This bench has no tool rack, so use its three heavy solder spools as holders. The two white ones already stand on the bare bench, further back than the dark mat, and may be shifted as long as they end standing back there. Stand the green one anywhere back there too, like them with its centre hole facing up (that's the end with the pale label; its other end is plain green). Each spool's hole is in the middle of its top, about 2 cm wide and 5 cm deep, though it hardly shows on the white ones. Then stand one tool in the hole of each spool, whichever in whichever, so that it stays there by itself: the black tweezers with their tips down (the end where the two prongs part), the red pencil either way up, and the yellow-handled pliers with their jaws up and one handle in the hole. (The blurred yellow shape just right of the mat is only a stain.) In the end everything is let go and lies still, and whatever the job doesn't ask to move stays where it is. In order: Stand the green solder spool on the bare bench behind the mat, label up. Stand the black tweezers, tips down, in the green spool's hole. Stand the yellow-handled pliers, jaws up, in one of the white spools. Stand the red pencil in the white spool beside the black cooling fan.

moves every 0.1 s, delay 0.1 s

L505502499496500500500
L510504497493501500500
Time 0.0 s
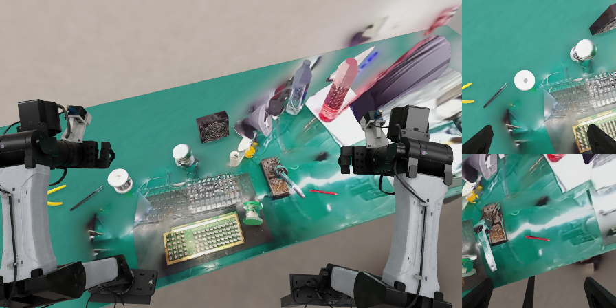C557 R584655342502586550600503492095 L409654350502587549600499497095

L521509493488501499500
L529513488485500499500
L535516484485499499500
L535518483486497500500
L532518483487495500500
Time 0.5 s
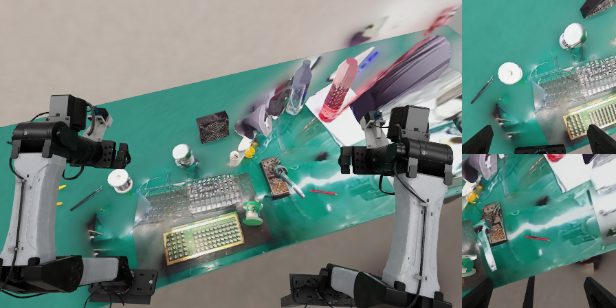C557 R584655342502586550600503492095 L420658349506593537599497490095

L531521483487494500500
L531525484487494501500
L532525484488494501500
L533524485489495501500
L532523487491494501500
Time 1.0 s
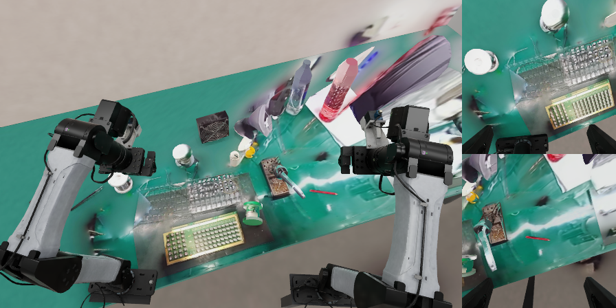C557 R584655342502586550600503492095 L437666345507597524599495489095

L532523489492494501500
L533523490492494501500
L534523491492495501500
L534523491492495502500
L534524491492495502500
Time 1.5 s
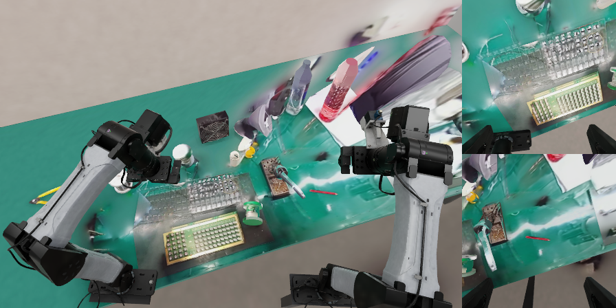C557 R584655342502586550600503492095 L452674341508599515599494490095

L535524490493495501500
L534523490493495501500
L535523489492496501500
L536523490492496501500
L537522490492496500500
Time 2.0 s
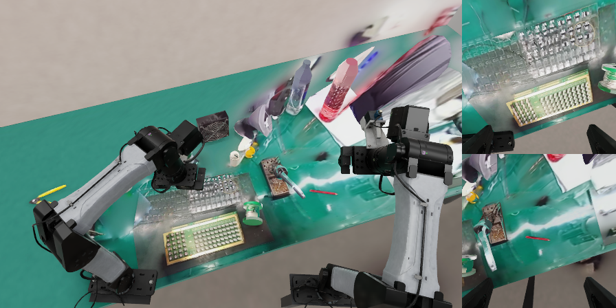C557 R584655342502586550600503492095 L467683338506600507599495490095

L538519491493496499500
L539517492493497498500
L539517491493497499500
L539518491492497499500
L539519490492497500500
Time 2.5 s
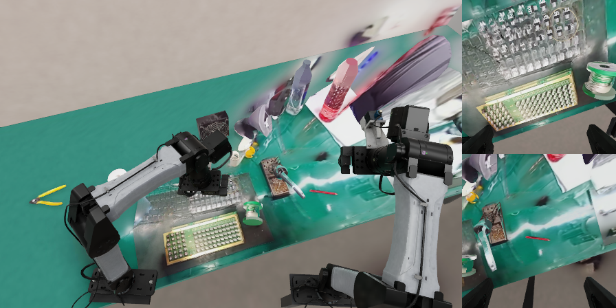C557 R584655342502586550600503492095 L483693336507600500599493491095

L538519491492497500500
L538520491491498500500
L538521491490498500500
L537521491490498501500
L533520491490498501500
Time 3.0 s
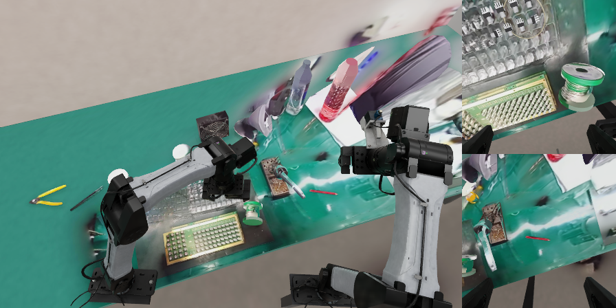C557 R584655342502586550600503492095 L500701335508599491599491491095

L527517490490498502500
L520514490491498502500
L514511490491498503500
L507508490492499504500
L504507491493499504500
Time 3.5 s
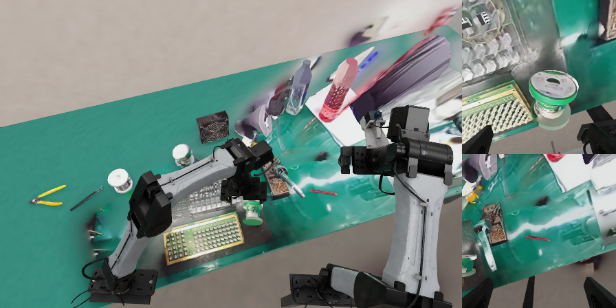C557 R584655342502586550600503492095 L512708335511598485599488492095

L502508491493499504500
L501508491493499505500
L502508491493499505500
L501508491493499505500
L500508490493499505500
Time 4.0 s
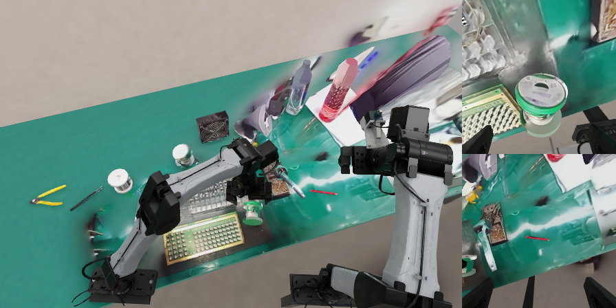C557 R584655342502586550600503492095 L516710335512598482599487493095

L499507490494499505500
L497505491494499505500
L495504491495499505500
L493503492495499505500
L493503492495499505500
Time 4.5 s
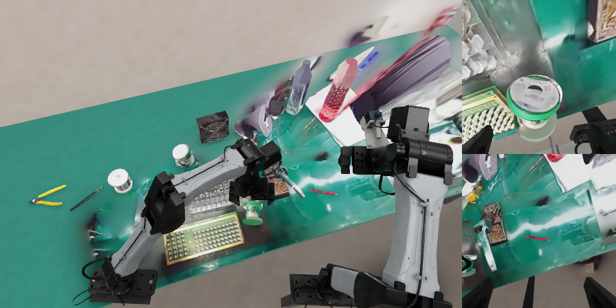C557 R584655342502586550600503492095 L518711334512597480599487493095

L493503492495499504500
L493504492496499504500
L493504492496499504500
L493504493496499505500
L493504493496499504500
L493504493496499504500
L493504493496499504500
L493504493496499504500
L493504493496499504500
L493504493496499504500
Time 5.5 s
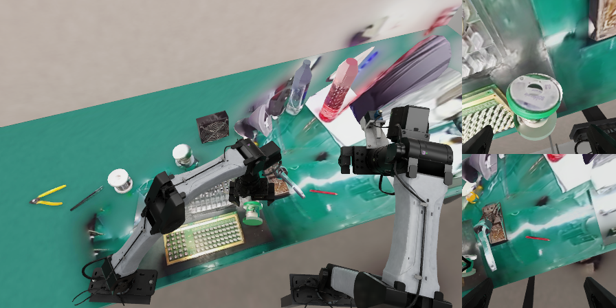C557 R584655342502586550600503492095 L518711334512597479599487493095

L493504494497499504500
L495504496498500504500
L496503497498500503500
L497503498
L498502498
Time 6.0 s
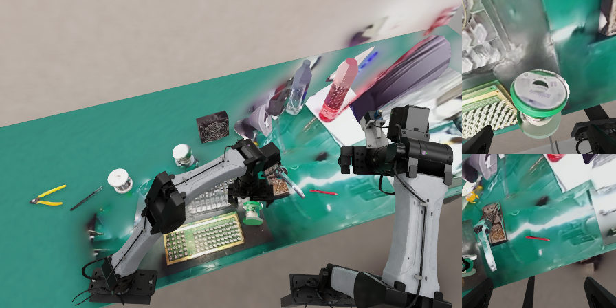C557 R584655342502586550600503492095 L517712333509597477599489494095

L499501499
hold
L500505501
L501509503
L503516505
L505521508500502501500
L506523509
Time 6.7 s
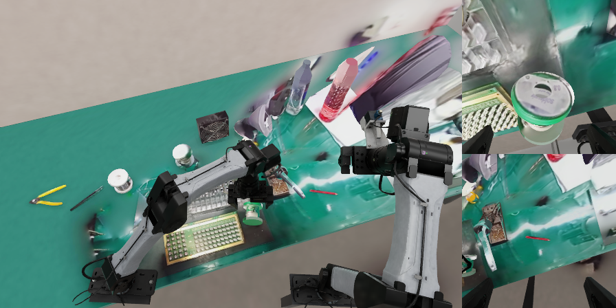C557 R584655342502586550600503492095 L517714332507597475599491494095

L508523510
L508519510502502497495
L507517509502502497495
L504515507502502498495
L502514506
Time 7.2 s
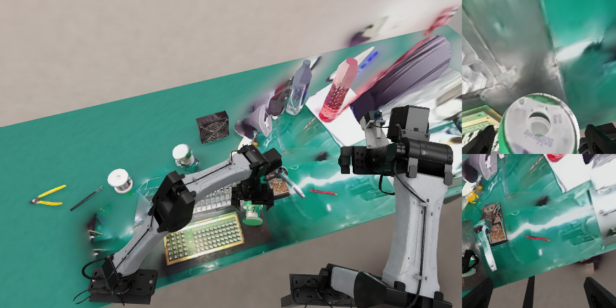C557 R584655342502586550600503492095 L519722334507597475599491493090

L501512505500501500460
L500509504500501500460
L499507504500501500470
L501506504500501500475
L501506504500501499475
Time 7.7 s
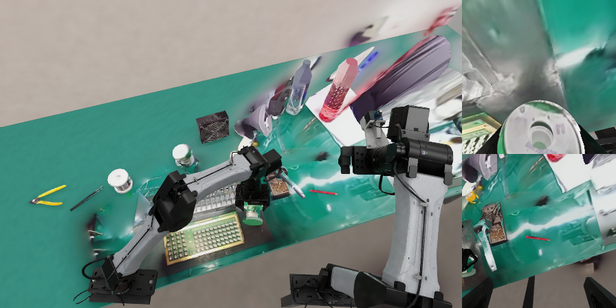C557 R584655342502586550600503492095 L519723334507597475599491493066

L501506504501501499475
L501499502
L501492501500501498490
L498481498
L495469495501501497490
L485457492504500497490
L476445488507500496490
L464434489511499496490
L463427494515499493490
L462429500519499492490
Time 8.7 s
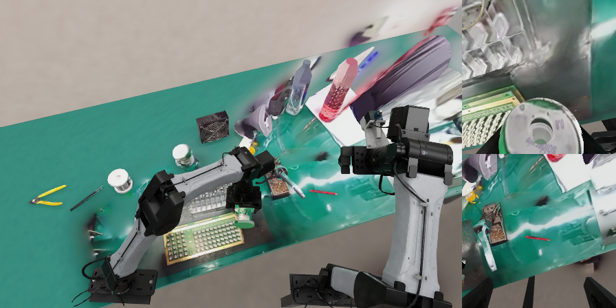C557 R584655342502586550600503492095 L511718330503597477600495493066

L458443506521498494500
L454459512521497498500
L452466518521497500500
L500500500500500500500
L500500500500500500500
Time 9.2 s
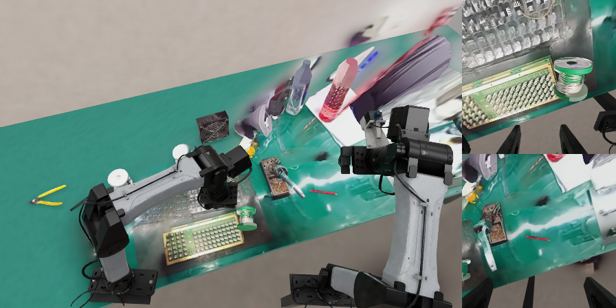C557 R584655342502586550600503492095 L493695328509600497599490493040

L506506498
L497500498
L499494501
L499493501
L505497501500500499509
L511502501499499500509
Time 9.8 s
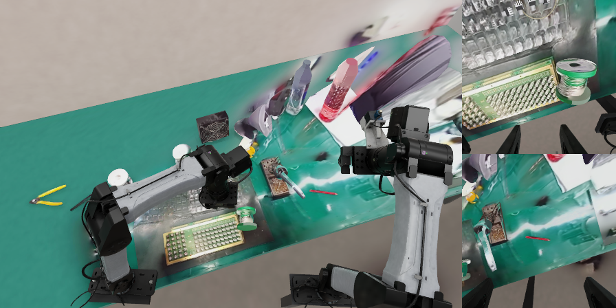C557 R584655342502586550600503492095 L494698328508600495599492493040

L521508501496498501521
L529515502494497502516
L533522502492496503526
L533525501492496504518
L529524502492496504520
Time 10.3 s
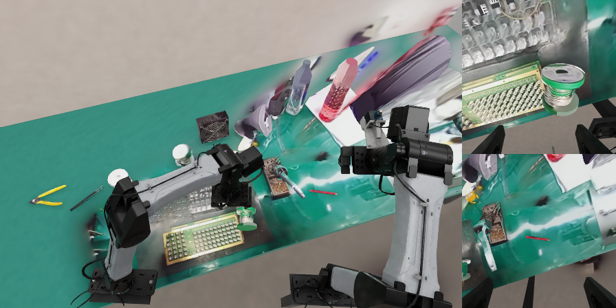C557 R584655342502586550600503492095 L503703329506599489600493496076

L525524502493497505511
L517525504495497505508
L510525504497498505500
L504518502498499504500
L503515503499499503500
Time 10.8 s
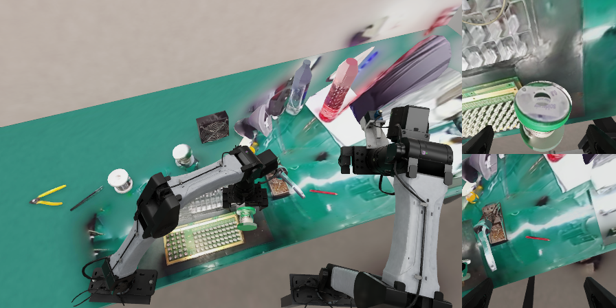C557 R584655342502586550600503492095 L511714331502598482600498500093

L504513504
L504514505
L504511505501500501500
L503512504
L503513503
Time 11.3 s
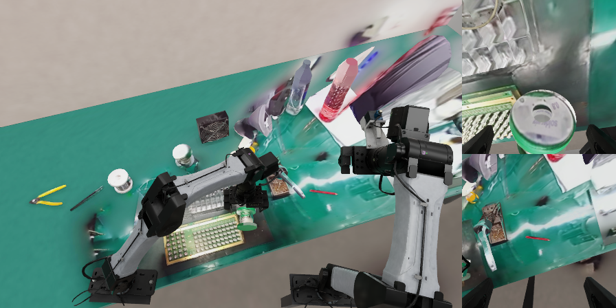C557 R584655342502586550600503492095 L511718331500598481600500500093

L503514503
L501514502
L500516501
L499516501
L500514501
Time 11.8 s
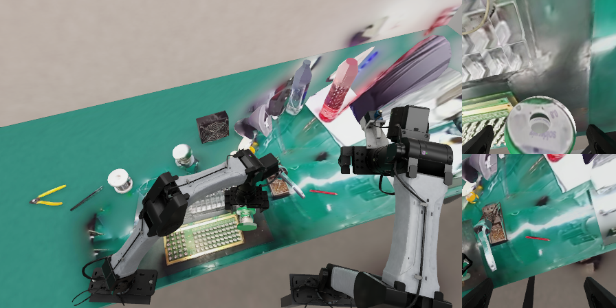C557 R584655342502586550600503492095 L512720332501598481600499500093

L500512501
L500510501
L499509501
L499508501
L498508500
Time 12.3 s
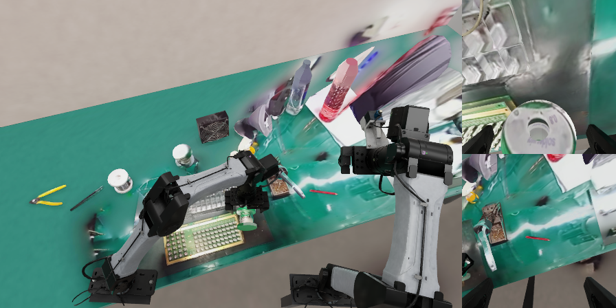C557 R584655342502586550600503492095 L512722332501598482600499500093

L498508500
L498508500
L499508501
L499508501
L499507500
L499505501
L499505501
L499505501
L499505501
L499504501
L499504501
L499504501
L499504501
L499504501
L499504501
L499503501
L500502501
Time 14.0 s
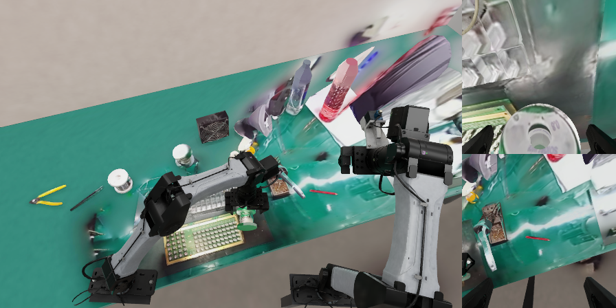C557 R584655342502586550600503492095 L512723332500598481600500500093

L500502501
L500502501
hold
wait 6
L500500501500500500495
L501501501500500500495
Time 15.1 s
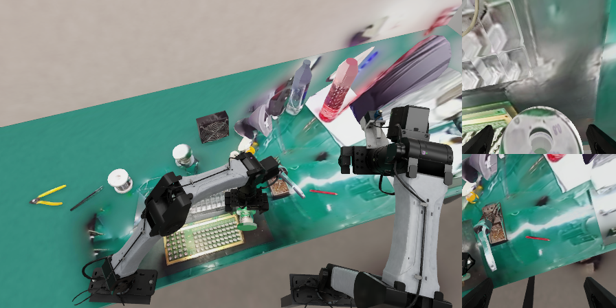C557 R584655342502586550600503492095 L512724332499598481600501500093

L501503501500500500495
L501504502
L501504502
L501504502
L501503502
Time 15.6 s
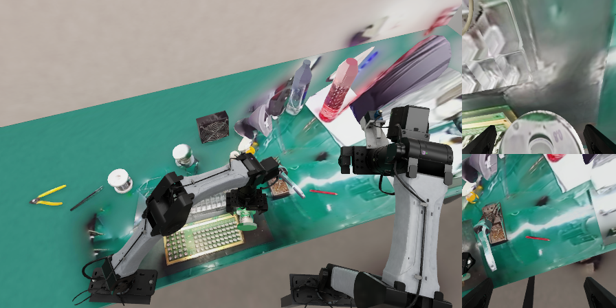C557 R584655342502586550600503492095 L512725332499598481600501500088

L500502501
L499502501500500500460
L499501500500500500460
L499501500500500500461
L499501500499500500466
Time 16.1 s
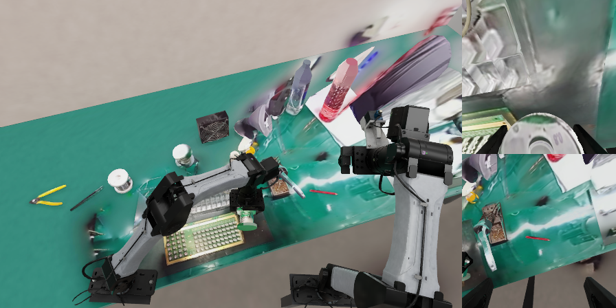C557 R584655342502586550600503492095 L512726332499598482600501500065

L499501500499500500466
L500501500499500500466
L500498500
L500494500
L500488499499500499490
L501482499
L501475499
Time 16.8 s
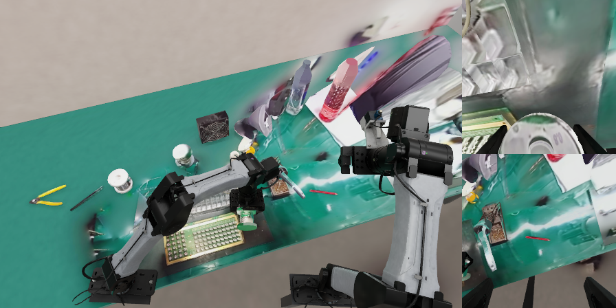C557 R584655342502586550600503492095 L512726332498598481600502500066

L501468498499499498490
L500464496498499497490
L499464494497499498490
L498465493497500498490
L499466493497500497490
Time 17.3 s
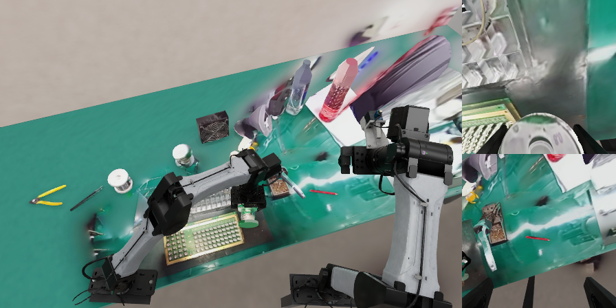C557 R584655342502586550600503492095 L513720333499599483600501500066

L498473493497500498490
L497477492497500498490
L498479493497500498490
L499481493497500497490
L499481494497500497490
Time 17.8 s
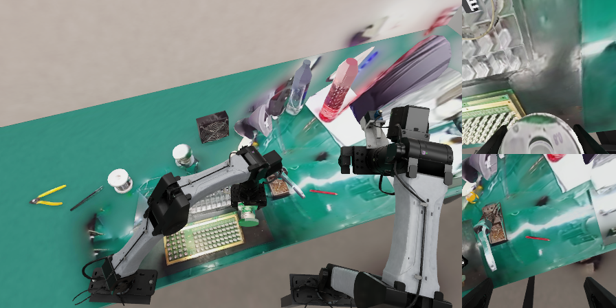C557 R584655342502586550600503492095 L513718333498598483600502500066

L500481494498500497490
L500481494498500497490
L500481494498500497490
L500481494498500497490
L500481494497500497490
L500481495498500497490
L501483495498500496490
L501485496499500497490
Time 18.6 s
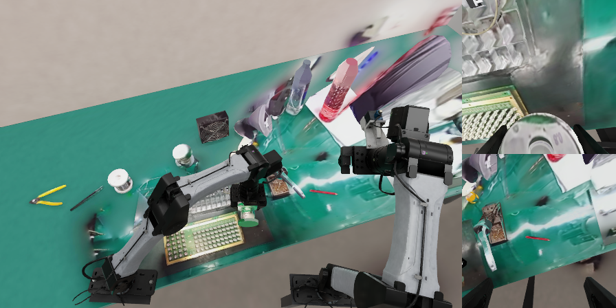C557 R584655342502586550600503492095 L513716333498598482600502500066

L501486496499500497490
L501486497499500497490
L501486497499500496490
L501486497499500496490
L502486497499500496490
L502486497499500496490
L502486497499500496490
L501486497499500496490
L501486497499500496490
L501486498499500497490
L501486498500500497490
L501486498500500497490
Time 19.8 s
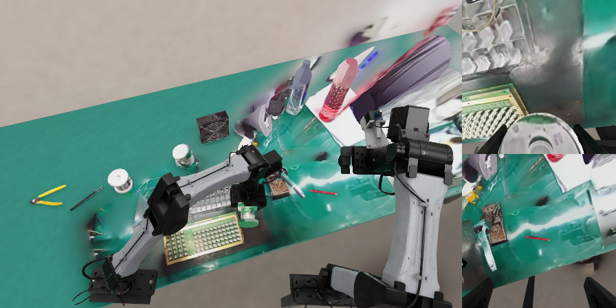C557 R584655342502586550600503492095 L513716332498598481600502500066

L501487499500500497490
L501487499500500497490
L494481501502500497490
L486475503503500497490
L474466507506500497490
L466459511510500496490
L459455519513500496490
L455455524516500496490
L454458527517501497490
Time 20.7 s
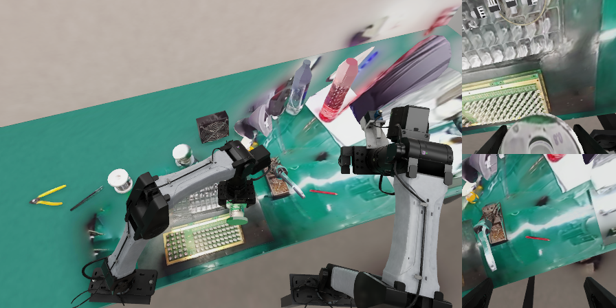C557 R584655342502586550600503492095 L502705332499599487600501502066

L453462528518501498490
L457467528517502499490
L460472528517502499490
L467477525515502500490
L467479526516502500490
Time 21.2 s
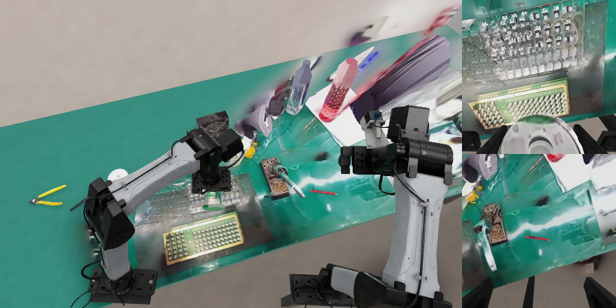C557 R584655342502586550600503492095 L484691339501600503600499503066

L467479528517502500490
L468480528517502500490
L468478532518501499490
L468478535520502499490
L471481534519502499490
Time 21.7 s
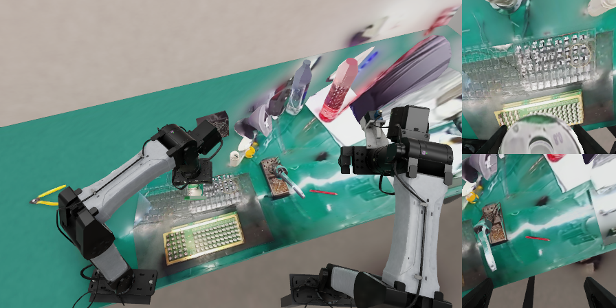C557 R584655342502586550600503492095 L471685345500599516600500504066

L470481537521502500490
L471481541523501500490
L474482541523501500490
L473482545524501500490
L473482548526501499490
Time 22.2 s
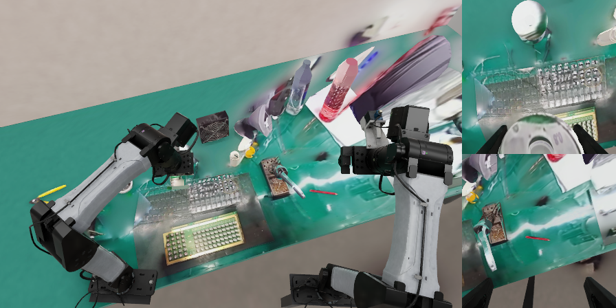C557 R584655342502586550600503492095 L458680353499595530600500504066

L476483547526501499490
L476482551528500499490
L477481555530501499490
L479480555530500499490
L479480558532500499490
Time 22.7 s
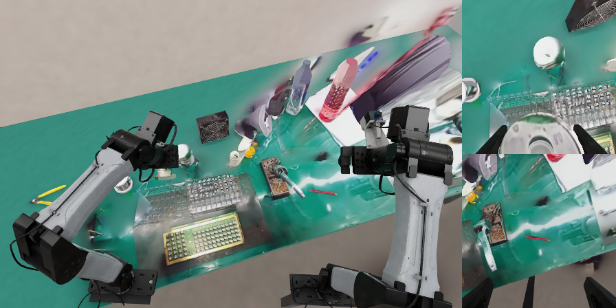C557 R584655342502586550600503492095 L447681363499589546600499504066

L480479561535500499490
L483477558534500499490
L482476561536499499490
L483474564539499498490
L484471560538499498490
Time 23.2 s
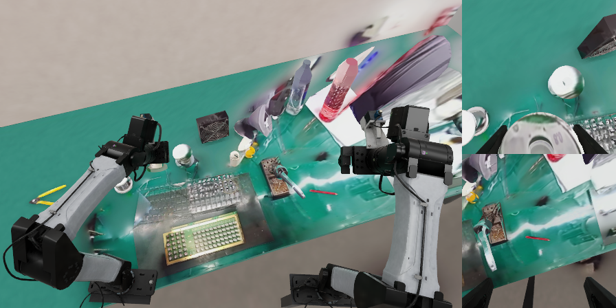C557 R584655342502586550600503492095 L438686375497579561600500504066

L484471561539499498490
L486469564542500498490
L489469560539500497490
L488475560539499498490
L488476560541499498490
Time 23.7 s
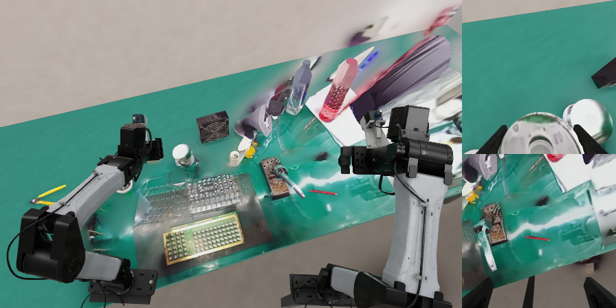C557 R584655342502586550600503492095 L430692387496563577600499505066

L489472554540499498490
L486472552542499498490
L485469552545499498490
L487462546543499498490
L487463542543499499490
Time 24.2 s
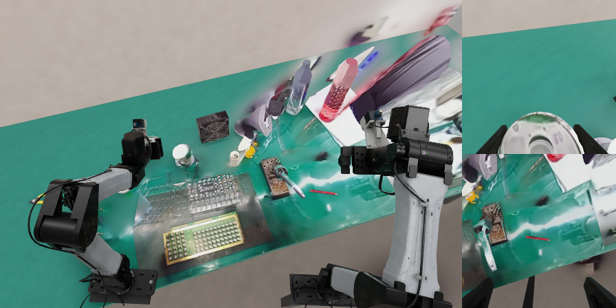C557 R584655342502586550600503492095 L425703399496548588600499505066

L487464538543498499490
L489462531540498499490
L491459524537499499490
L493455517532499499490
L494457513528499499490
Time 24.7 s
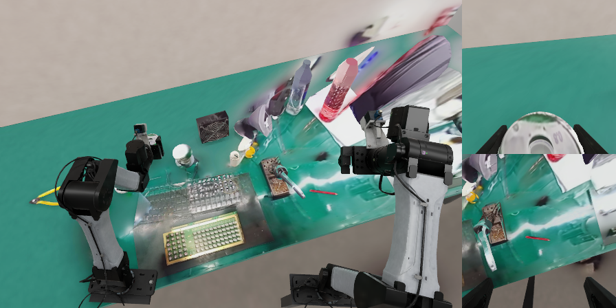C557 R584655342502586550600503492095 L422712408496532595600498505066

L495463509524498500490
L495467507521498500490
L494472505517498501490
L494476503514498501490
L494478503513498501490
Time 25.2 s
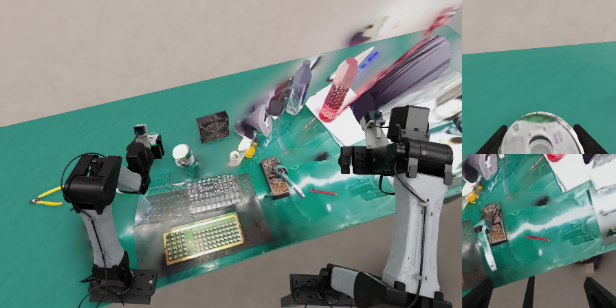C557 R584655342502586550600503492095 L422712409496526596600497505066

L494481502512498501490
L494484501511498501490
L494487501510498501490
L494488501509498501490
L494490500508498502490
L494493499507498502490
L494493499507498502490
L494493499507498502490
L494493499507498502490
L494493499507498502490
L494493500507499501490
L495493500506499501490
L495493501505499501490
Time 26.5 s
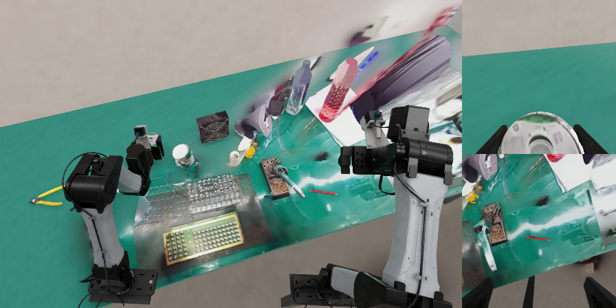C557 R584655342502586550600503492095 L422712409496524597600498504066

L495493501504498501490
L495493501504498500490
L495493502504498500490
L495493502504498500490
L495493502504498500490
L495493502504498500490
L495493502504498500490
L495493501504498500490
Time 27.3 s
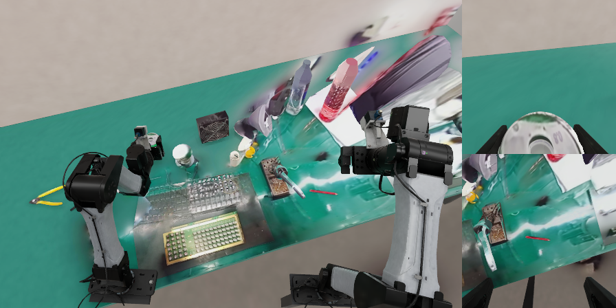C557 R584655342502586550600503492095 L422712408496523597600498504066

L496493501503498500490
L496493501503499500490
L496493501
L496493501
L497493502
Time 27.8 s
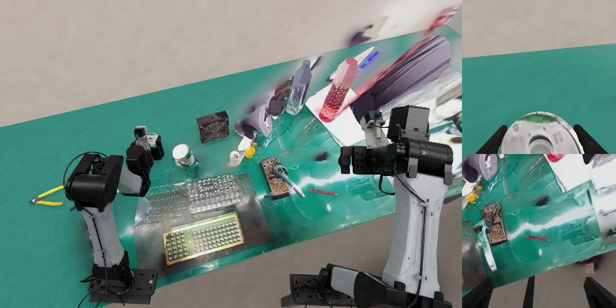C557 R584655342502586550600503492095 L421712408496522597600498504066

L498493502
L498493502
L499493502
L499493502
L499493502
L499493502502499500524
L499493502502499500524
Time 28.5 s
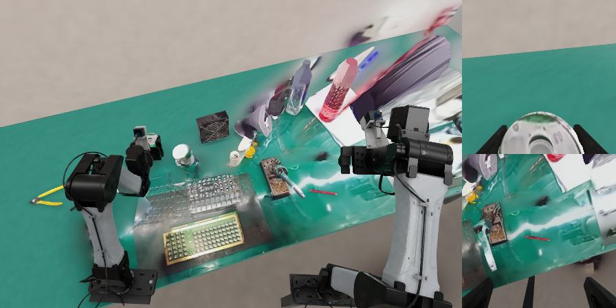C557 R584655342502586550600503492095 L421712408496522597600499505066

L499493502502499500520
L502498501
L503500500
L504501500
L504495497
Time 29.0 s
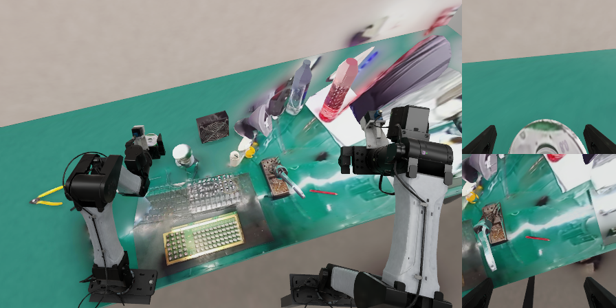C557 R584655342502586550600503492095 L419710409493519598600499507088

L504489494
L503482490498500498500
L503478487497499496500
L503480486494496492500
L503487485491493488500
L500498485487490484494
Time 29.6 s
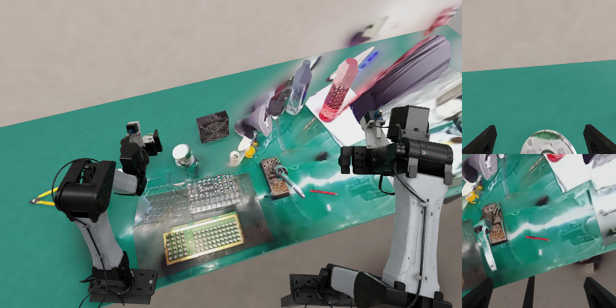C557 R584655342502586550600503492095 L418700407490516598599496511088

L499506484485488481494
L494512482484486479493
L491511481484484478500
L489508480484483478495
L488505480485483477500
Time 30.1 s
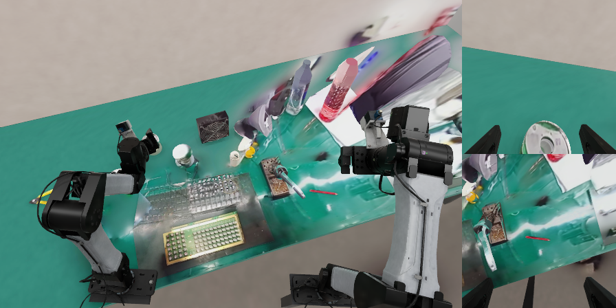C557 R584655342502586550600503492095 L414698402479529593593477528079

L486504478486483477495
L483506476486483477500
L481508473485483477494
L477508472485483478500
L476507470486483478495
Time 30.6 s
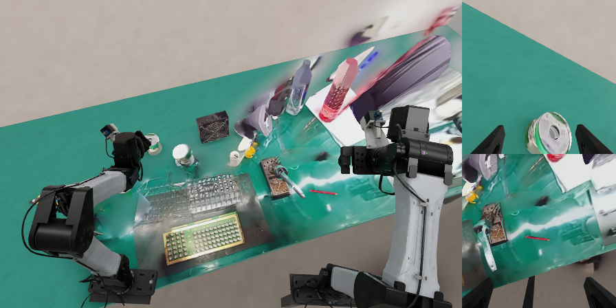C557 R584655342502586550600503492095 L407697395471545585577458549071

L477508468486483477500
L479509467486484476495
L480509467486485476500
L481510466486485476494
L481510465485485476500
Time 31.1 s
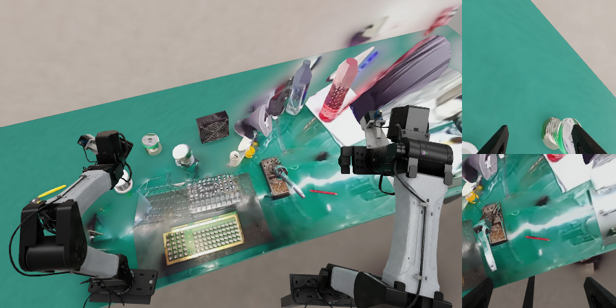C557 R584655342502586550600503492095 L394698386466561572551448568064

L482511464486485475495
L483511464486486475500
L484511463486486475495
L486510464486486475500
L488510465487486474494
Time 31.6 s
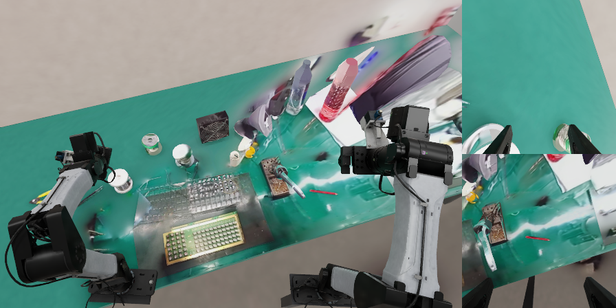C557 R584655342502586550600503492095 L381701375469576558521446582056

L489511465487486474500
L491514465486486474494
L492517466486486473500
L495520467485486473495
L497522468485486472500
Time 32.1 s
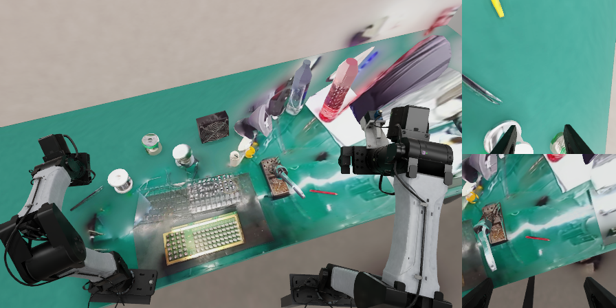C557 R584655342502586550600503492095 L370703365479586546490451587048

L500520470485486472495
L501519471486486472500
L503519473486485472494
L506519474486485472500
L512514479489489477500
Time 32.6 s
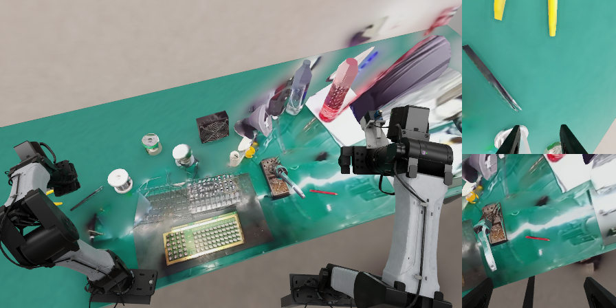C557 R584655342502586550600503492095 L362710357494594534462466586040

L515513481489489477500
L516511482489489478500
L514511484489489479500
L515512484490490479494
L517510484490490480494
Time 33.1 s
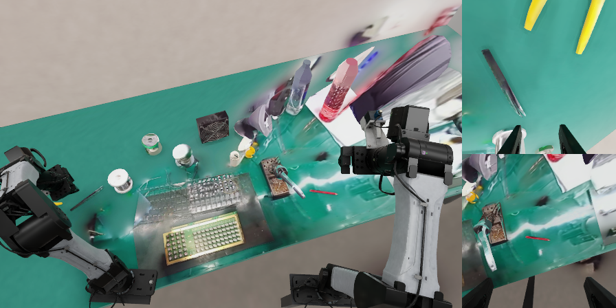C557 R584655342502586550600503492095 L359715354506596529446478581037

L517509486490491480500
L518507487491492482500
L518507487491492482500
L519507487490491482500
L519505488491493484500
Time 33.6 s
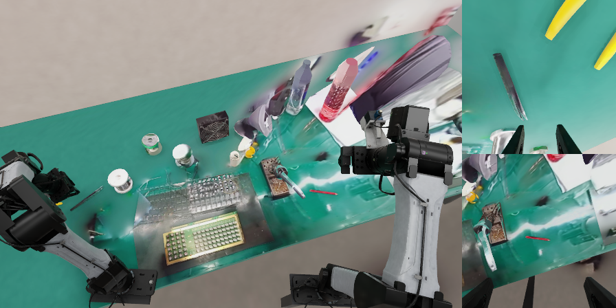C557 R584655342502586550600503492095 L359718352514595526437488577033

L519503488492495486500
L520500488493496488500
L519499488493497489500
L519499489494497489500
L519499489494498489500
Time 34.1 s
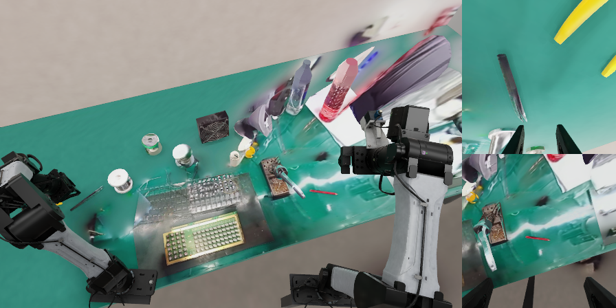C557 R584655342502586550600503492095 L359719352517595525434492575033

L518500489494498489500
L518500489493498490500
L518500488493498490500
L518500488493498490500
L518500488493498490500
L518500488493498490500
L518500488493498490500
L517500489494498490500
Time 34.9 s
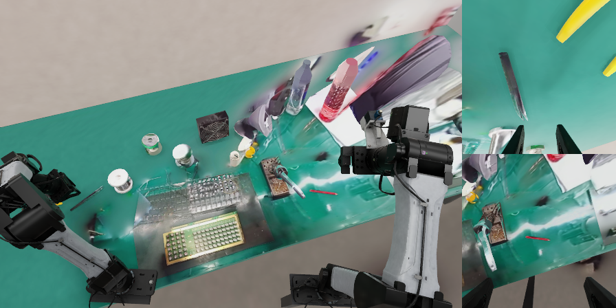C557 R584655342502586550600503492095 L359719352519595525434493575033

L515501490495499492500
L512500492496499494500
L510500493496500495500
L509500493496500496500
L509500493496500496500
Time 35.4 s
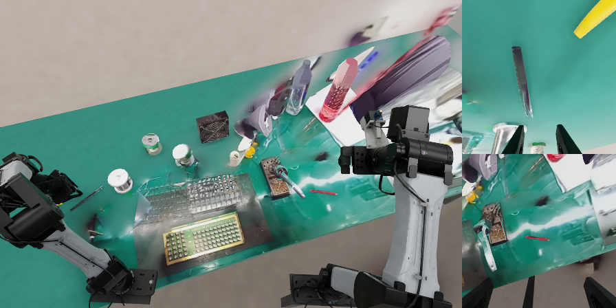C557 R584655342502586550600503492095 L361719351523594524433498574033

L509500493497500496500
L509500494497500496500
L508500494497500496500
L508500494497500497500
L508500493497500497500
L508500493497500497500
L508500493497500497500
L509502493497500497500
L509504492497500497500
L510506491497500497500
L511509490497500497500
L510508491497500497500
L508508493
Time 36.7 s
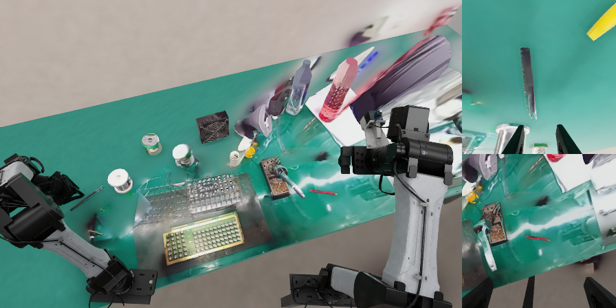C557 R584655342502586550600503492095 L362720350524594523432500574033

L507508494
L508509493
L508510493499499498500
L508510493
L507509494
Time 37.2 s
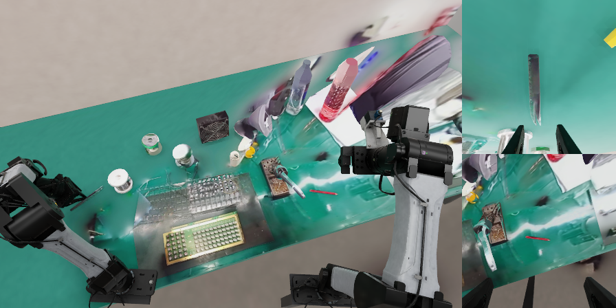C557 R584655342502586550600503492095 L364723348525594522432501573033

L506508495
L505508496
L506508495
L506510495
L506511495
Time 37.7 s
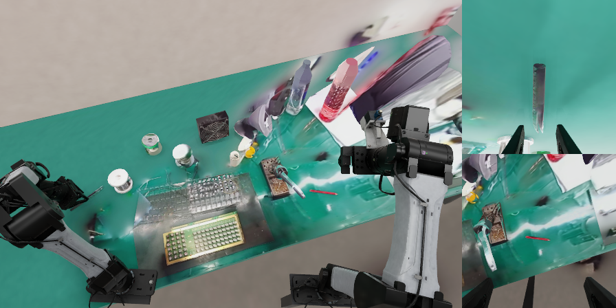C557 R584655342502586550600503492095 L364726348524594523432500573033

L506511495
L506512495
L506513495498500498500
L506513495498500498500
L507514495498500498500
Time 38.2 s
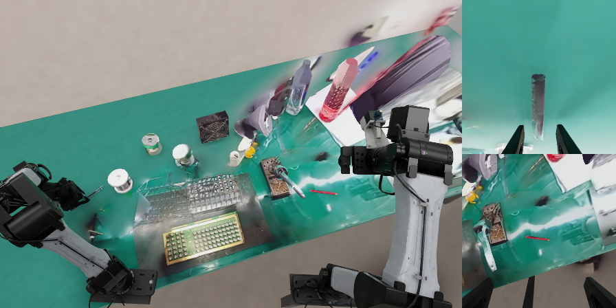C557 R584655342502586550600503492095 L364729348524594523432499573033

L507514495498500498500
L507513495497500498500
L500500500500500500500
hold
hold
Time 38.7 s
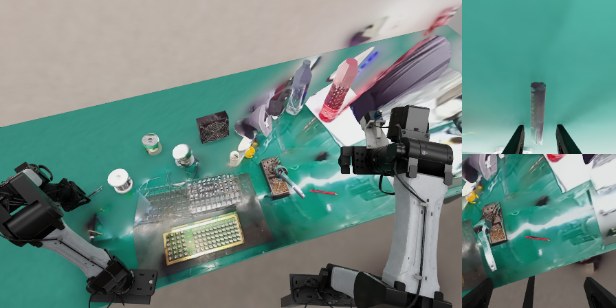C557 R584655342502586550600503492095 L364730348524594524431499573033

hold
L500502500
L500503500
L500503500500500500467
L500503500500500500467
L501503499500500500487
L502503498499500499489
L503503497499500499489
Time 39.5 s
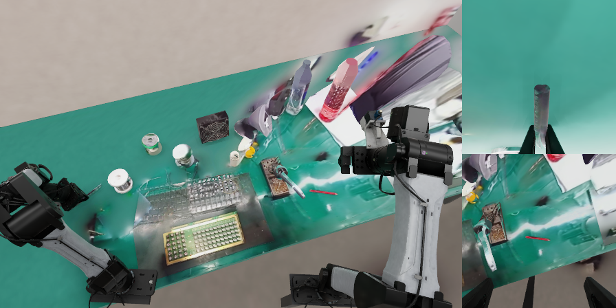C557 R584655342502586550600503492095 L363730349523594525431497572012

L503503497499500499489
L503495498
L503488498499501500490
L502477502500504502490
L501467507502506505490
L501458513504510510490
L502453517506514514490
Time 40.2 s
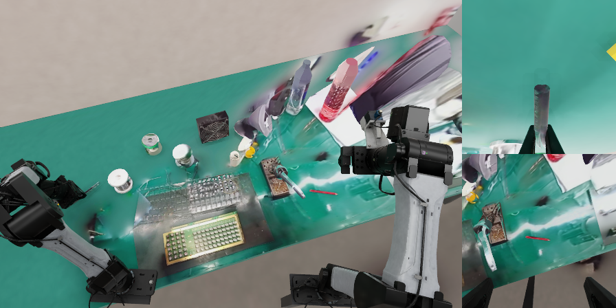C557 R584655342502586550600503492095 L362726351522594525432496573012

L504453519507518517490
L505456520507519519490
L508460519507520520490
L509462519508520520490
L511463519509520521490
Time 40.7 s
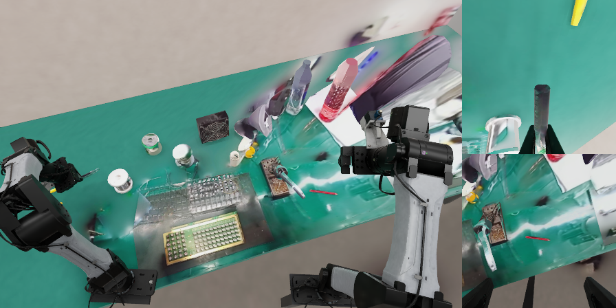C557 R584655342502586550600503492095 L364711361509595531451477584012

L511464521510520522490
L513465522511520523490
L514466523511520524490
L516470521512519524490
L518473519511519524490
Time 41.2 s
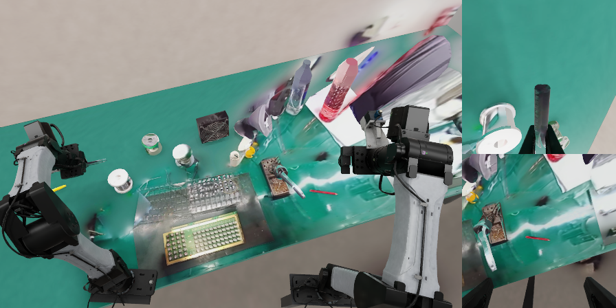C557 R584655342502586550600503492095 L371701369499593538477463590012

L520477517511519523490
L520477519512519524490
L521478518513519524490
L522477519514519524490
L522477519514518524490
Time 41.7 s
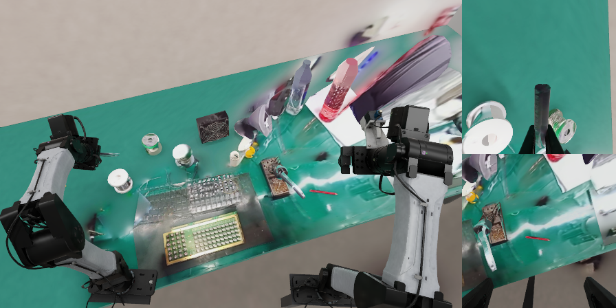C557 R584655342502586550600503492095 L383695377488586549514452587012

L523476519515518524490
L523477518515518525490
L523477518516518525490
L523477518517518524490
L522477517517518524490
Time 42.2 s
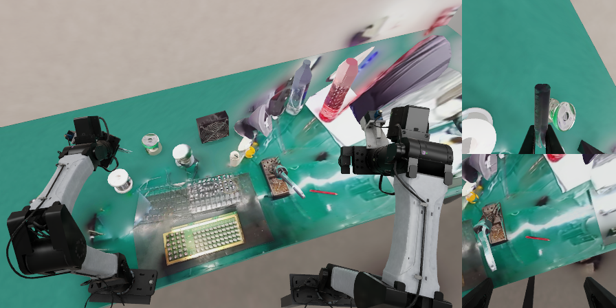C557 R584655342502586550600503492095 L396692383483577562546451574012

L522477516517518524490
L522476516518518524490
L522476516518518523490
L521475515518519523490
L519475514519519523490
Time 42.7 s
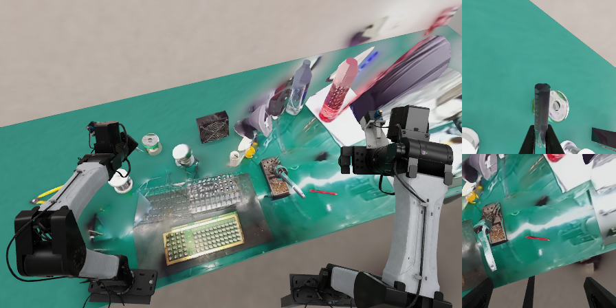C557 R584655342502586550600503492095 L406691387483567573571457556012

L518475513519518522490
L512475511517513517490
L511473511517512516490
L509474509516512515490
L510478507515512515490
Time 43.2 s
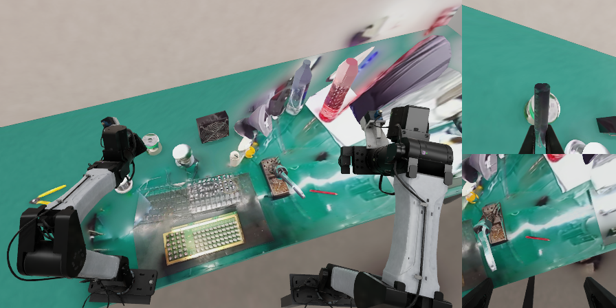C557 R584655342502586550600503492095 L414690391488555583590470533012

L508479506513509511490
L509479506513512512490
L511479506514514514490
L510482504513514513490
L510482504514515514490
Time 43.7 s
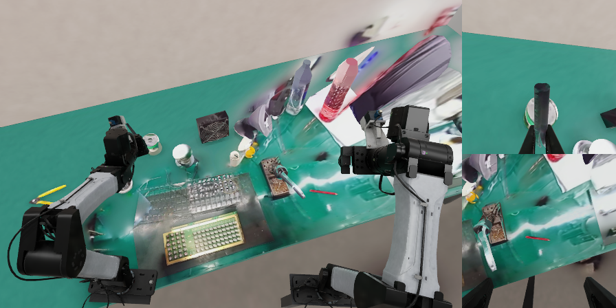C557 R584655342502586550600503492095 L417689392492548588597482519012

L509481505515516515490
L508481505515516514490
L505482505514514513490
L504483504512510509490
L504485503509507506490
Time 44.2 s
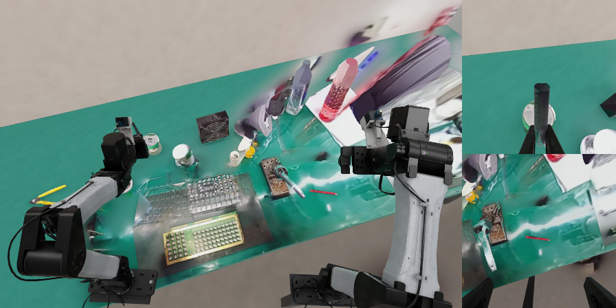C557 R584655342502586550600503492095 L420688393501540592600495501012

L503488502507504504490
L501490502506502503490
L500489502506502502490
L500490502506501502490
L500490502506501502490
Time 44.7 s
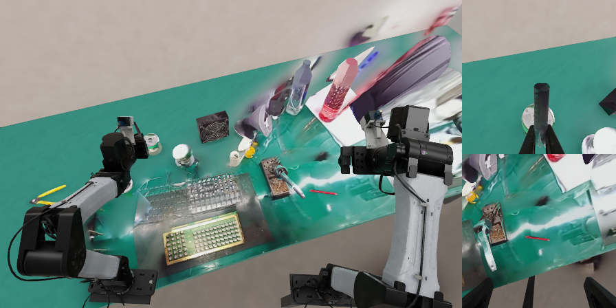C557 R584655342502586550600503492095 L421687393503538592600498497012

L500490502506501502490
L500490502506501502490
L500490502506501501490
L500490502506501501490
L500491501506501501490
L500491501506501501490
L500491501506501501490
L500491501505501501490
L500491501505501501490
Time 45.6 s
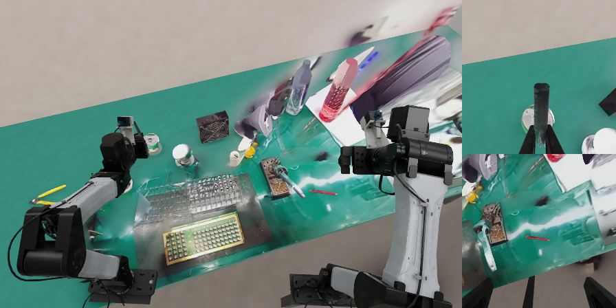C557 R584655342502586550600503492095 L421687393503537593600498497012

L500491501505501501490
L500491501505501501490
L500491501505501501490
L500491501505501501490
L500492501505500501490
L500493501504500501490
L500494501503500501490
L500495500
L500496500
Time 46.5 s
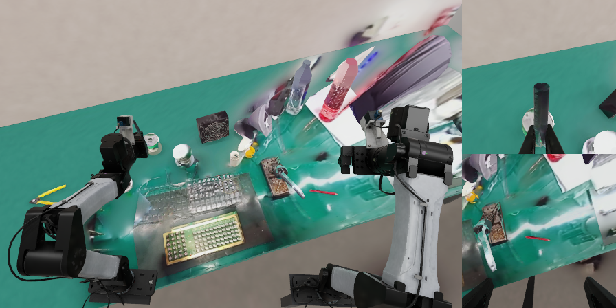C557 R584655342502586550600503492095 L421685393504535594600499496012

L500496500
L500497500
L499497506503500501490
L499498512504500501490
L500500519505499501490
L500501521505499502490
L500494521506499501490
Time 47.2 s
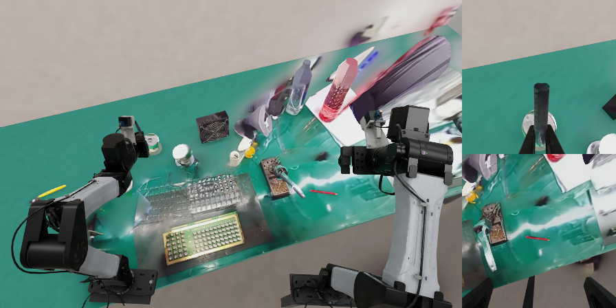C557 R584655342502586550600503492095 L421689396504535594600500496012

L500488520508499501490
L500486518508499501490
L499489516507499501490
L499491515505499501490
L499493513504499501490
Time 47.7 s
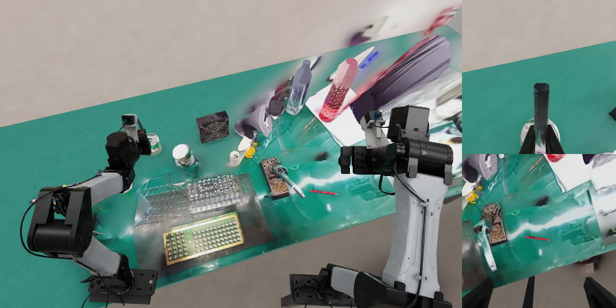C557 R584655342502586550600503492095 L421691400504532595600501496012

L499494511504499501490
L498494509503499501490
L498493508503499501490
L498492507503499501490
L499491507503499500490
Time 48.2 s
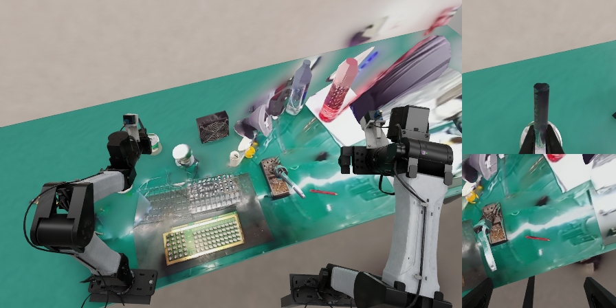C557 R584655342502586550600503492095 L421692402504532595600502496012

L499491507503499500490
L499491506503499500490
L499491506503499500490
L499491506503499500490
L499492506
L499492506
L499493505
L499494505
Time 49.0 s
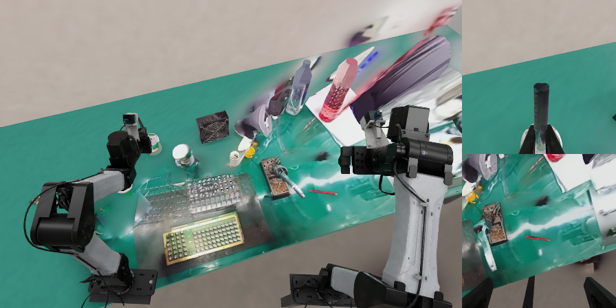C557 R584655342502586550600503492095 L421691402504530595600502496012

L499494505
L498495505
L499495504
L499495504
L499495504
L499495504
L499495504
L499495504
L499495504
L499495504
L499497502
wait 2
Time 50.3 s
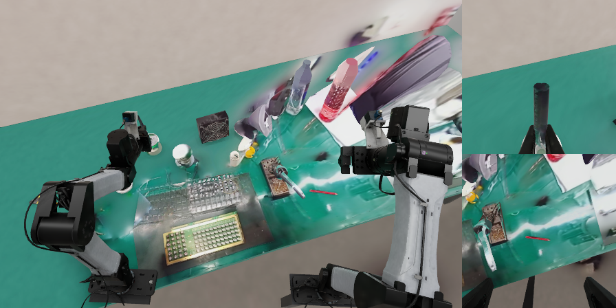C557 R584655342502586550600503492095 L421689403504529596600502496012

hold
L499503501
L499506501498499500490
L499511501
L499514501497499501490
L500517502496500501490
L500518502496500501490
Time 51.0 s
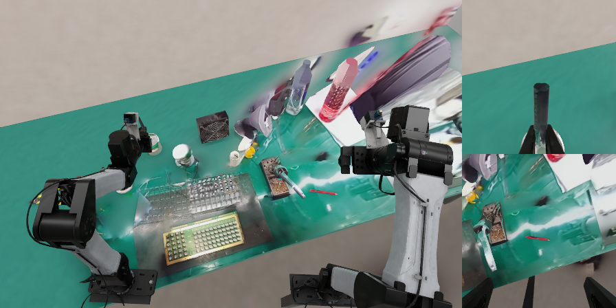C557 R584655342502586550600503492095 L421693404503531595600502496012

L500517502497500500490
L500515501497500500490
L500510501
L500508501
L500507501499500500490
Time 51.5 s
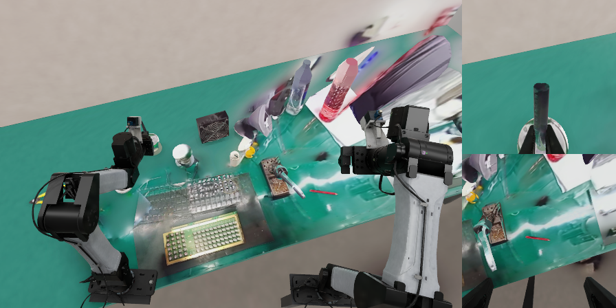C557 R584655342502586550600503492095 L421699404503535593600502496012

L500509500
L500507500
L500507500498500500490
L500509500
L500507499
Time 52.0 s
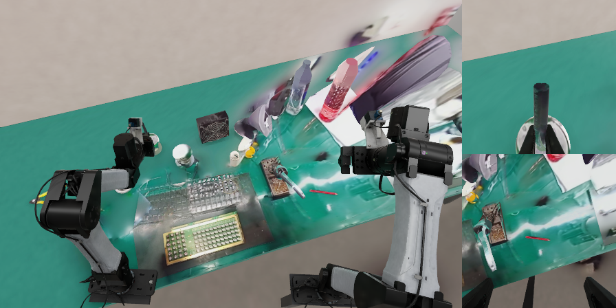C557 R584655342502586550600503492095 L421702405503536593600502496012

L500505500
L500503499
L500502499
L500502499
L500502499
L500502499
L500502499
L500502499
L500502499
L500502499
L500502499
L500502499
L500502500
L500502499
hold
L500502499
L500502500
L500502499
hold
L500502499
L500502500
L500502499
L500502499
L500502500
L500502499499500500531
L500502499499500501531
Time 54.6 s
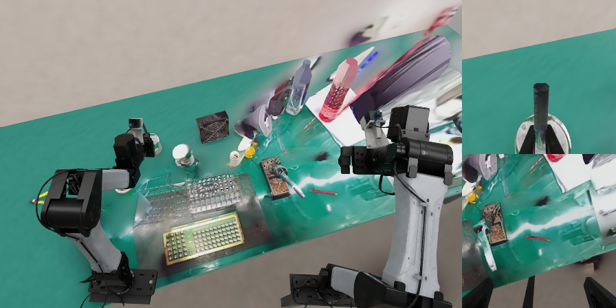C557 R584655342502586550600503492095 L421703405503537593600502496015

L500502500499500500524
L500502499
L500502499
L500502499
L500499494
L500496489
L499492481499499500500
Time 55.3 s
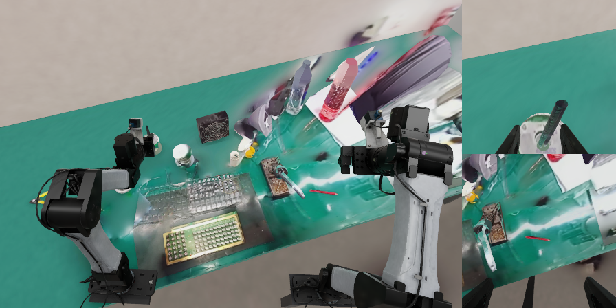C557 R584655342502586550600503492095 L421703405502537593600502496041

L498487474499499499500
L497481473498496496500
L497481475497493494500
L495488478493489490500
L491498479489485487500
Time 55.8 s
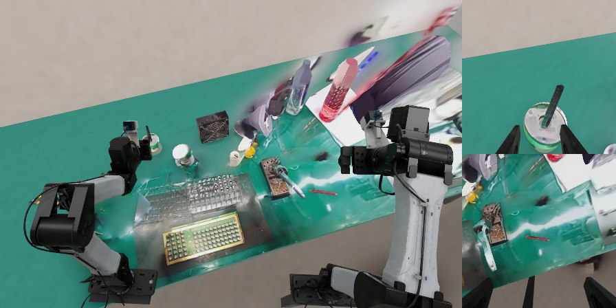C557 R584655342502586550600503492095 L419697398499537593600500501041

L487504479486483484500
L482505480486481483500
L477501482487480482500
L473498483489480482500
L465499482489479482500
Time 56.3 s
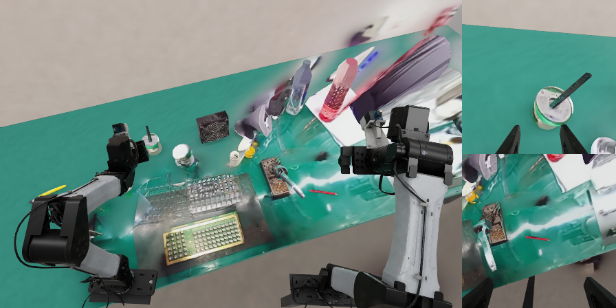C557 R584655342502586550600503492095 L413699392489551585596484522041

L462501480488479482500
L461502479488480482496
L462503478488481482500
L476501482492488486500
L478502483492489486500
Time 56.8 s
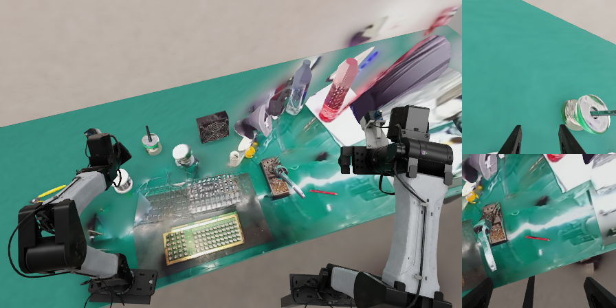C557 R584655342502586550600503492095 L395701385478564573581471551038

L476502483492489485500
L477498486494490488500
L474500485493489487500
L474506484491489486500
L477506485492490487500
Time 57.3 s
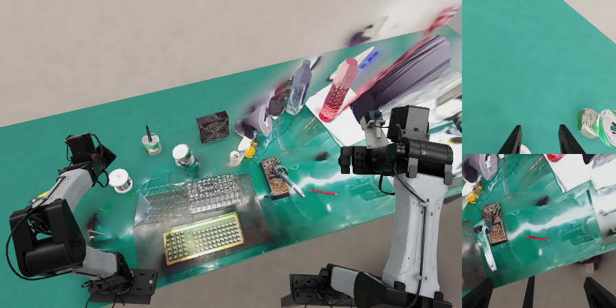C557 R584655342502586550600503492095 L383702380476572565567464565038

L474510484491489486500
L475513482490490485500
L477511485491491486500
L475510484491490485500
L475511484490489484500
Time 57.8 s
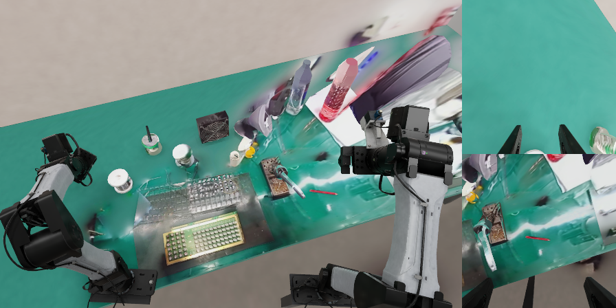C557 R584655342502586550600503492095 L368705375476580555550462578038

L478510485491490486500
L477511483490489485495
L477512481490488484495
L481510484491490485500
L479511483491489484500
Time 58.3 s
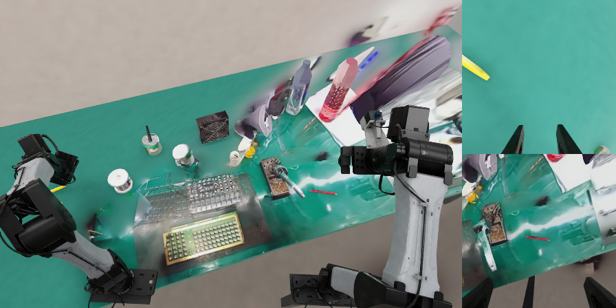C557 R584655342502586550600503492095 L354708370480587544531463587034

L479512482489488482500
L485509485491490485500
L483511482490488484500
L485512480489486481500
L479512482488483479500
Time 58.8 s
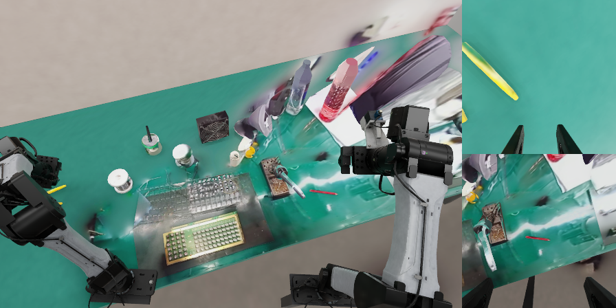C557 R584655342502586550600503492095 L341712366486593535512467594034

L480513479487483479500
L495511480489487482500
L502509481489488482500
L505507484489488482500
L501507486490488482500
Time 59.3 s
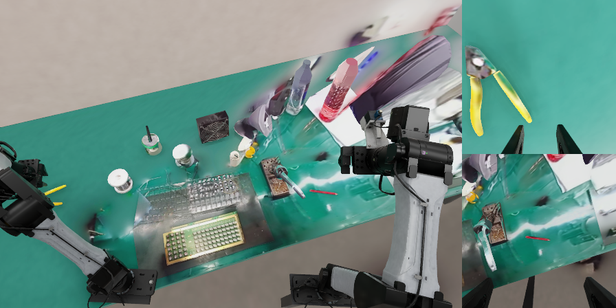C557 R584655342502586550600503492095 L329716362495597525492474596034

L506507485492491485500
L510507483491491484495
L512505485491490484495
L508504489491489485500
L509506487491490485500
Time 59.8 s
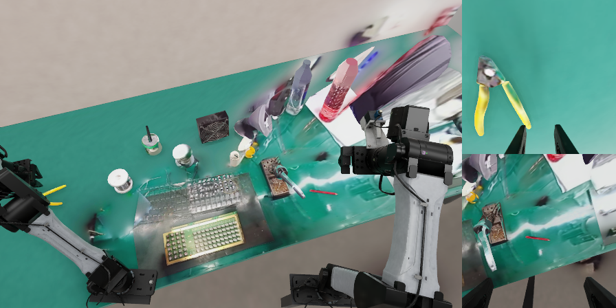C557 R584655342502586550600503492095 L324717361503598520477481596030

L511506485489488482500
L511506485488485480500
L514505485488485480500
L519505483488486480500
L523503483490490483500
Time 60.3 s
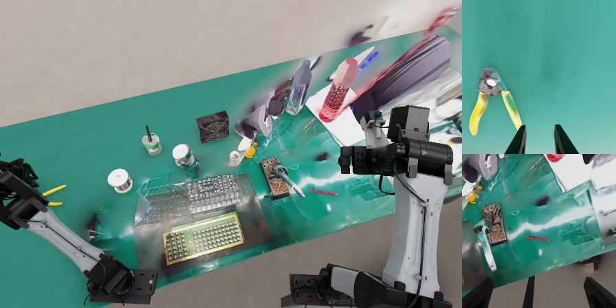C557 R584655342502586550600503492095 L320720361511598515462490592030

L523500485492494486500
L521499486494496489500
L518499489495497491500
L516499490495498492500
L516499490495498492500
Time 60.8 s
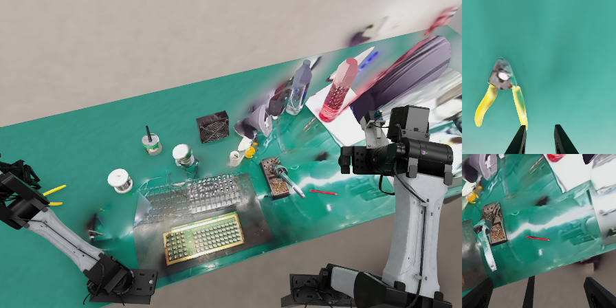C557 R584655342502586550600503492095 L322720359516598512457496590030

L516499490496498492500
L515499490496498492500
L515499491496498492500
L515499491496498492500
L515499491496498492500
L515499491496498492500
L515499491496498492500
L513499491496499493500
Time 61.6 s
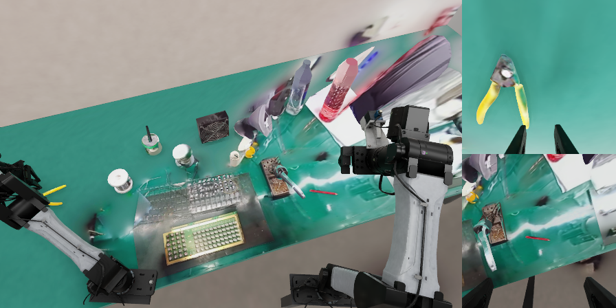C557 R584655342502586550600503492095 L323720359518598512456498590030

L510500493497499495500
L506501495498500497500
L504501496498500498500
L504502496
L504502496
L504501496
L504501496
L504501496
L504502496
L504502496
L504501496
L504503496
L505505495
L505508494
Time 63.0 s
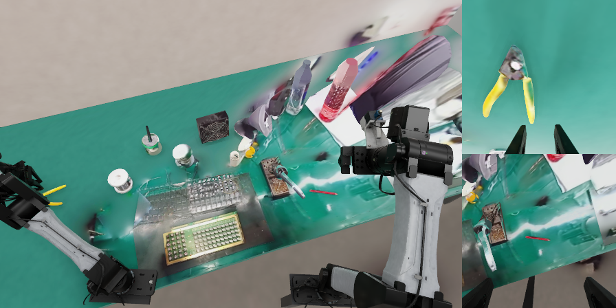C557 R584655342502586550600503492095 L325720358521597510456500590030

L505508494
L502502497
L500499498
L499496498
L500494498
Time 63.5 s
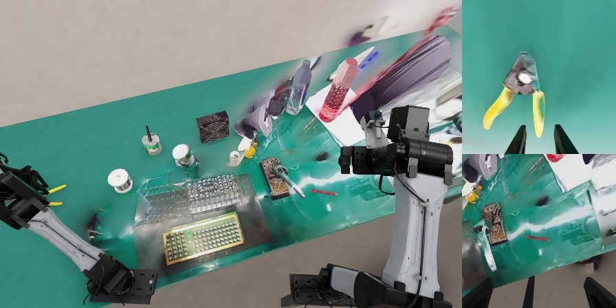C557 R584655342502586550600503492095 L328727355526596507456506589030

L499491498503500503500
L498489499503500504500
L498489499503500504500
L498490499503500503500
L498492499503500503500
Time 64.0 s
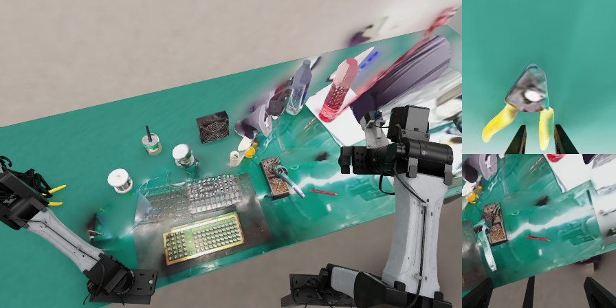C557 R584655342502586550600503492095 L329730354527596507455506589030

L499493499502500503500
L499496499502501503500
L498499499501501503500
L498500499501501503500
L500500500500500500500
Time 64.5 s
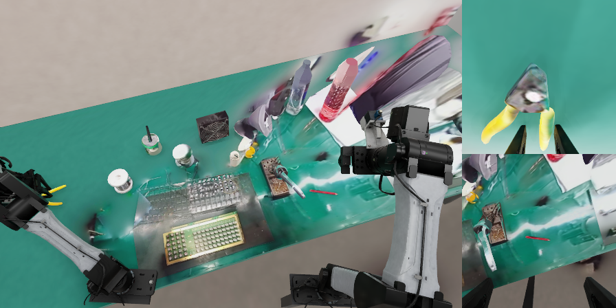C557 R584655342502586550600503492095 L329730354526596508455505589029

hold
hold
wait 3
L501502499
L501503499
L501503499500500500471
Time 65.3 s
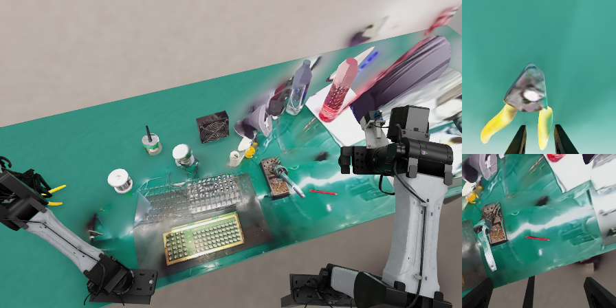C557 R584655342502586550600503492095 L328730355526596509455504589029

L501503499500500500471
L501503499499500500489
L502503498499500499490
L502503498499500499490
L502503498
L502496498
L502490498499501500490
L504481498500503503490
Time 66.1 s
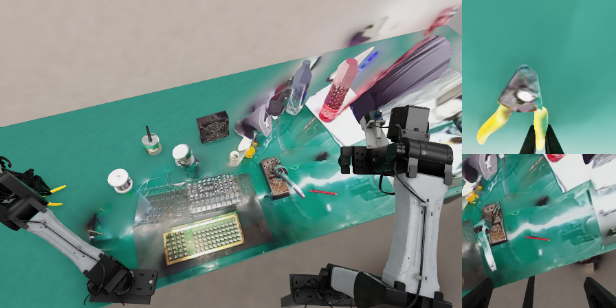C557 R584655342502586550600503492095 L328729355525596509455503589011

L506474497501504505490
L511467496502508510490
L513457498505511516490
L514451501508514523490
L515452505510517527490
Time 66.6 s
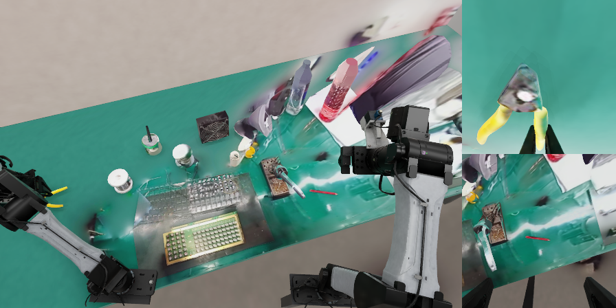C557 R584655342502586550600503492095 L333724352522597507458503591011

L517458505510517528490
L516464504510517528490
L518467503510517528490
L520467503510517529490
L522466504511516529490
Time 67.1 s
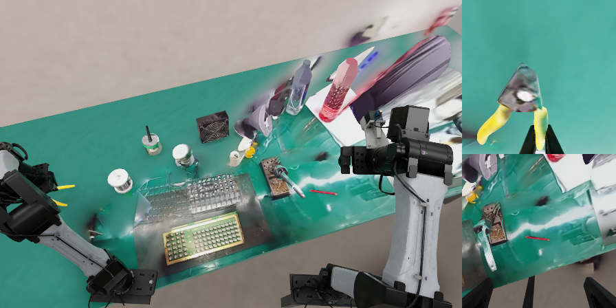C557 R584655342502586550600503492095 L345712352499599513478487597011

L524465504511516530490
L512472505509511523490
L512473505509511523490
L516475504509511524490
L514481500507509520490
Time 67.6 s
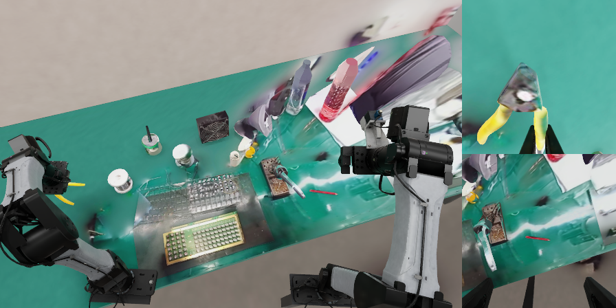C557 R584655342502586550600503492095 L358704352479595521499478598011

L519474503509511522490
L519472505511511524490
L514478501508508521490
L518475502509510522490
L519474504511510524490
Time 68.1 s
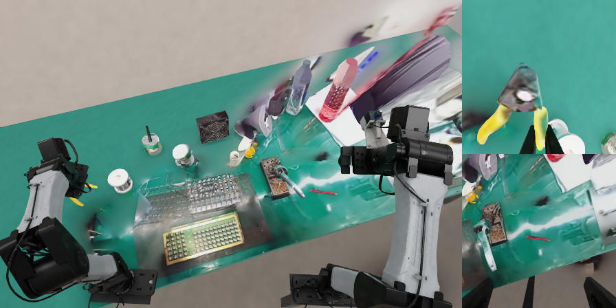C557 R584655342502586550600503492095 L370699352465589530519475595011

L513480501509507520490
L517477502510508521490
L516475503511508523490
L524477501511511526490
L526475502513512526490
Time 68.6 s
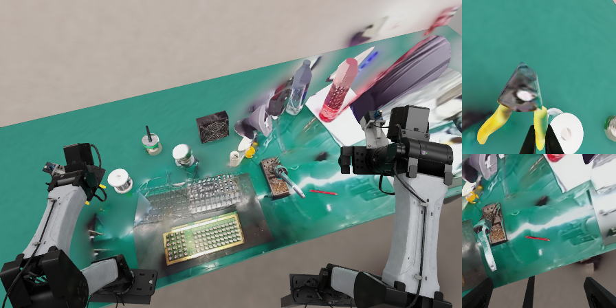C557 R584655342502586550600503492095 L382695351454579541538476589011

L521474503514510527490
L516476503514509526490
L507478504512505521490
L503478504513504520490
L503478505513504519490
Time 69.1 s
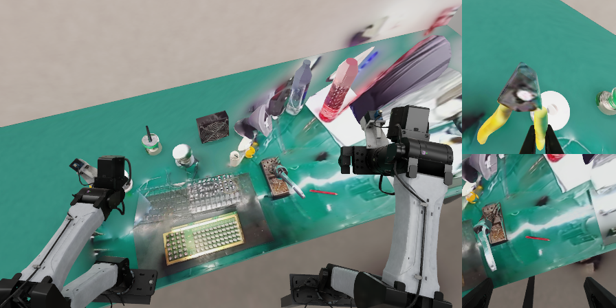C557 R584655342502586550600503492095 L395692352446563555560483578011

L506480503512505518490
L506480505513506517490
L503481505513506517490
L502482505513506517490
L501481505512504513490
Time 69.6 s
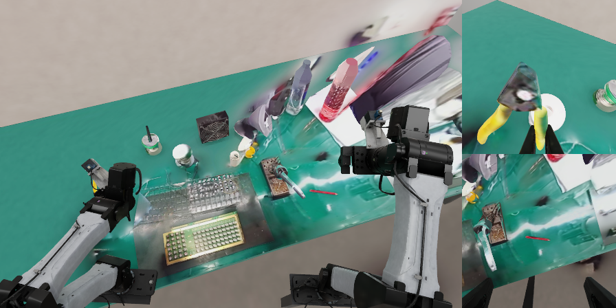C557 R584655342502586550600503492095 L399691353442550564570491570011

L501480507513506514490
L501480507514507516490
L500482506513508516490
L500480507513507515490
L500477507513504510490
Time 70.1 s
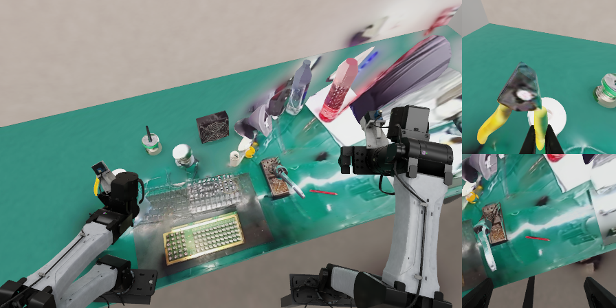C557 R584655342502586550600503492095 L400692354443538572579502562011

L500477506512502506490
L499478504511500503490
L498481502509499502490
L498484500508499501490
L498485500508499501490
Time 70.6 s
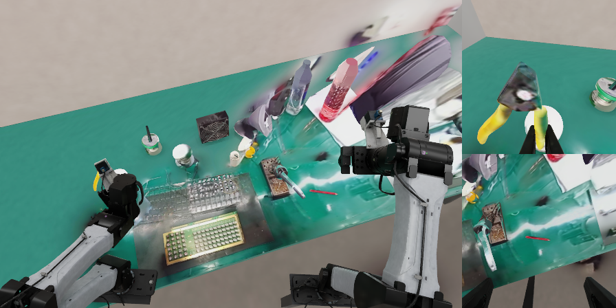C557 R584655342502586550600503492095 L401690356444532576581504558011

L498486500508499501490
L498486500508499501490
L498486499508499500490
L498487499508499500490
L498487499508498500490
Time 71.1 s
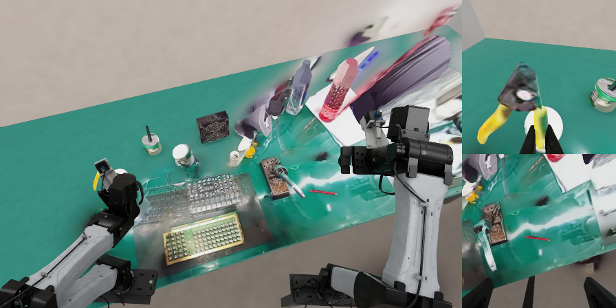C557 R584655342502586550600503492095 L401690356444532577581504558011

L498487499507498500490
L498488499507499500490
L498488499507498500490
L498488499507498500490
L498488499507499500490
L497488499507498501490
L498488499507498501490
L498488499507499500490
L498488499507498500490
L498488499507498500490
L498488499507499500490
L497488499507498500490
L498488499507499500490
L499488499507499500490
L496489505508499500490
L493490510510499500490
L490493516510500499490
L491495517510501499490
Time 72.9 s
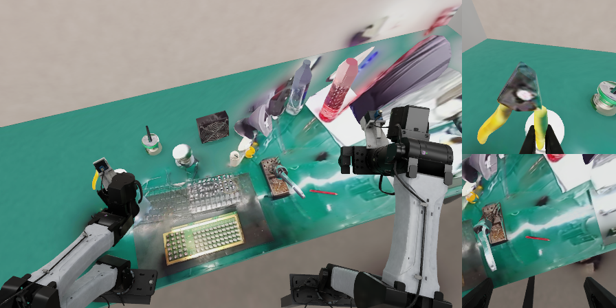C557 R584655342502586550600503492095 L400690357443531576580504559011

L495491516510502499490
L499489514510502499490
L499489512510502499490
L498490510509501499490
L498490508509501500490
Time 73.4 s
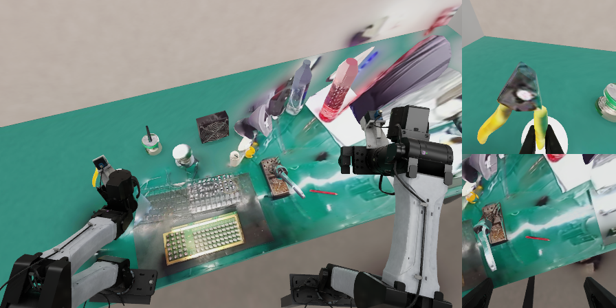C557 R584655342502586550600503492095 L397694361443532576581503559011

L499490506508501500490
L500492505507501500490
L500492503507500500490
L500491502507500500490
L499488501507500500490
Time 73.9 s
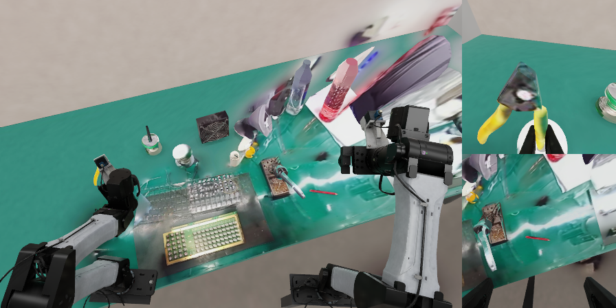C557 R584655342502586550600503492095 L397696363444532576581502559011

L499487501508500500490
L499487501507500500490
L499487501507500500490
L499487501507500500490
L499487501507500500490
L499487500507500500490
L499487500507499500490
L499487500507499501490
L498487500507499501490
L498487500507499501490
L498487500507499501490
L498487500507499501490
L498487500507499500490
L498487500507499500490
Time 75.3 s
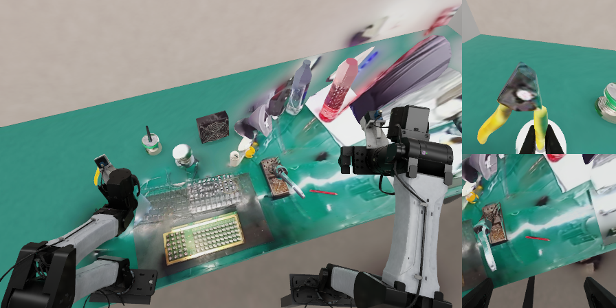C557 R584655342502586550600503492095 L397696364444532577581502558011

L499488500506499500490
L499489500506499500490
L498489500505499501490
L498490500505499501490
L498490500505499501490
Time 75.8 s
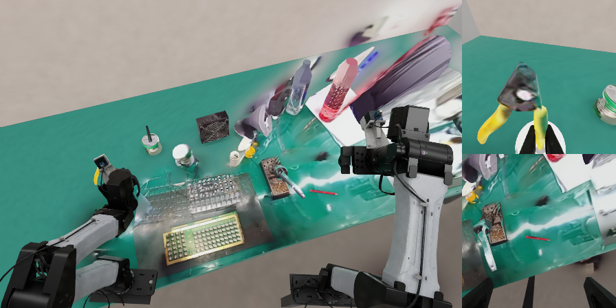C557 R584655342502586550600503492095 L397696364444531577581501558011

L498490500505499500490
L498491500505499500490
L499491499504499500490
L499491499504499500490
L498492500504499500490
L498493501504499500490
L498495502503499500490
L498498502
L498502503501499500490
L498505504500499500490
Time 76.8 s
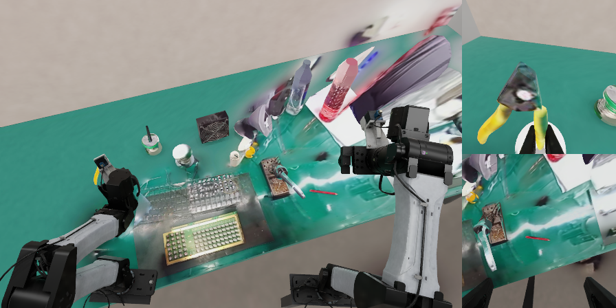C557 R584655342502586550600503492095 L397696364444531577581501558011

L498508504500499499490
L499508504500499499490
L500507504501499498490
L500506504501499498490
L500504503
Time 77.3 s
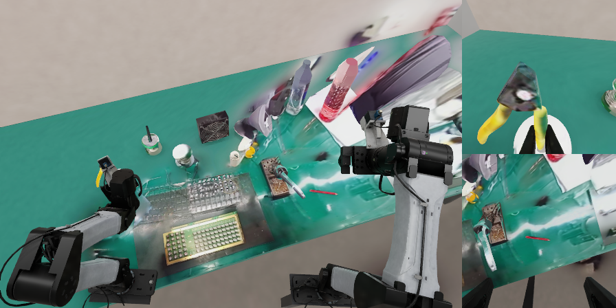C557 R584655342502586550600503492095 L396702364444535575581505559011

L499503503502499498490
L499503503502499498490
L499504503501499498490
L500502502
L499501502
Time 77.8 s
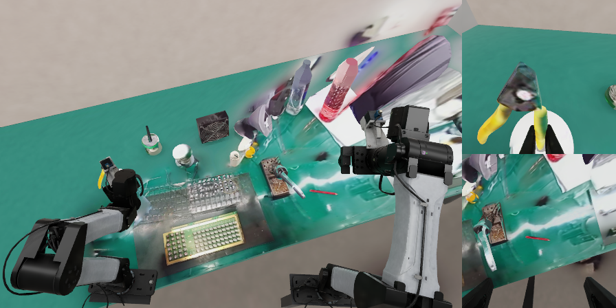C557 R584655342502586550600503492095 L396705365444537574581506559011

L499502502501498499490
L499502502
hold
L499497502
L499496501
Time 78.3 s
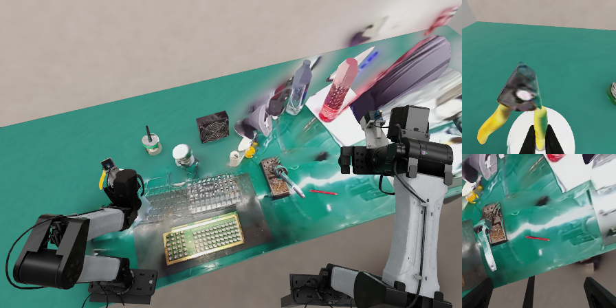C557 R584655342502586550600503492095 L396707365444539573581506559011

L499495501
L499495502
L499495502
L499495502
L499495502
L499495502
L499495502
L499495502
L500496502
L500497501
hold
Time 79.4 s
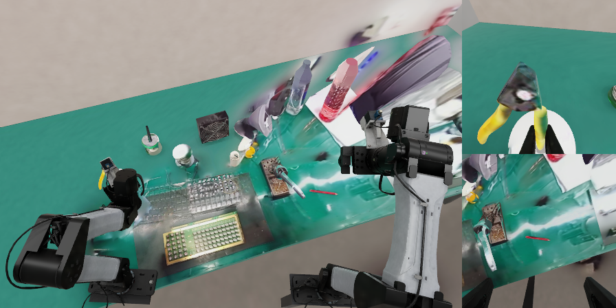C557 R584655342502586550600503492095 L396707365442538573580506560011

hold
hold
R500500500499503502500 L501499501501501499519
R500500500498506503500 L501499501501501499519
R500501500496512506493 L504497497501501499515
R501503500494516508493 L506494493
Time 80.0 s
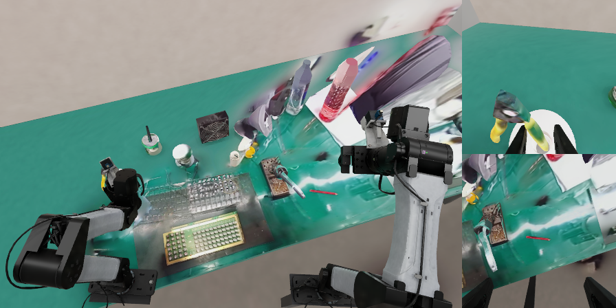C557 R584655342502587550599504489093 L396706365442538572579506561029

R502506500492520509492 L510490487
R501509499491522510495 L512489481
R500513499491524511492 L512488477
R501515499491525511495 L511489473496499501500
R501519500491525511493 L508485473494499502500
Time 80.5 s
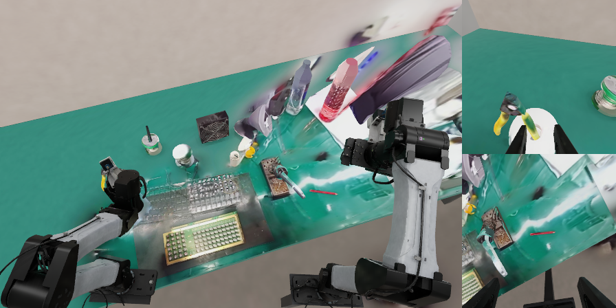C557 R585658344502591542593513466080 L401698362444534576580501559029

R502521501491525511495 L507479475494498502500
R502525502491525511492 L505475478494498502500
R502530501490525511495 L504476479493498502500
R503535502489526511492 L501485480492498503500
R504535505491526511495 L500490482492498503500
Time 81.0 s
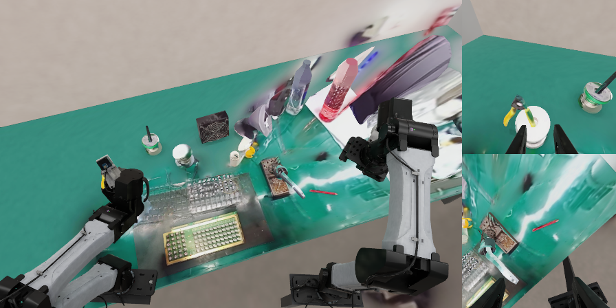C557 R586667344500595531577519440069 L406685356444533576581499559029

R505536507492526511492 L498499485493498503500
R505537508492526511495 L497504489494499503500
R506538509493526511492 L496506493495499502500
R504540509493525512495 L497504495497500501500
R504541509493525512492 L498503496
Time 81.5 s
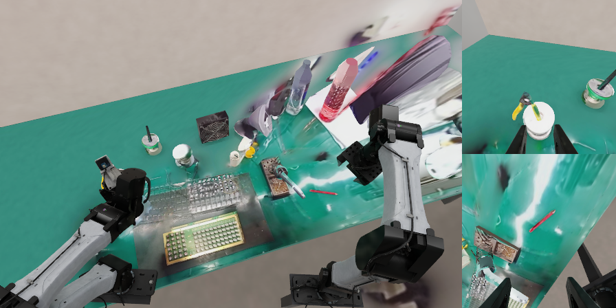C557 R588681345497598519554518418057 L406683353443536574580503560029

R503541509493525512495 L499502497
R503542509493525512492 L500503497
R503543508492525512495 L500503497
R502543507492526512493 L500503497
R502544507492526511495 L499503497
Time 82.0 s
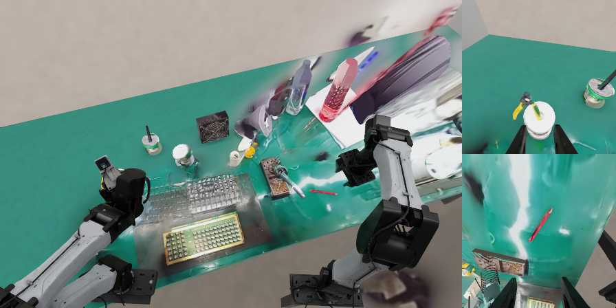C557 R590698347488599511525514404045 L406683353443536574580503560029

R501542505492525511492 L499503498
R500538505493523511495 L499503498
R500530503494519509500 L499503498
R499525502494516508495 L500503498
R498522500495514507495 L500503498
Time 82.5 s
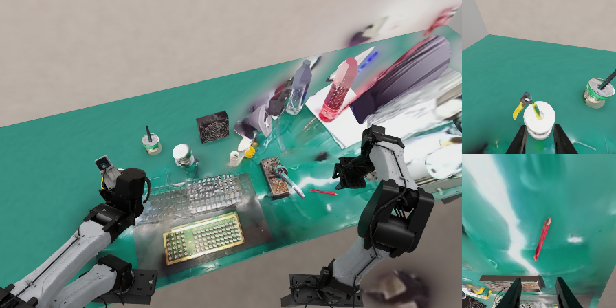C557 R590712349480598508498508400036 L406683353443536574580503560029

R498521498494512507500 L500503498
R498520496494510506500 L500503498
R498516496495508505500 L500503498
R497514495495507505500 L500503498
R497514494494507505500 L500503498
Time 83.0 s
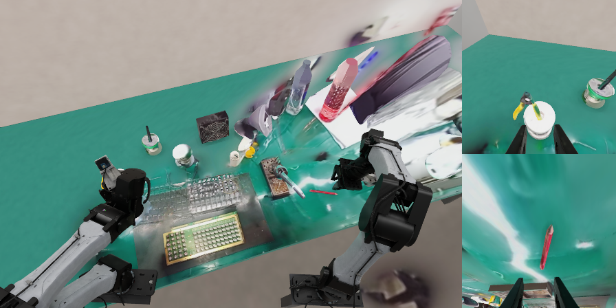C557 R590717350476597508486505401033 L406683353443536574580503560029

R498515494494508505500 L500503498
R497516493494508505500 L500503498
R497513493494506505500 L500503498
R497509493495504504500 L500502498
R497507493495503503500 L500502498
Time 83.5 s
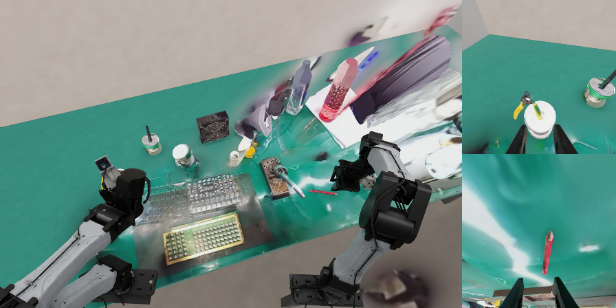C557 R590720351474596508480503402033 L406683352443536573580504560029

R498506493496502503500 L500502499
R498505493496502503500 L500502499
R498505493496502503500
R497506492495502503500 L500502499
R497506493495501502500 L500502499
R497506492495501502500
R497505493496501502500 L500502499
R497505492496501502500
R497505492496501502500
R497505492495501503500
R497505492495501503500 L500502500
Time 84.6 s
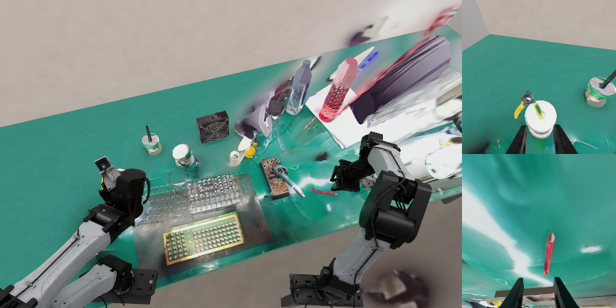C557 R590721351473596509479503402033 L406683352443537573580504560029

R497505492495501503500
R497505492495501503500
R497505492495501502500
R497504492496501502500
R497502493497501502500
R498501494497501501500
R498501494497501501500
R498501494497501501500
R498501494497501501500
R498501494497501501500
R498501494
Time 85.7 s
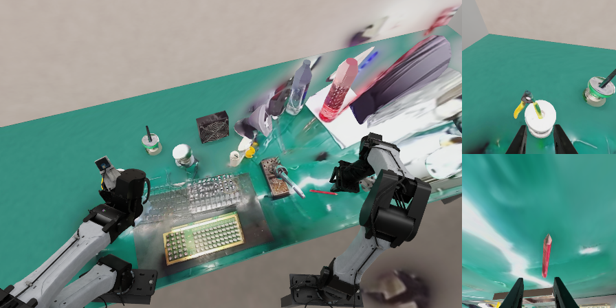C557 R590722350472596507478500402033 L406683352443537573580504560029

R498501496
R499501497
R499501497
R499501498
R499503497
R499505497
R498508497
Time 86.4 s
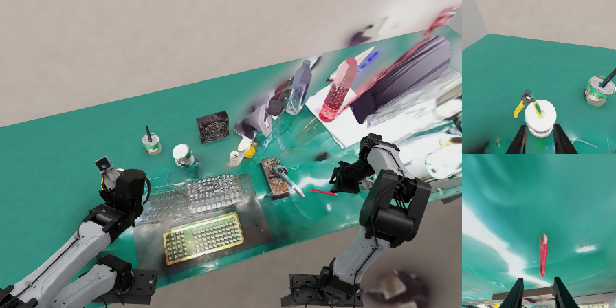C557 R590722349472596505477499403033 L406683352443537573580504560029

R499509498
R500508500
R500508501
R500509502
R500510502
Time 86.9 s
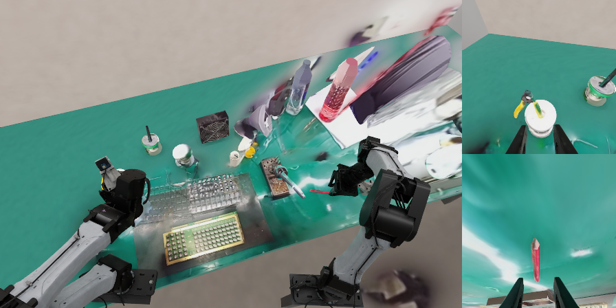C557 R589724347471596504477497403033 L406684352443537573580504560029

R500510503
R501511503
R501510503
R501510503
R501510504
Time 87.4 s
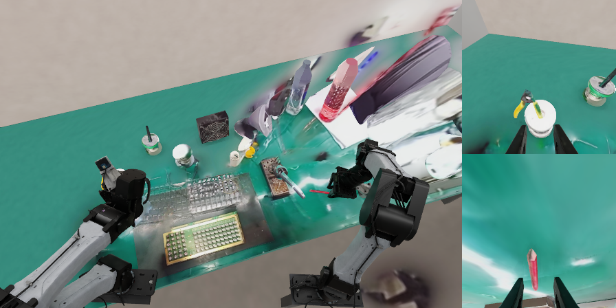C557 R589727347471596503477497403033 L406683352443537573580504560029

R501510504
R501511503
R501511503
R501510503
R501510504
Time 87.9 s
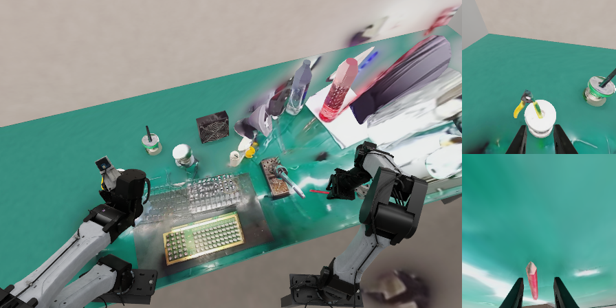C557 R589730347471596503477497403033 L406683352443537573580504560029

R500500500500500500500
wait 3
R500501500
R500503500
R500503500500500500468
R500503500500500500468
R500503500500500500488
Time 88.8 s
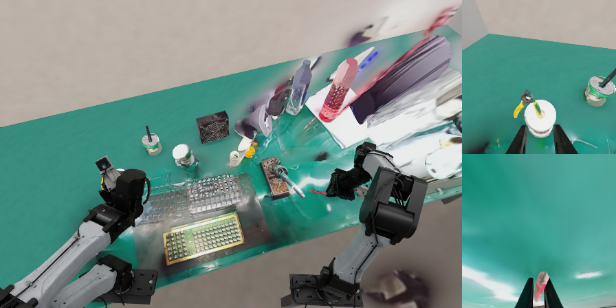C557 R589731347471596504477497403010 L406684352443537573580504560029

R500502500500500500494
R500502500500500500494
R500502500500500500494
R500495501
R500487501501499499494
R498472504503496498494
R497457508506494496494
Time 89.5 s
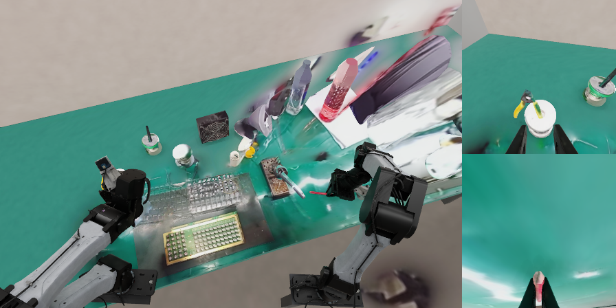C557 R588730346470596503477495403008 L406684352443537573580504560029

R494441515512489493494
R490431518516485491494
R484429519517481490494
R482432518517479489494
R480438516517479489494
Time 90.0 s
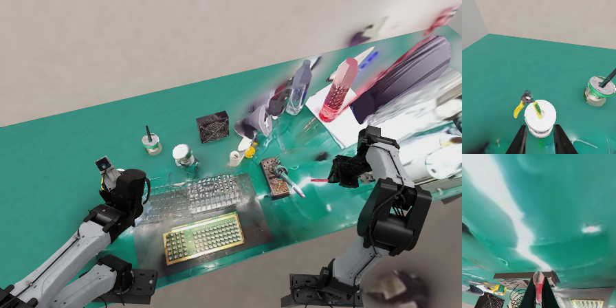C557 R585711353475596514488511401008 L406684352443537573580504560029

R479441514518478488494
R477443514519478487494
R477443515520478487494
R475446516521478486494
R474448517522478486494
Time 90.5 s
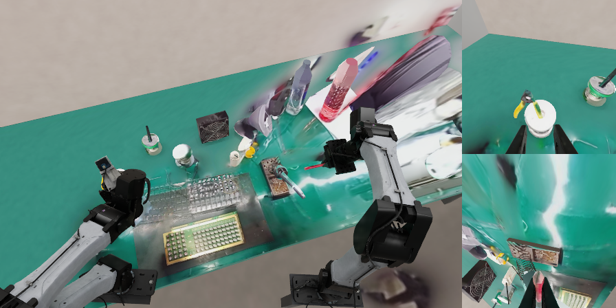C557 R576692359480594527515530406008 L406684352443537573580504560029

R472451516522479486494
R471451519524479486494
R469453520526479486494
R468453522527479487494
R466455523528479487494
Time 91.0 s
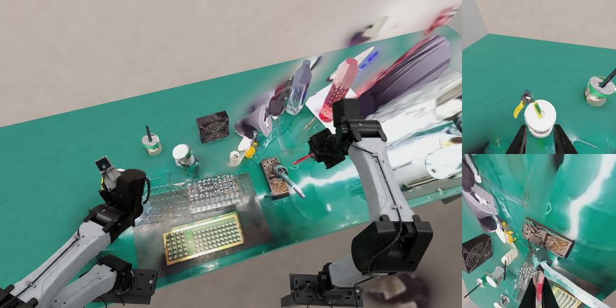C557 R563680363481590539542543420008 L406684352443537573580504560029

R465457523528479487494
R463459523529480487494
R461461522529480487494
R460466521529480488494
R458468521529480488494
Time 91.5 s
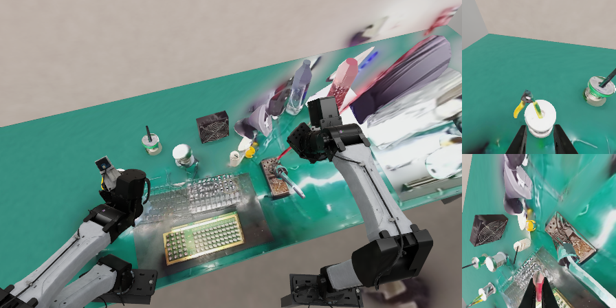C557 R547672367478582553566552446008 L406684352443537573580504560029

R472471519524486492494
R471471519525487492494
R467471519526486492494
R470473516524488493494
R465472516525486494494
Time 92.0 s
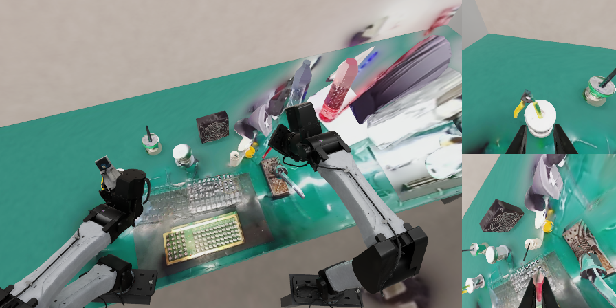C557 R533671370474575561579553470008 L406684352443537573580504560029

R464472519526486494494
R468473516524488495494
R463475517524486495494
R461479519525486494494
R464481518523488495494
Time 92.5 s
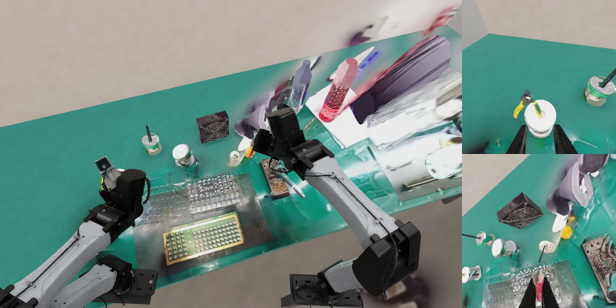C557 R520670372467566568586551493008 L406684352443537573580504560029

R459485517522487495494
R458485518523486495494
R460484517523487495494
R458486517523487495494
R456486517524486496494
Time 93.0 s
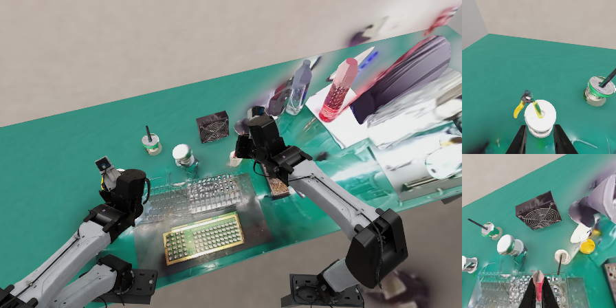C557 R505674375459558570589543516008 L406684352443537573580504560029

R458485517523487497494
R456487516523487497494
R454487515523486497494
R454487514523487497494
R453489514523486497494
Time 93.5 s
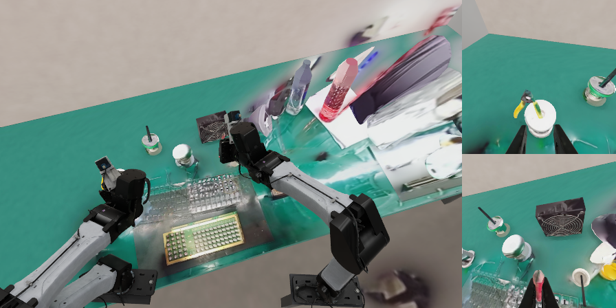C557 R490679378451551571587533536008 L406684352443537573580504560029

R452488514523486498494
R452485515524486499494
R452481514523486500494
R454475514523487502494
R459470513522488503494
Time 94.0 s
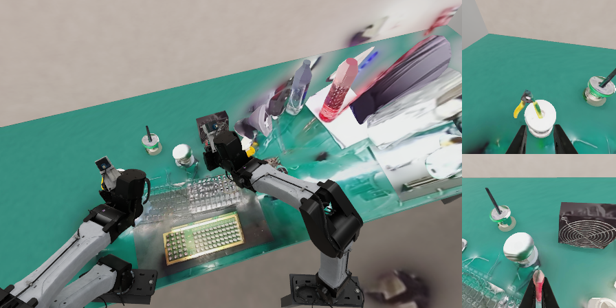C557 R476690380445548568583519553008 L406684352443537573580504560029

R463469510520490504494
R470469508517492504494
R473469506516492505494
R475470506514493505494
R476471505514493505494
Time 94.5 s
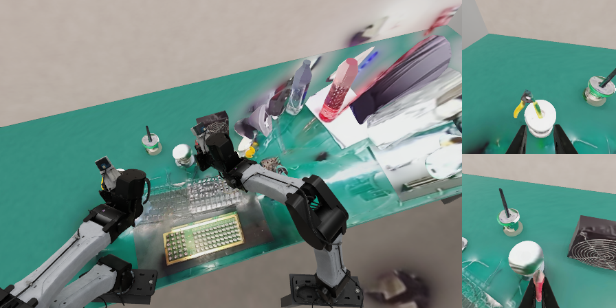C557 R468691382440543568578511562008 L406684352443537573580504560029

R475473505513494505494
R475473504513494505494
R476473504512494505494
R477472503512494505494
R481471503511495506494
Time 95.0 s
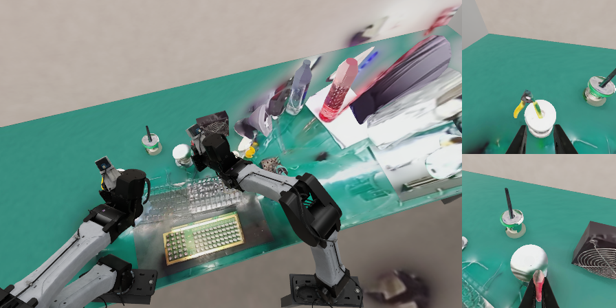C557 R465692383438541567575508565008 L406684352443537573580504560029

R483470502511496506494
R484470502510497506494
R484470502510497506494
R485471502510497506494
R485471502510497506494
R485471502509497506494
R485472502509497506494
R486472502509497506494
R486472502509497506494
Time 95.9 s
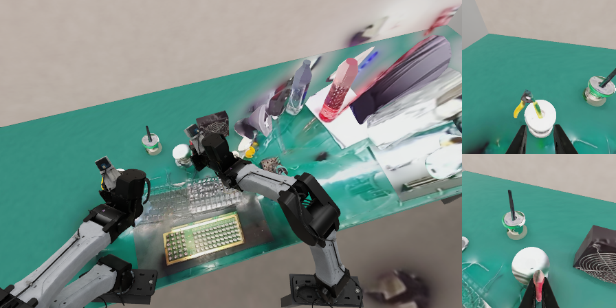C557 R463692383437540566574507567008 L406684352443537573580504560029

R486472502509497506494
R486473502509497506494
R486473502509497506494
R486472502509497506494
R486472502509497506494
R486472502509497506494
R486473502509497506494
R486473502509497506494
R487475502508498506494
R489478502507498505494
R490479502507498505494
R490479502507498504494
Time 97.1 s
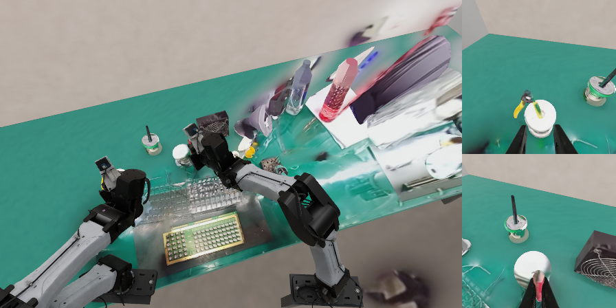C557 R462690383436538567574506567008 L406684352443537573580504560029

R490480501507498504494
R490480501507498504494
R490480501506499505494
R490480501506499505494
R486480505506499505494
R482479509506499505494
R477479513506499505494
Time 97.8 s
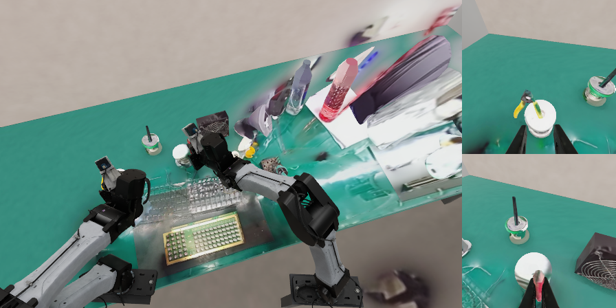C557 R461689384435537567573506568008 L406684352443537573580504560029

R475481513505499504494
R480485509504499503494
R483491507503499502494
R485495505
R486495506
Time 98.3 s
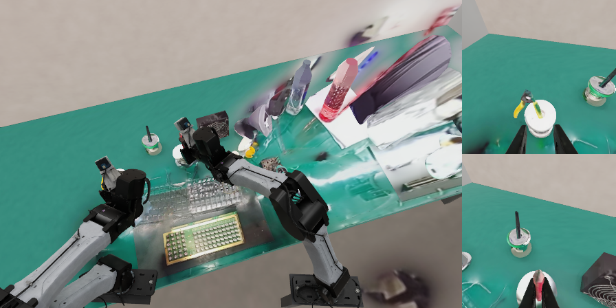C557 R455687388434534567572506569008 L406684352443537573580504560029

R488496503502500501494
R490496502
R491496501
R491494502503500502494
R492494502502500502494
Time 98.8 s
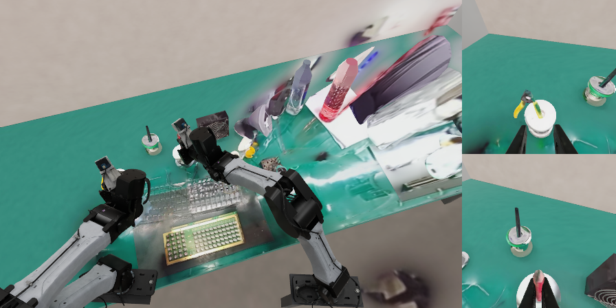C557 R453691389434536566572506569008 L406684352443537573580504560029

R492494502503500502494
R493492501503500502494
R493491501503500502494
R493489501503500502494
R493488501503500503494
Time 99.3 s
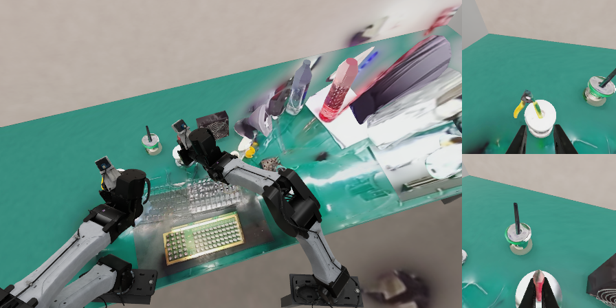C557 R452693389434537566572506569008 L406684352443537573580504560029

R494488501504500503494
R494488501504500503494
R494488500504500503494
R494488500504500503494
R494488500504500503494
R494489500504500503494
R494488500504500503494
R494488501504500503494
R495489502504500503494
R496489502504500503494
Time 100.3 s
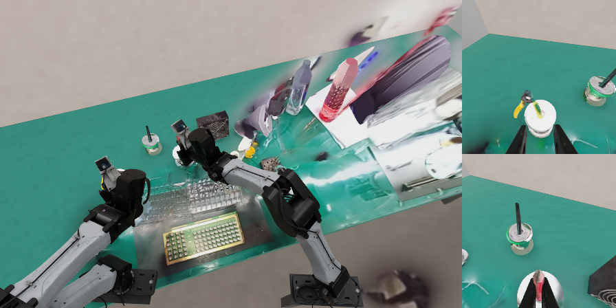C557 R452692389434537565572506569008 L406684352443537573580504560029

R496489502504500503494
R496489502504500503494
R496489502503500502494
R496489502503500502494
R496489502503500502494
R496490502503500502494
R496490502503500502494
R496490502503500502494
R496490502503500502494
R496490502503500502494
R497491501503500502494
R498495501
R499498500
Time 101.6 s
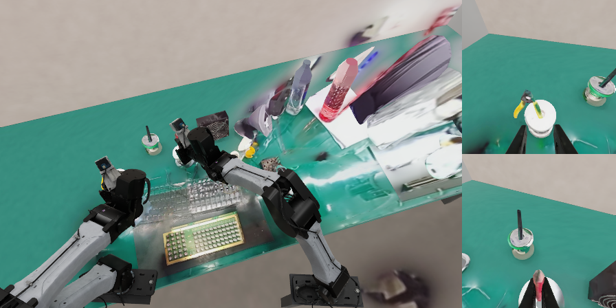C557 R451690389433534566572506570008 L406684352443537573580504560029

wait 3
R501501501
R501502501
R502504502
R503505503
R503507503499501499494
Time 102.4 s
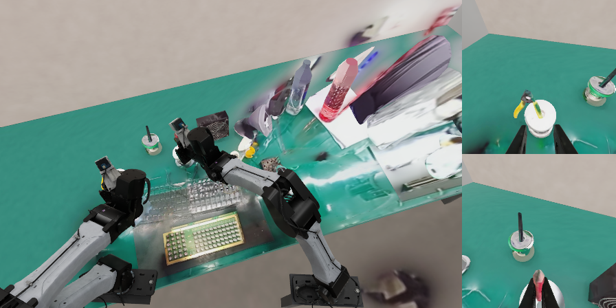C557 R450689389433533566572506570008 L406684352443537573580504560029

R504508504
R504510504
R505511504498501498494
R505513505
R504515505
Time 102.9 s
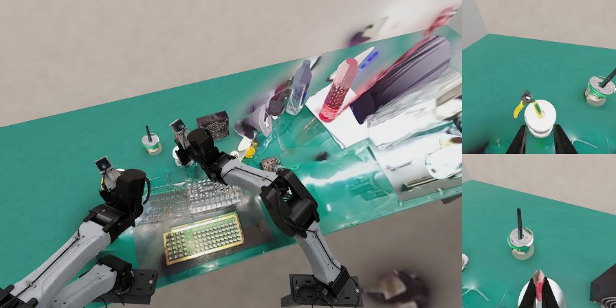C557 R450692390433534566572506570008 L406684352443537573580504560029

R504518505498501498494
R504520505497501498494
R504520504497501498494
R505517504498501498494
R505513504
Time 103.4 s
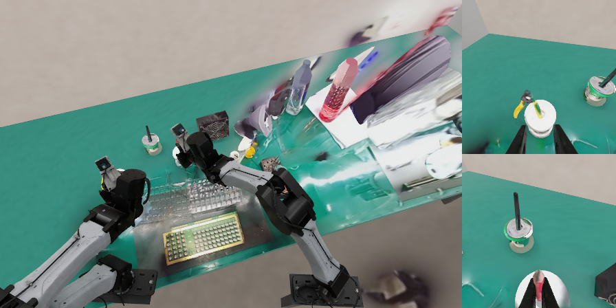C557 R450698390434538565572506569008 L406684352443537573580504560029

R505511504499501499494
R505512504498500499494
R505513504
R505512504
R504511503498500498494
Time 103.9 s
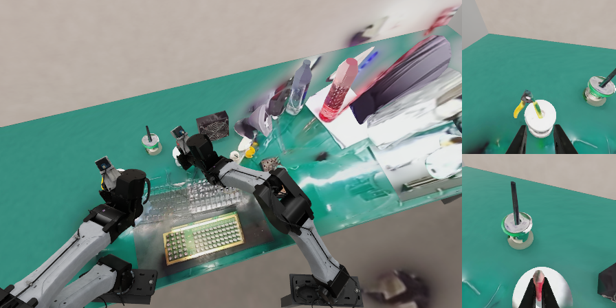C557 R450703390435539565572506569008 L406684352443537573580504560029

R504511503
R504509503
R504507503
R504504503
R504502503
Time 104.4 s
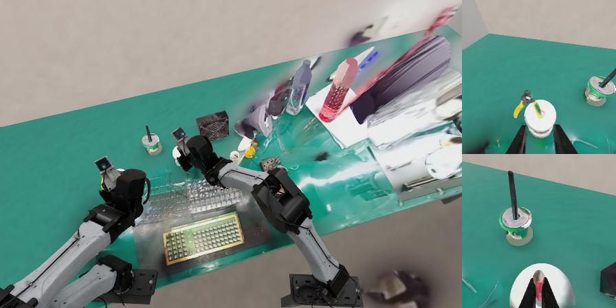C557 R450705390435541564572505569008 L406684352443537573580504560029

R503502502
R502502501
R503502501
R503502501
R503502501
R503502502
R503502502
R503502501
R502502501
R503502501
R503502501
R503502501
R503502501
R503502502
R502502501
R502502501
hold
R500502499
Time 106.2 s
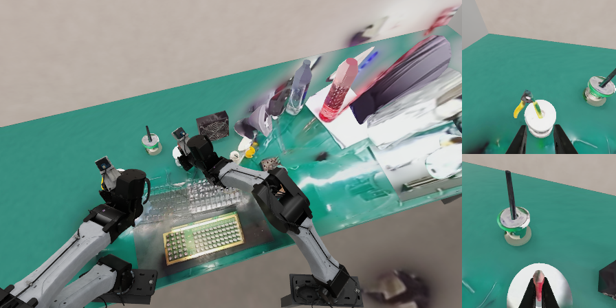C557 R450705391436541565572505569008 L406684352443537573580504560029

R500502499
hold
R500502499
hold
R500502500499500500536
R500502500499500500536
R500502500499500500524
R500502499
hold
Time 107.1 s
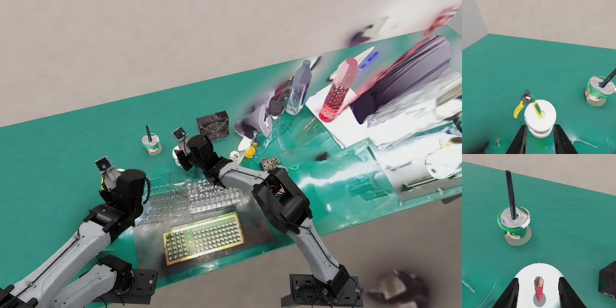C557 R450705391435541565572505569042 L406684352443537573580504560029

hold
R504499496
R506497493
R512493487
R516485483
R519467479
R522455477503500503500
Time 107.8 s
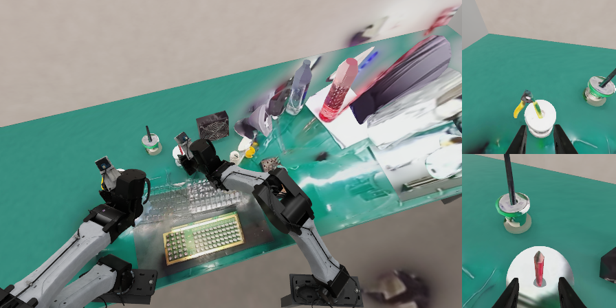C557 R454710387437545563572505569042 L406684352443537573580504560029

R523448476504500503500
R522445476504500504500
R520451478503500503500
R519460480
R513475486
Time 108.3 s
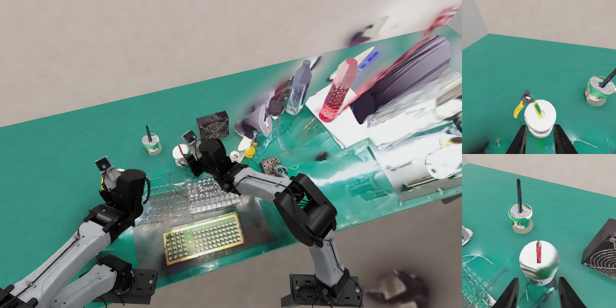C557 R461696380436542564572505569042 L406684352443537573580504560029

R509487490
R507494493
R506495494
R506493494
R505491495
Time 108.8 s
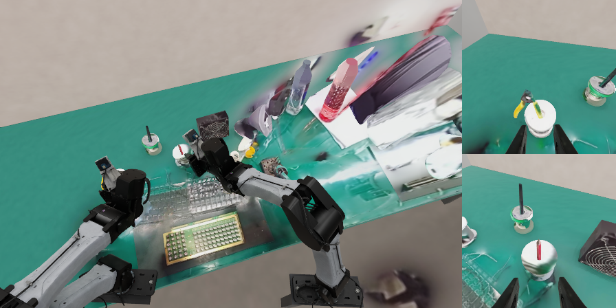C557 R463692378436542564572505569042 L406684352443537573580504560029

R505491495
R505490495
R505490495
R505490495
R505490495
R505490495
R504490496
R502490498
R501494499
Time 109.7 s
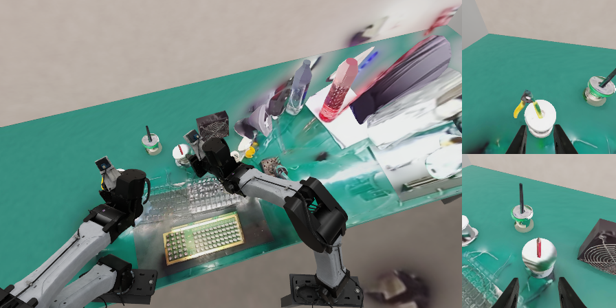C557 R464691377436542564572505569042 L406684352443537573580504560029

hold
R501502500
R501502500
hold
hold
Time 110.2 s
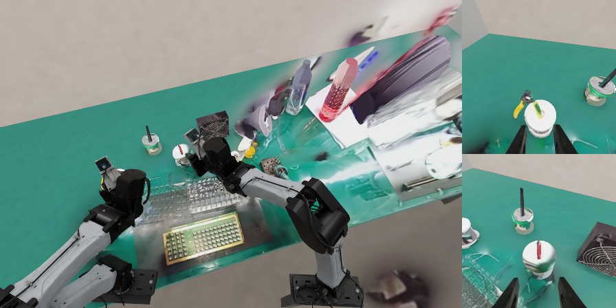C557 R464689376435541564572505569042 L406684352443537573580504560029

hold
hold
hold
hold
hold
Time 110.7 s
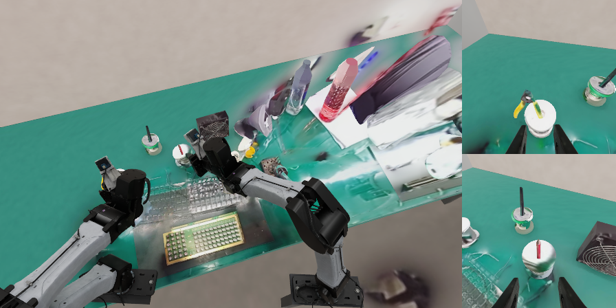C557 R464690376435541564572505569042 L406684352443537573580504560029

hold
hold
hold
hold
hold
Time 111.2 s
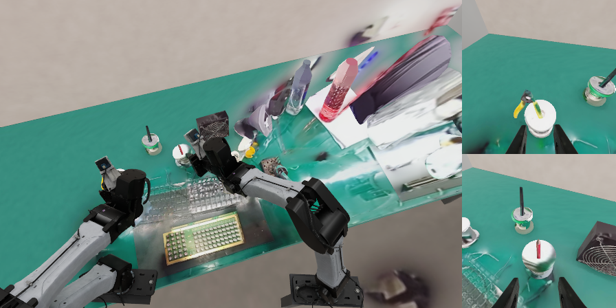C557 R464690376435541564572505569042 L406684352443537573580504560029

done
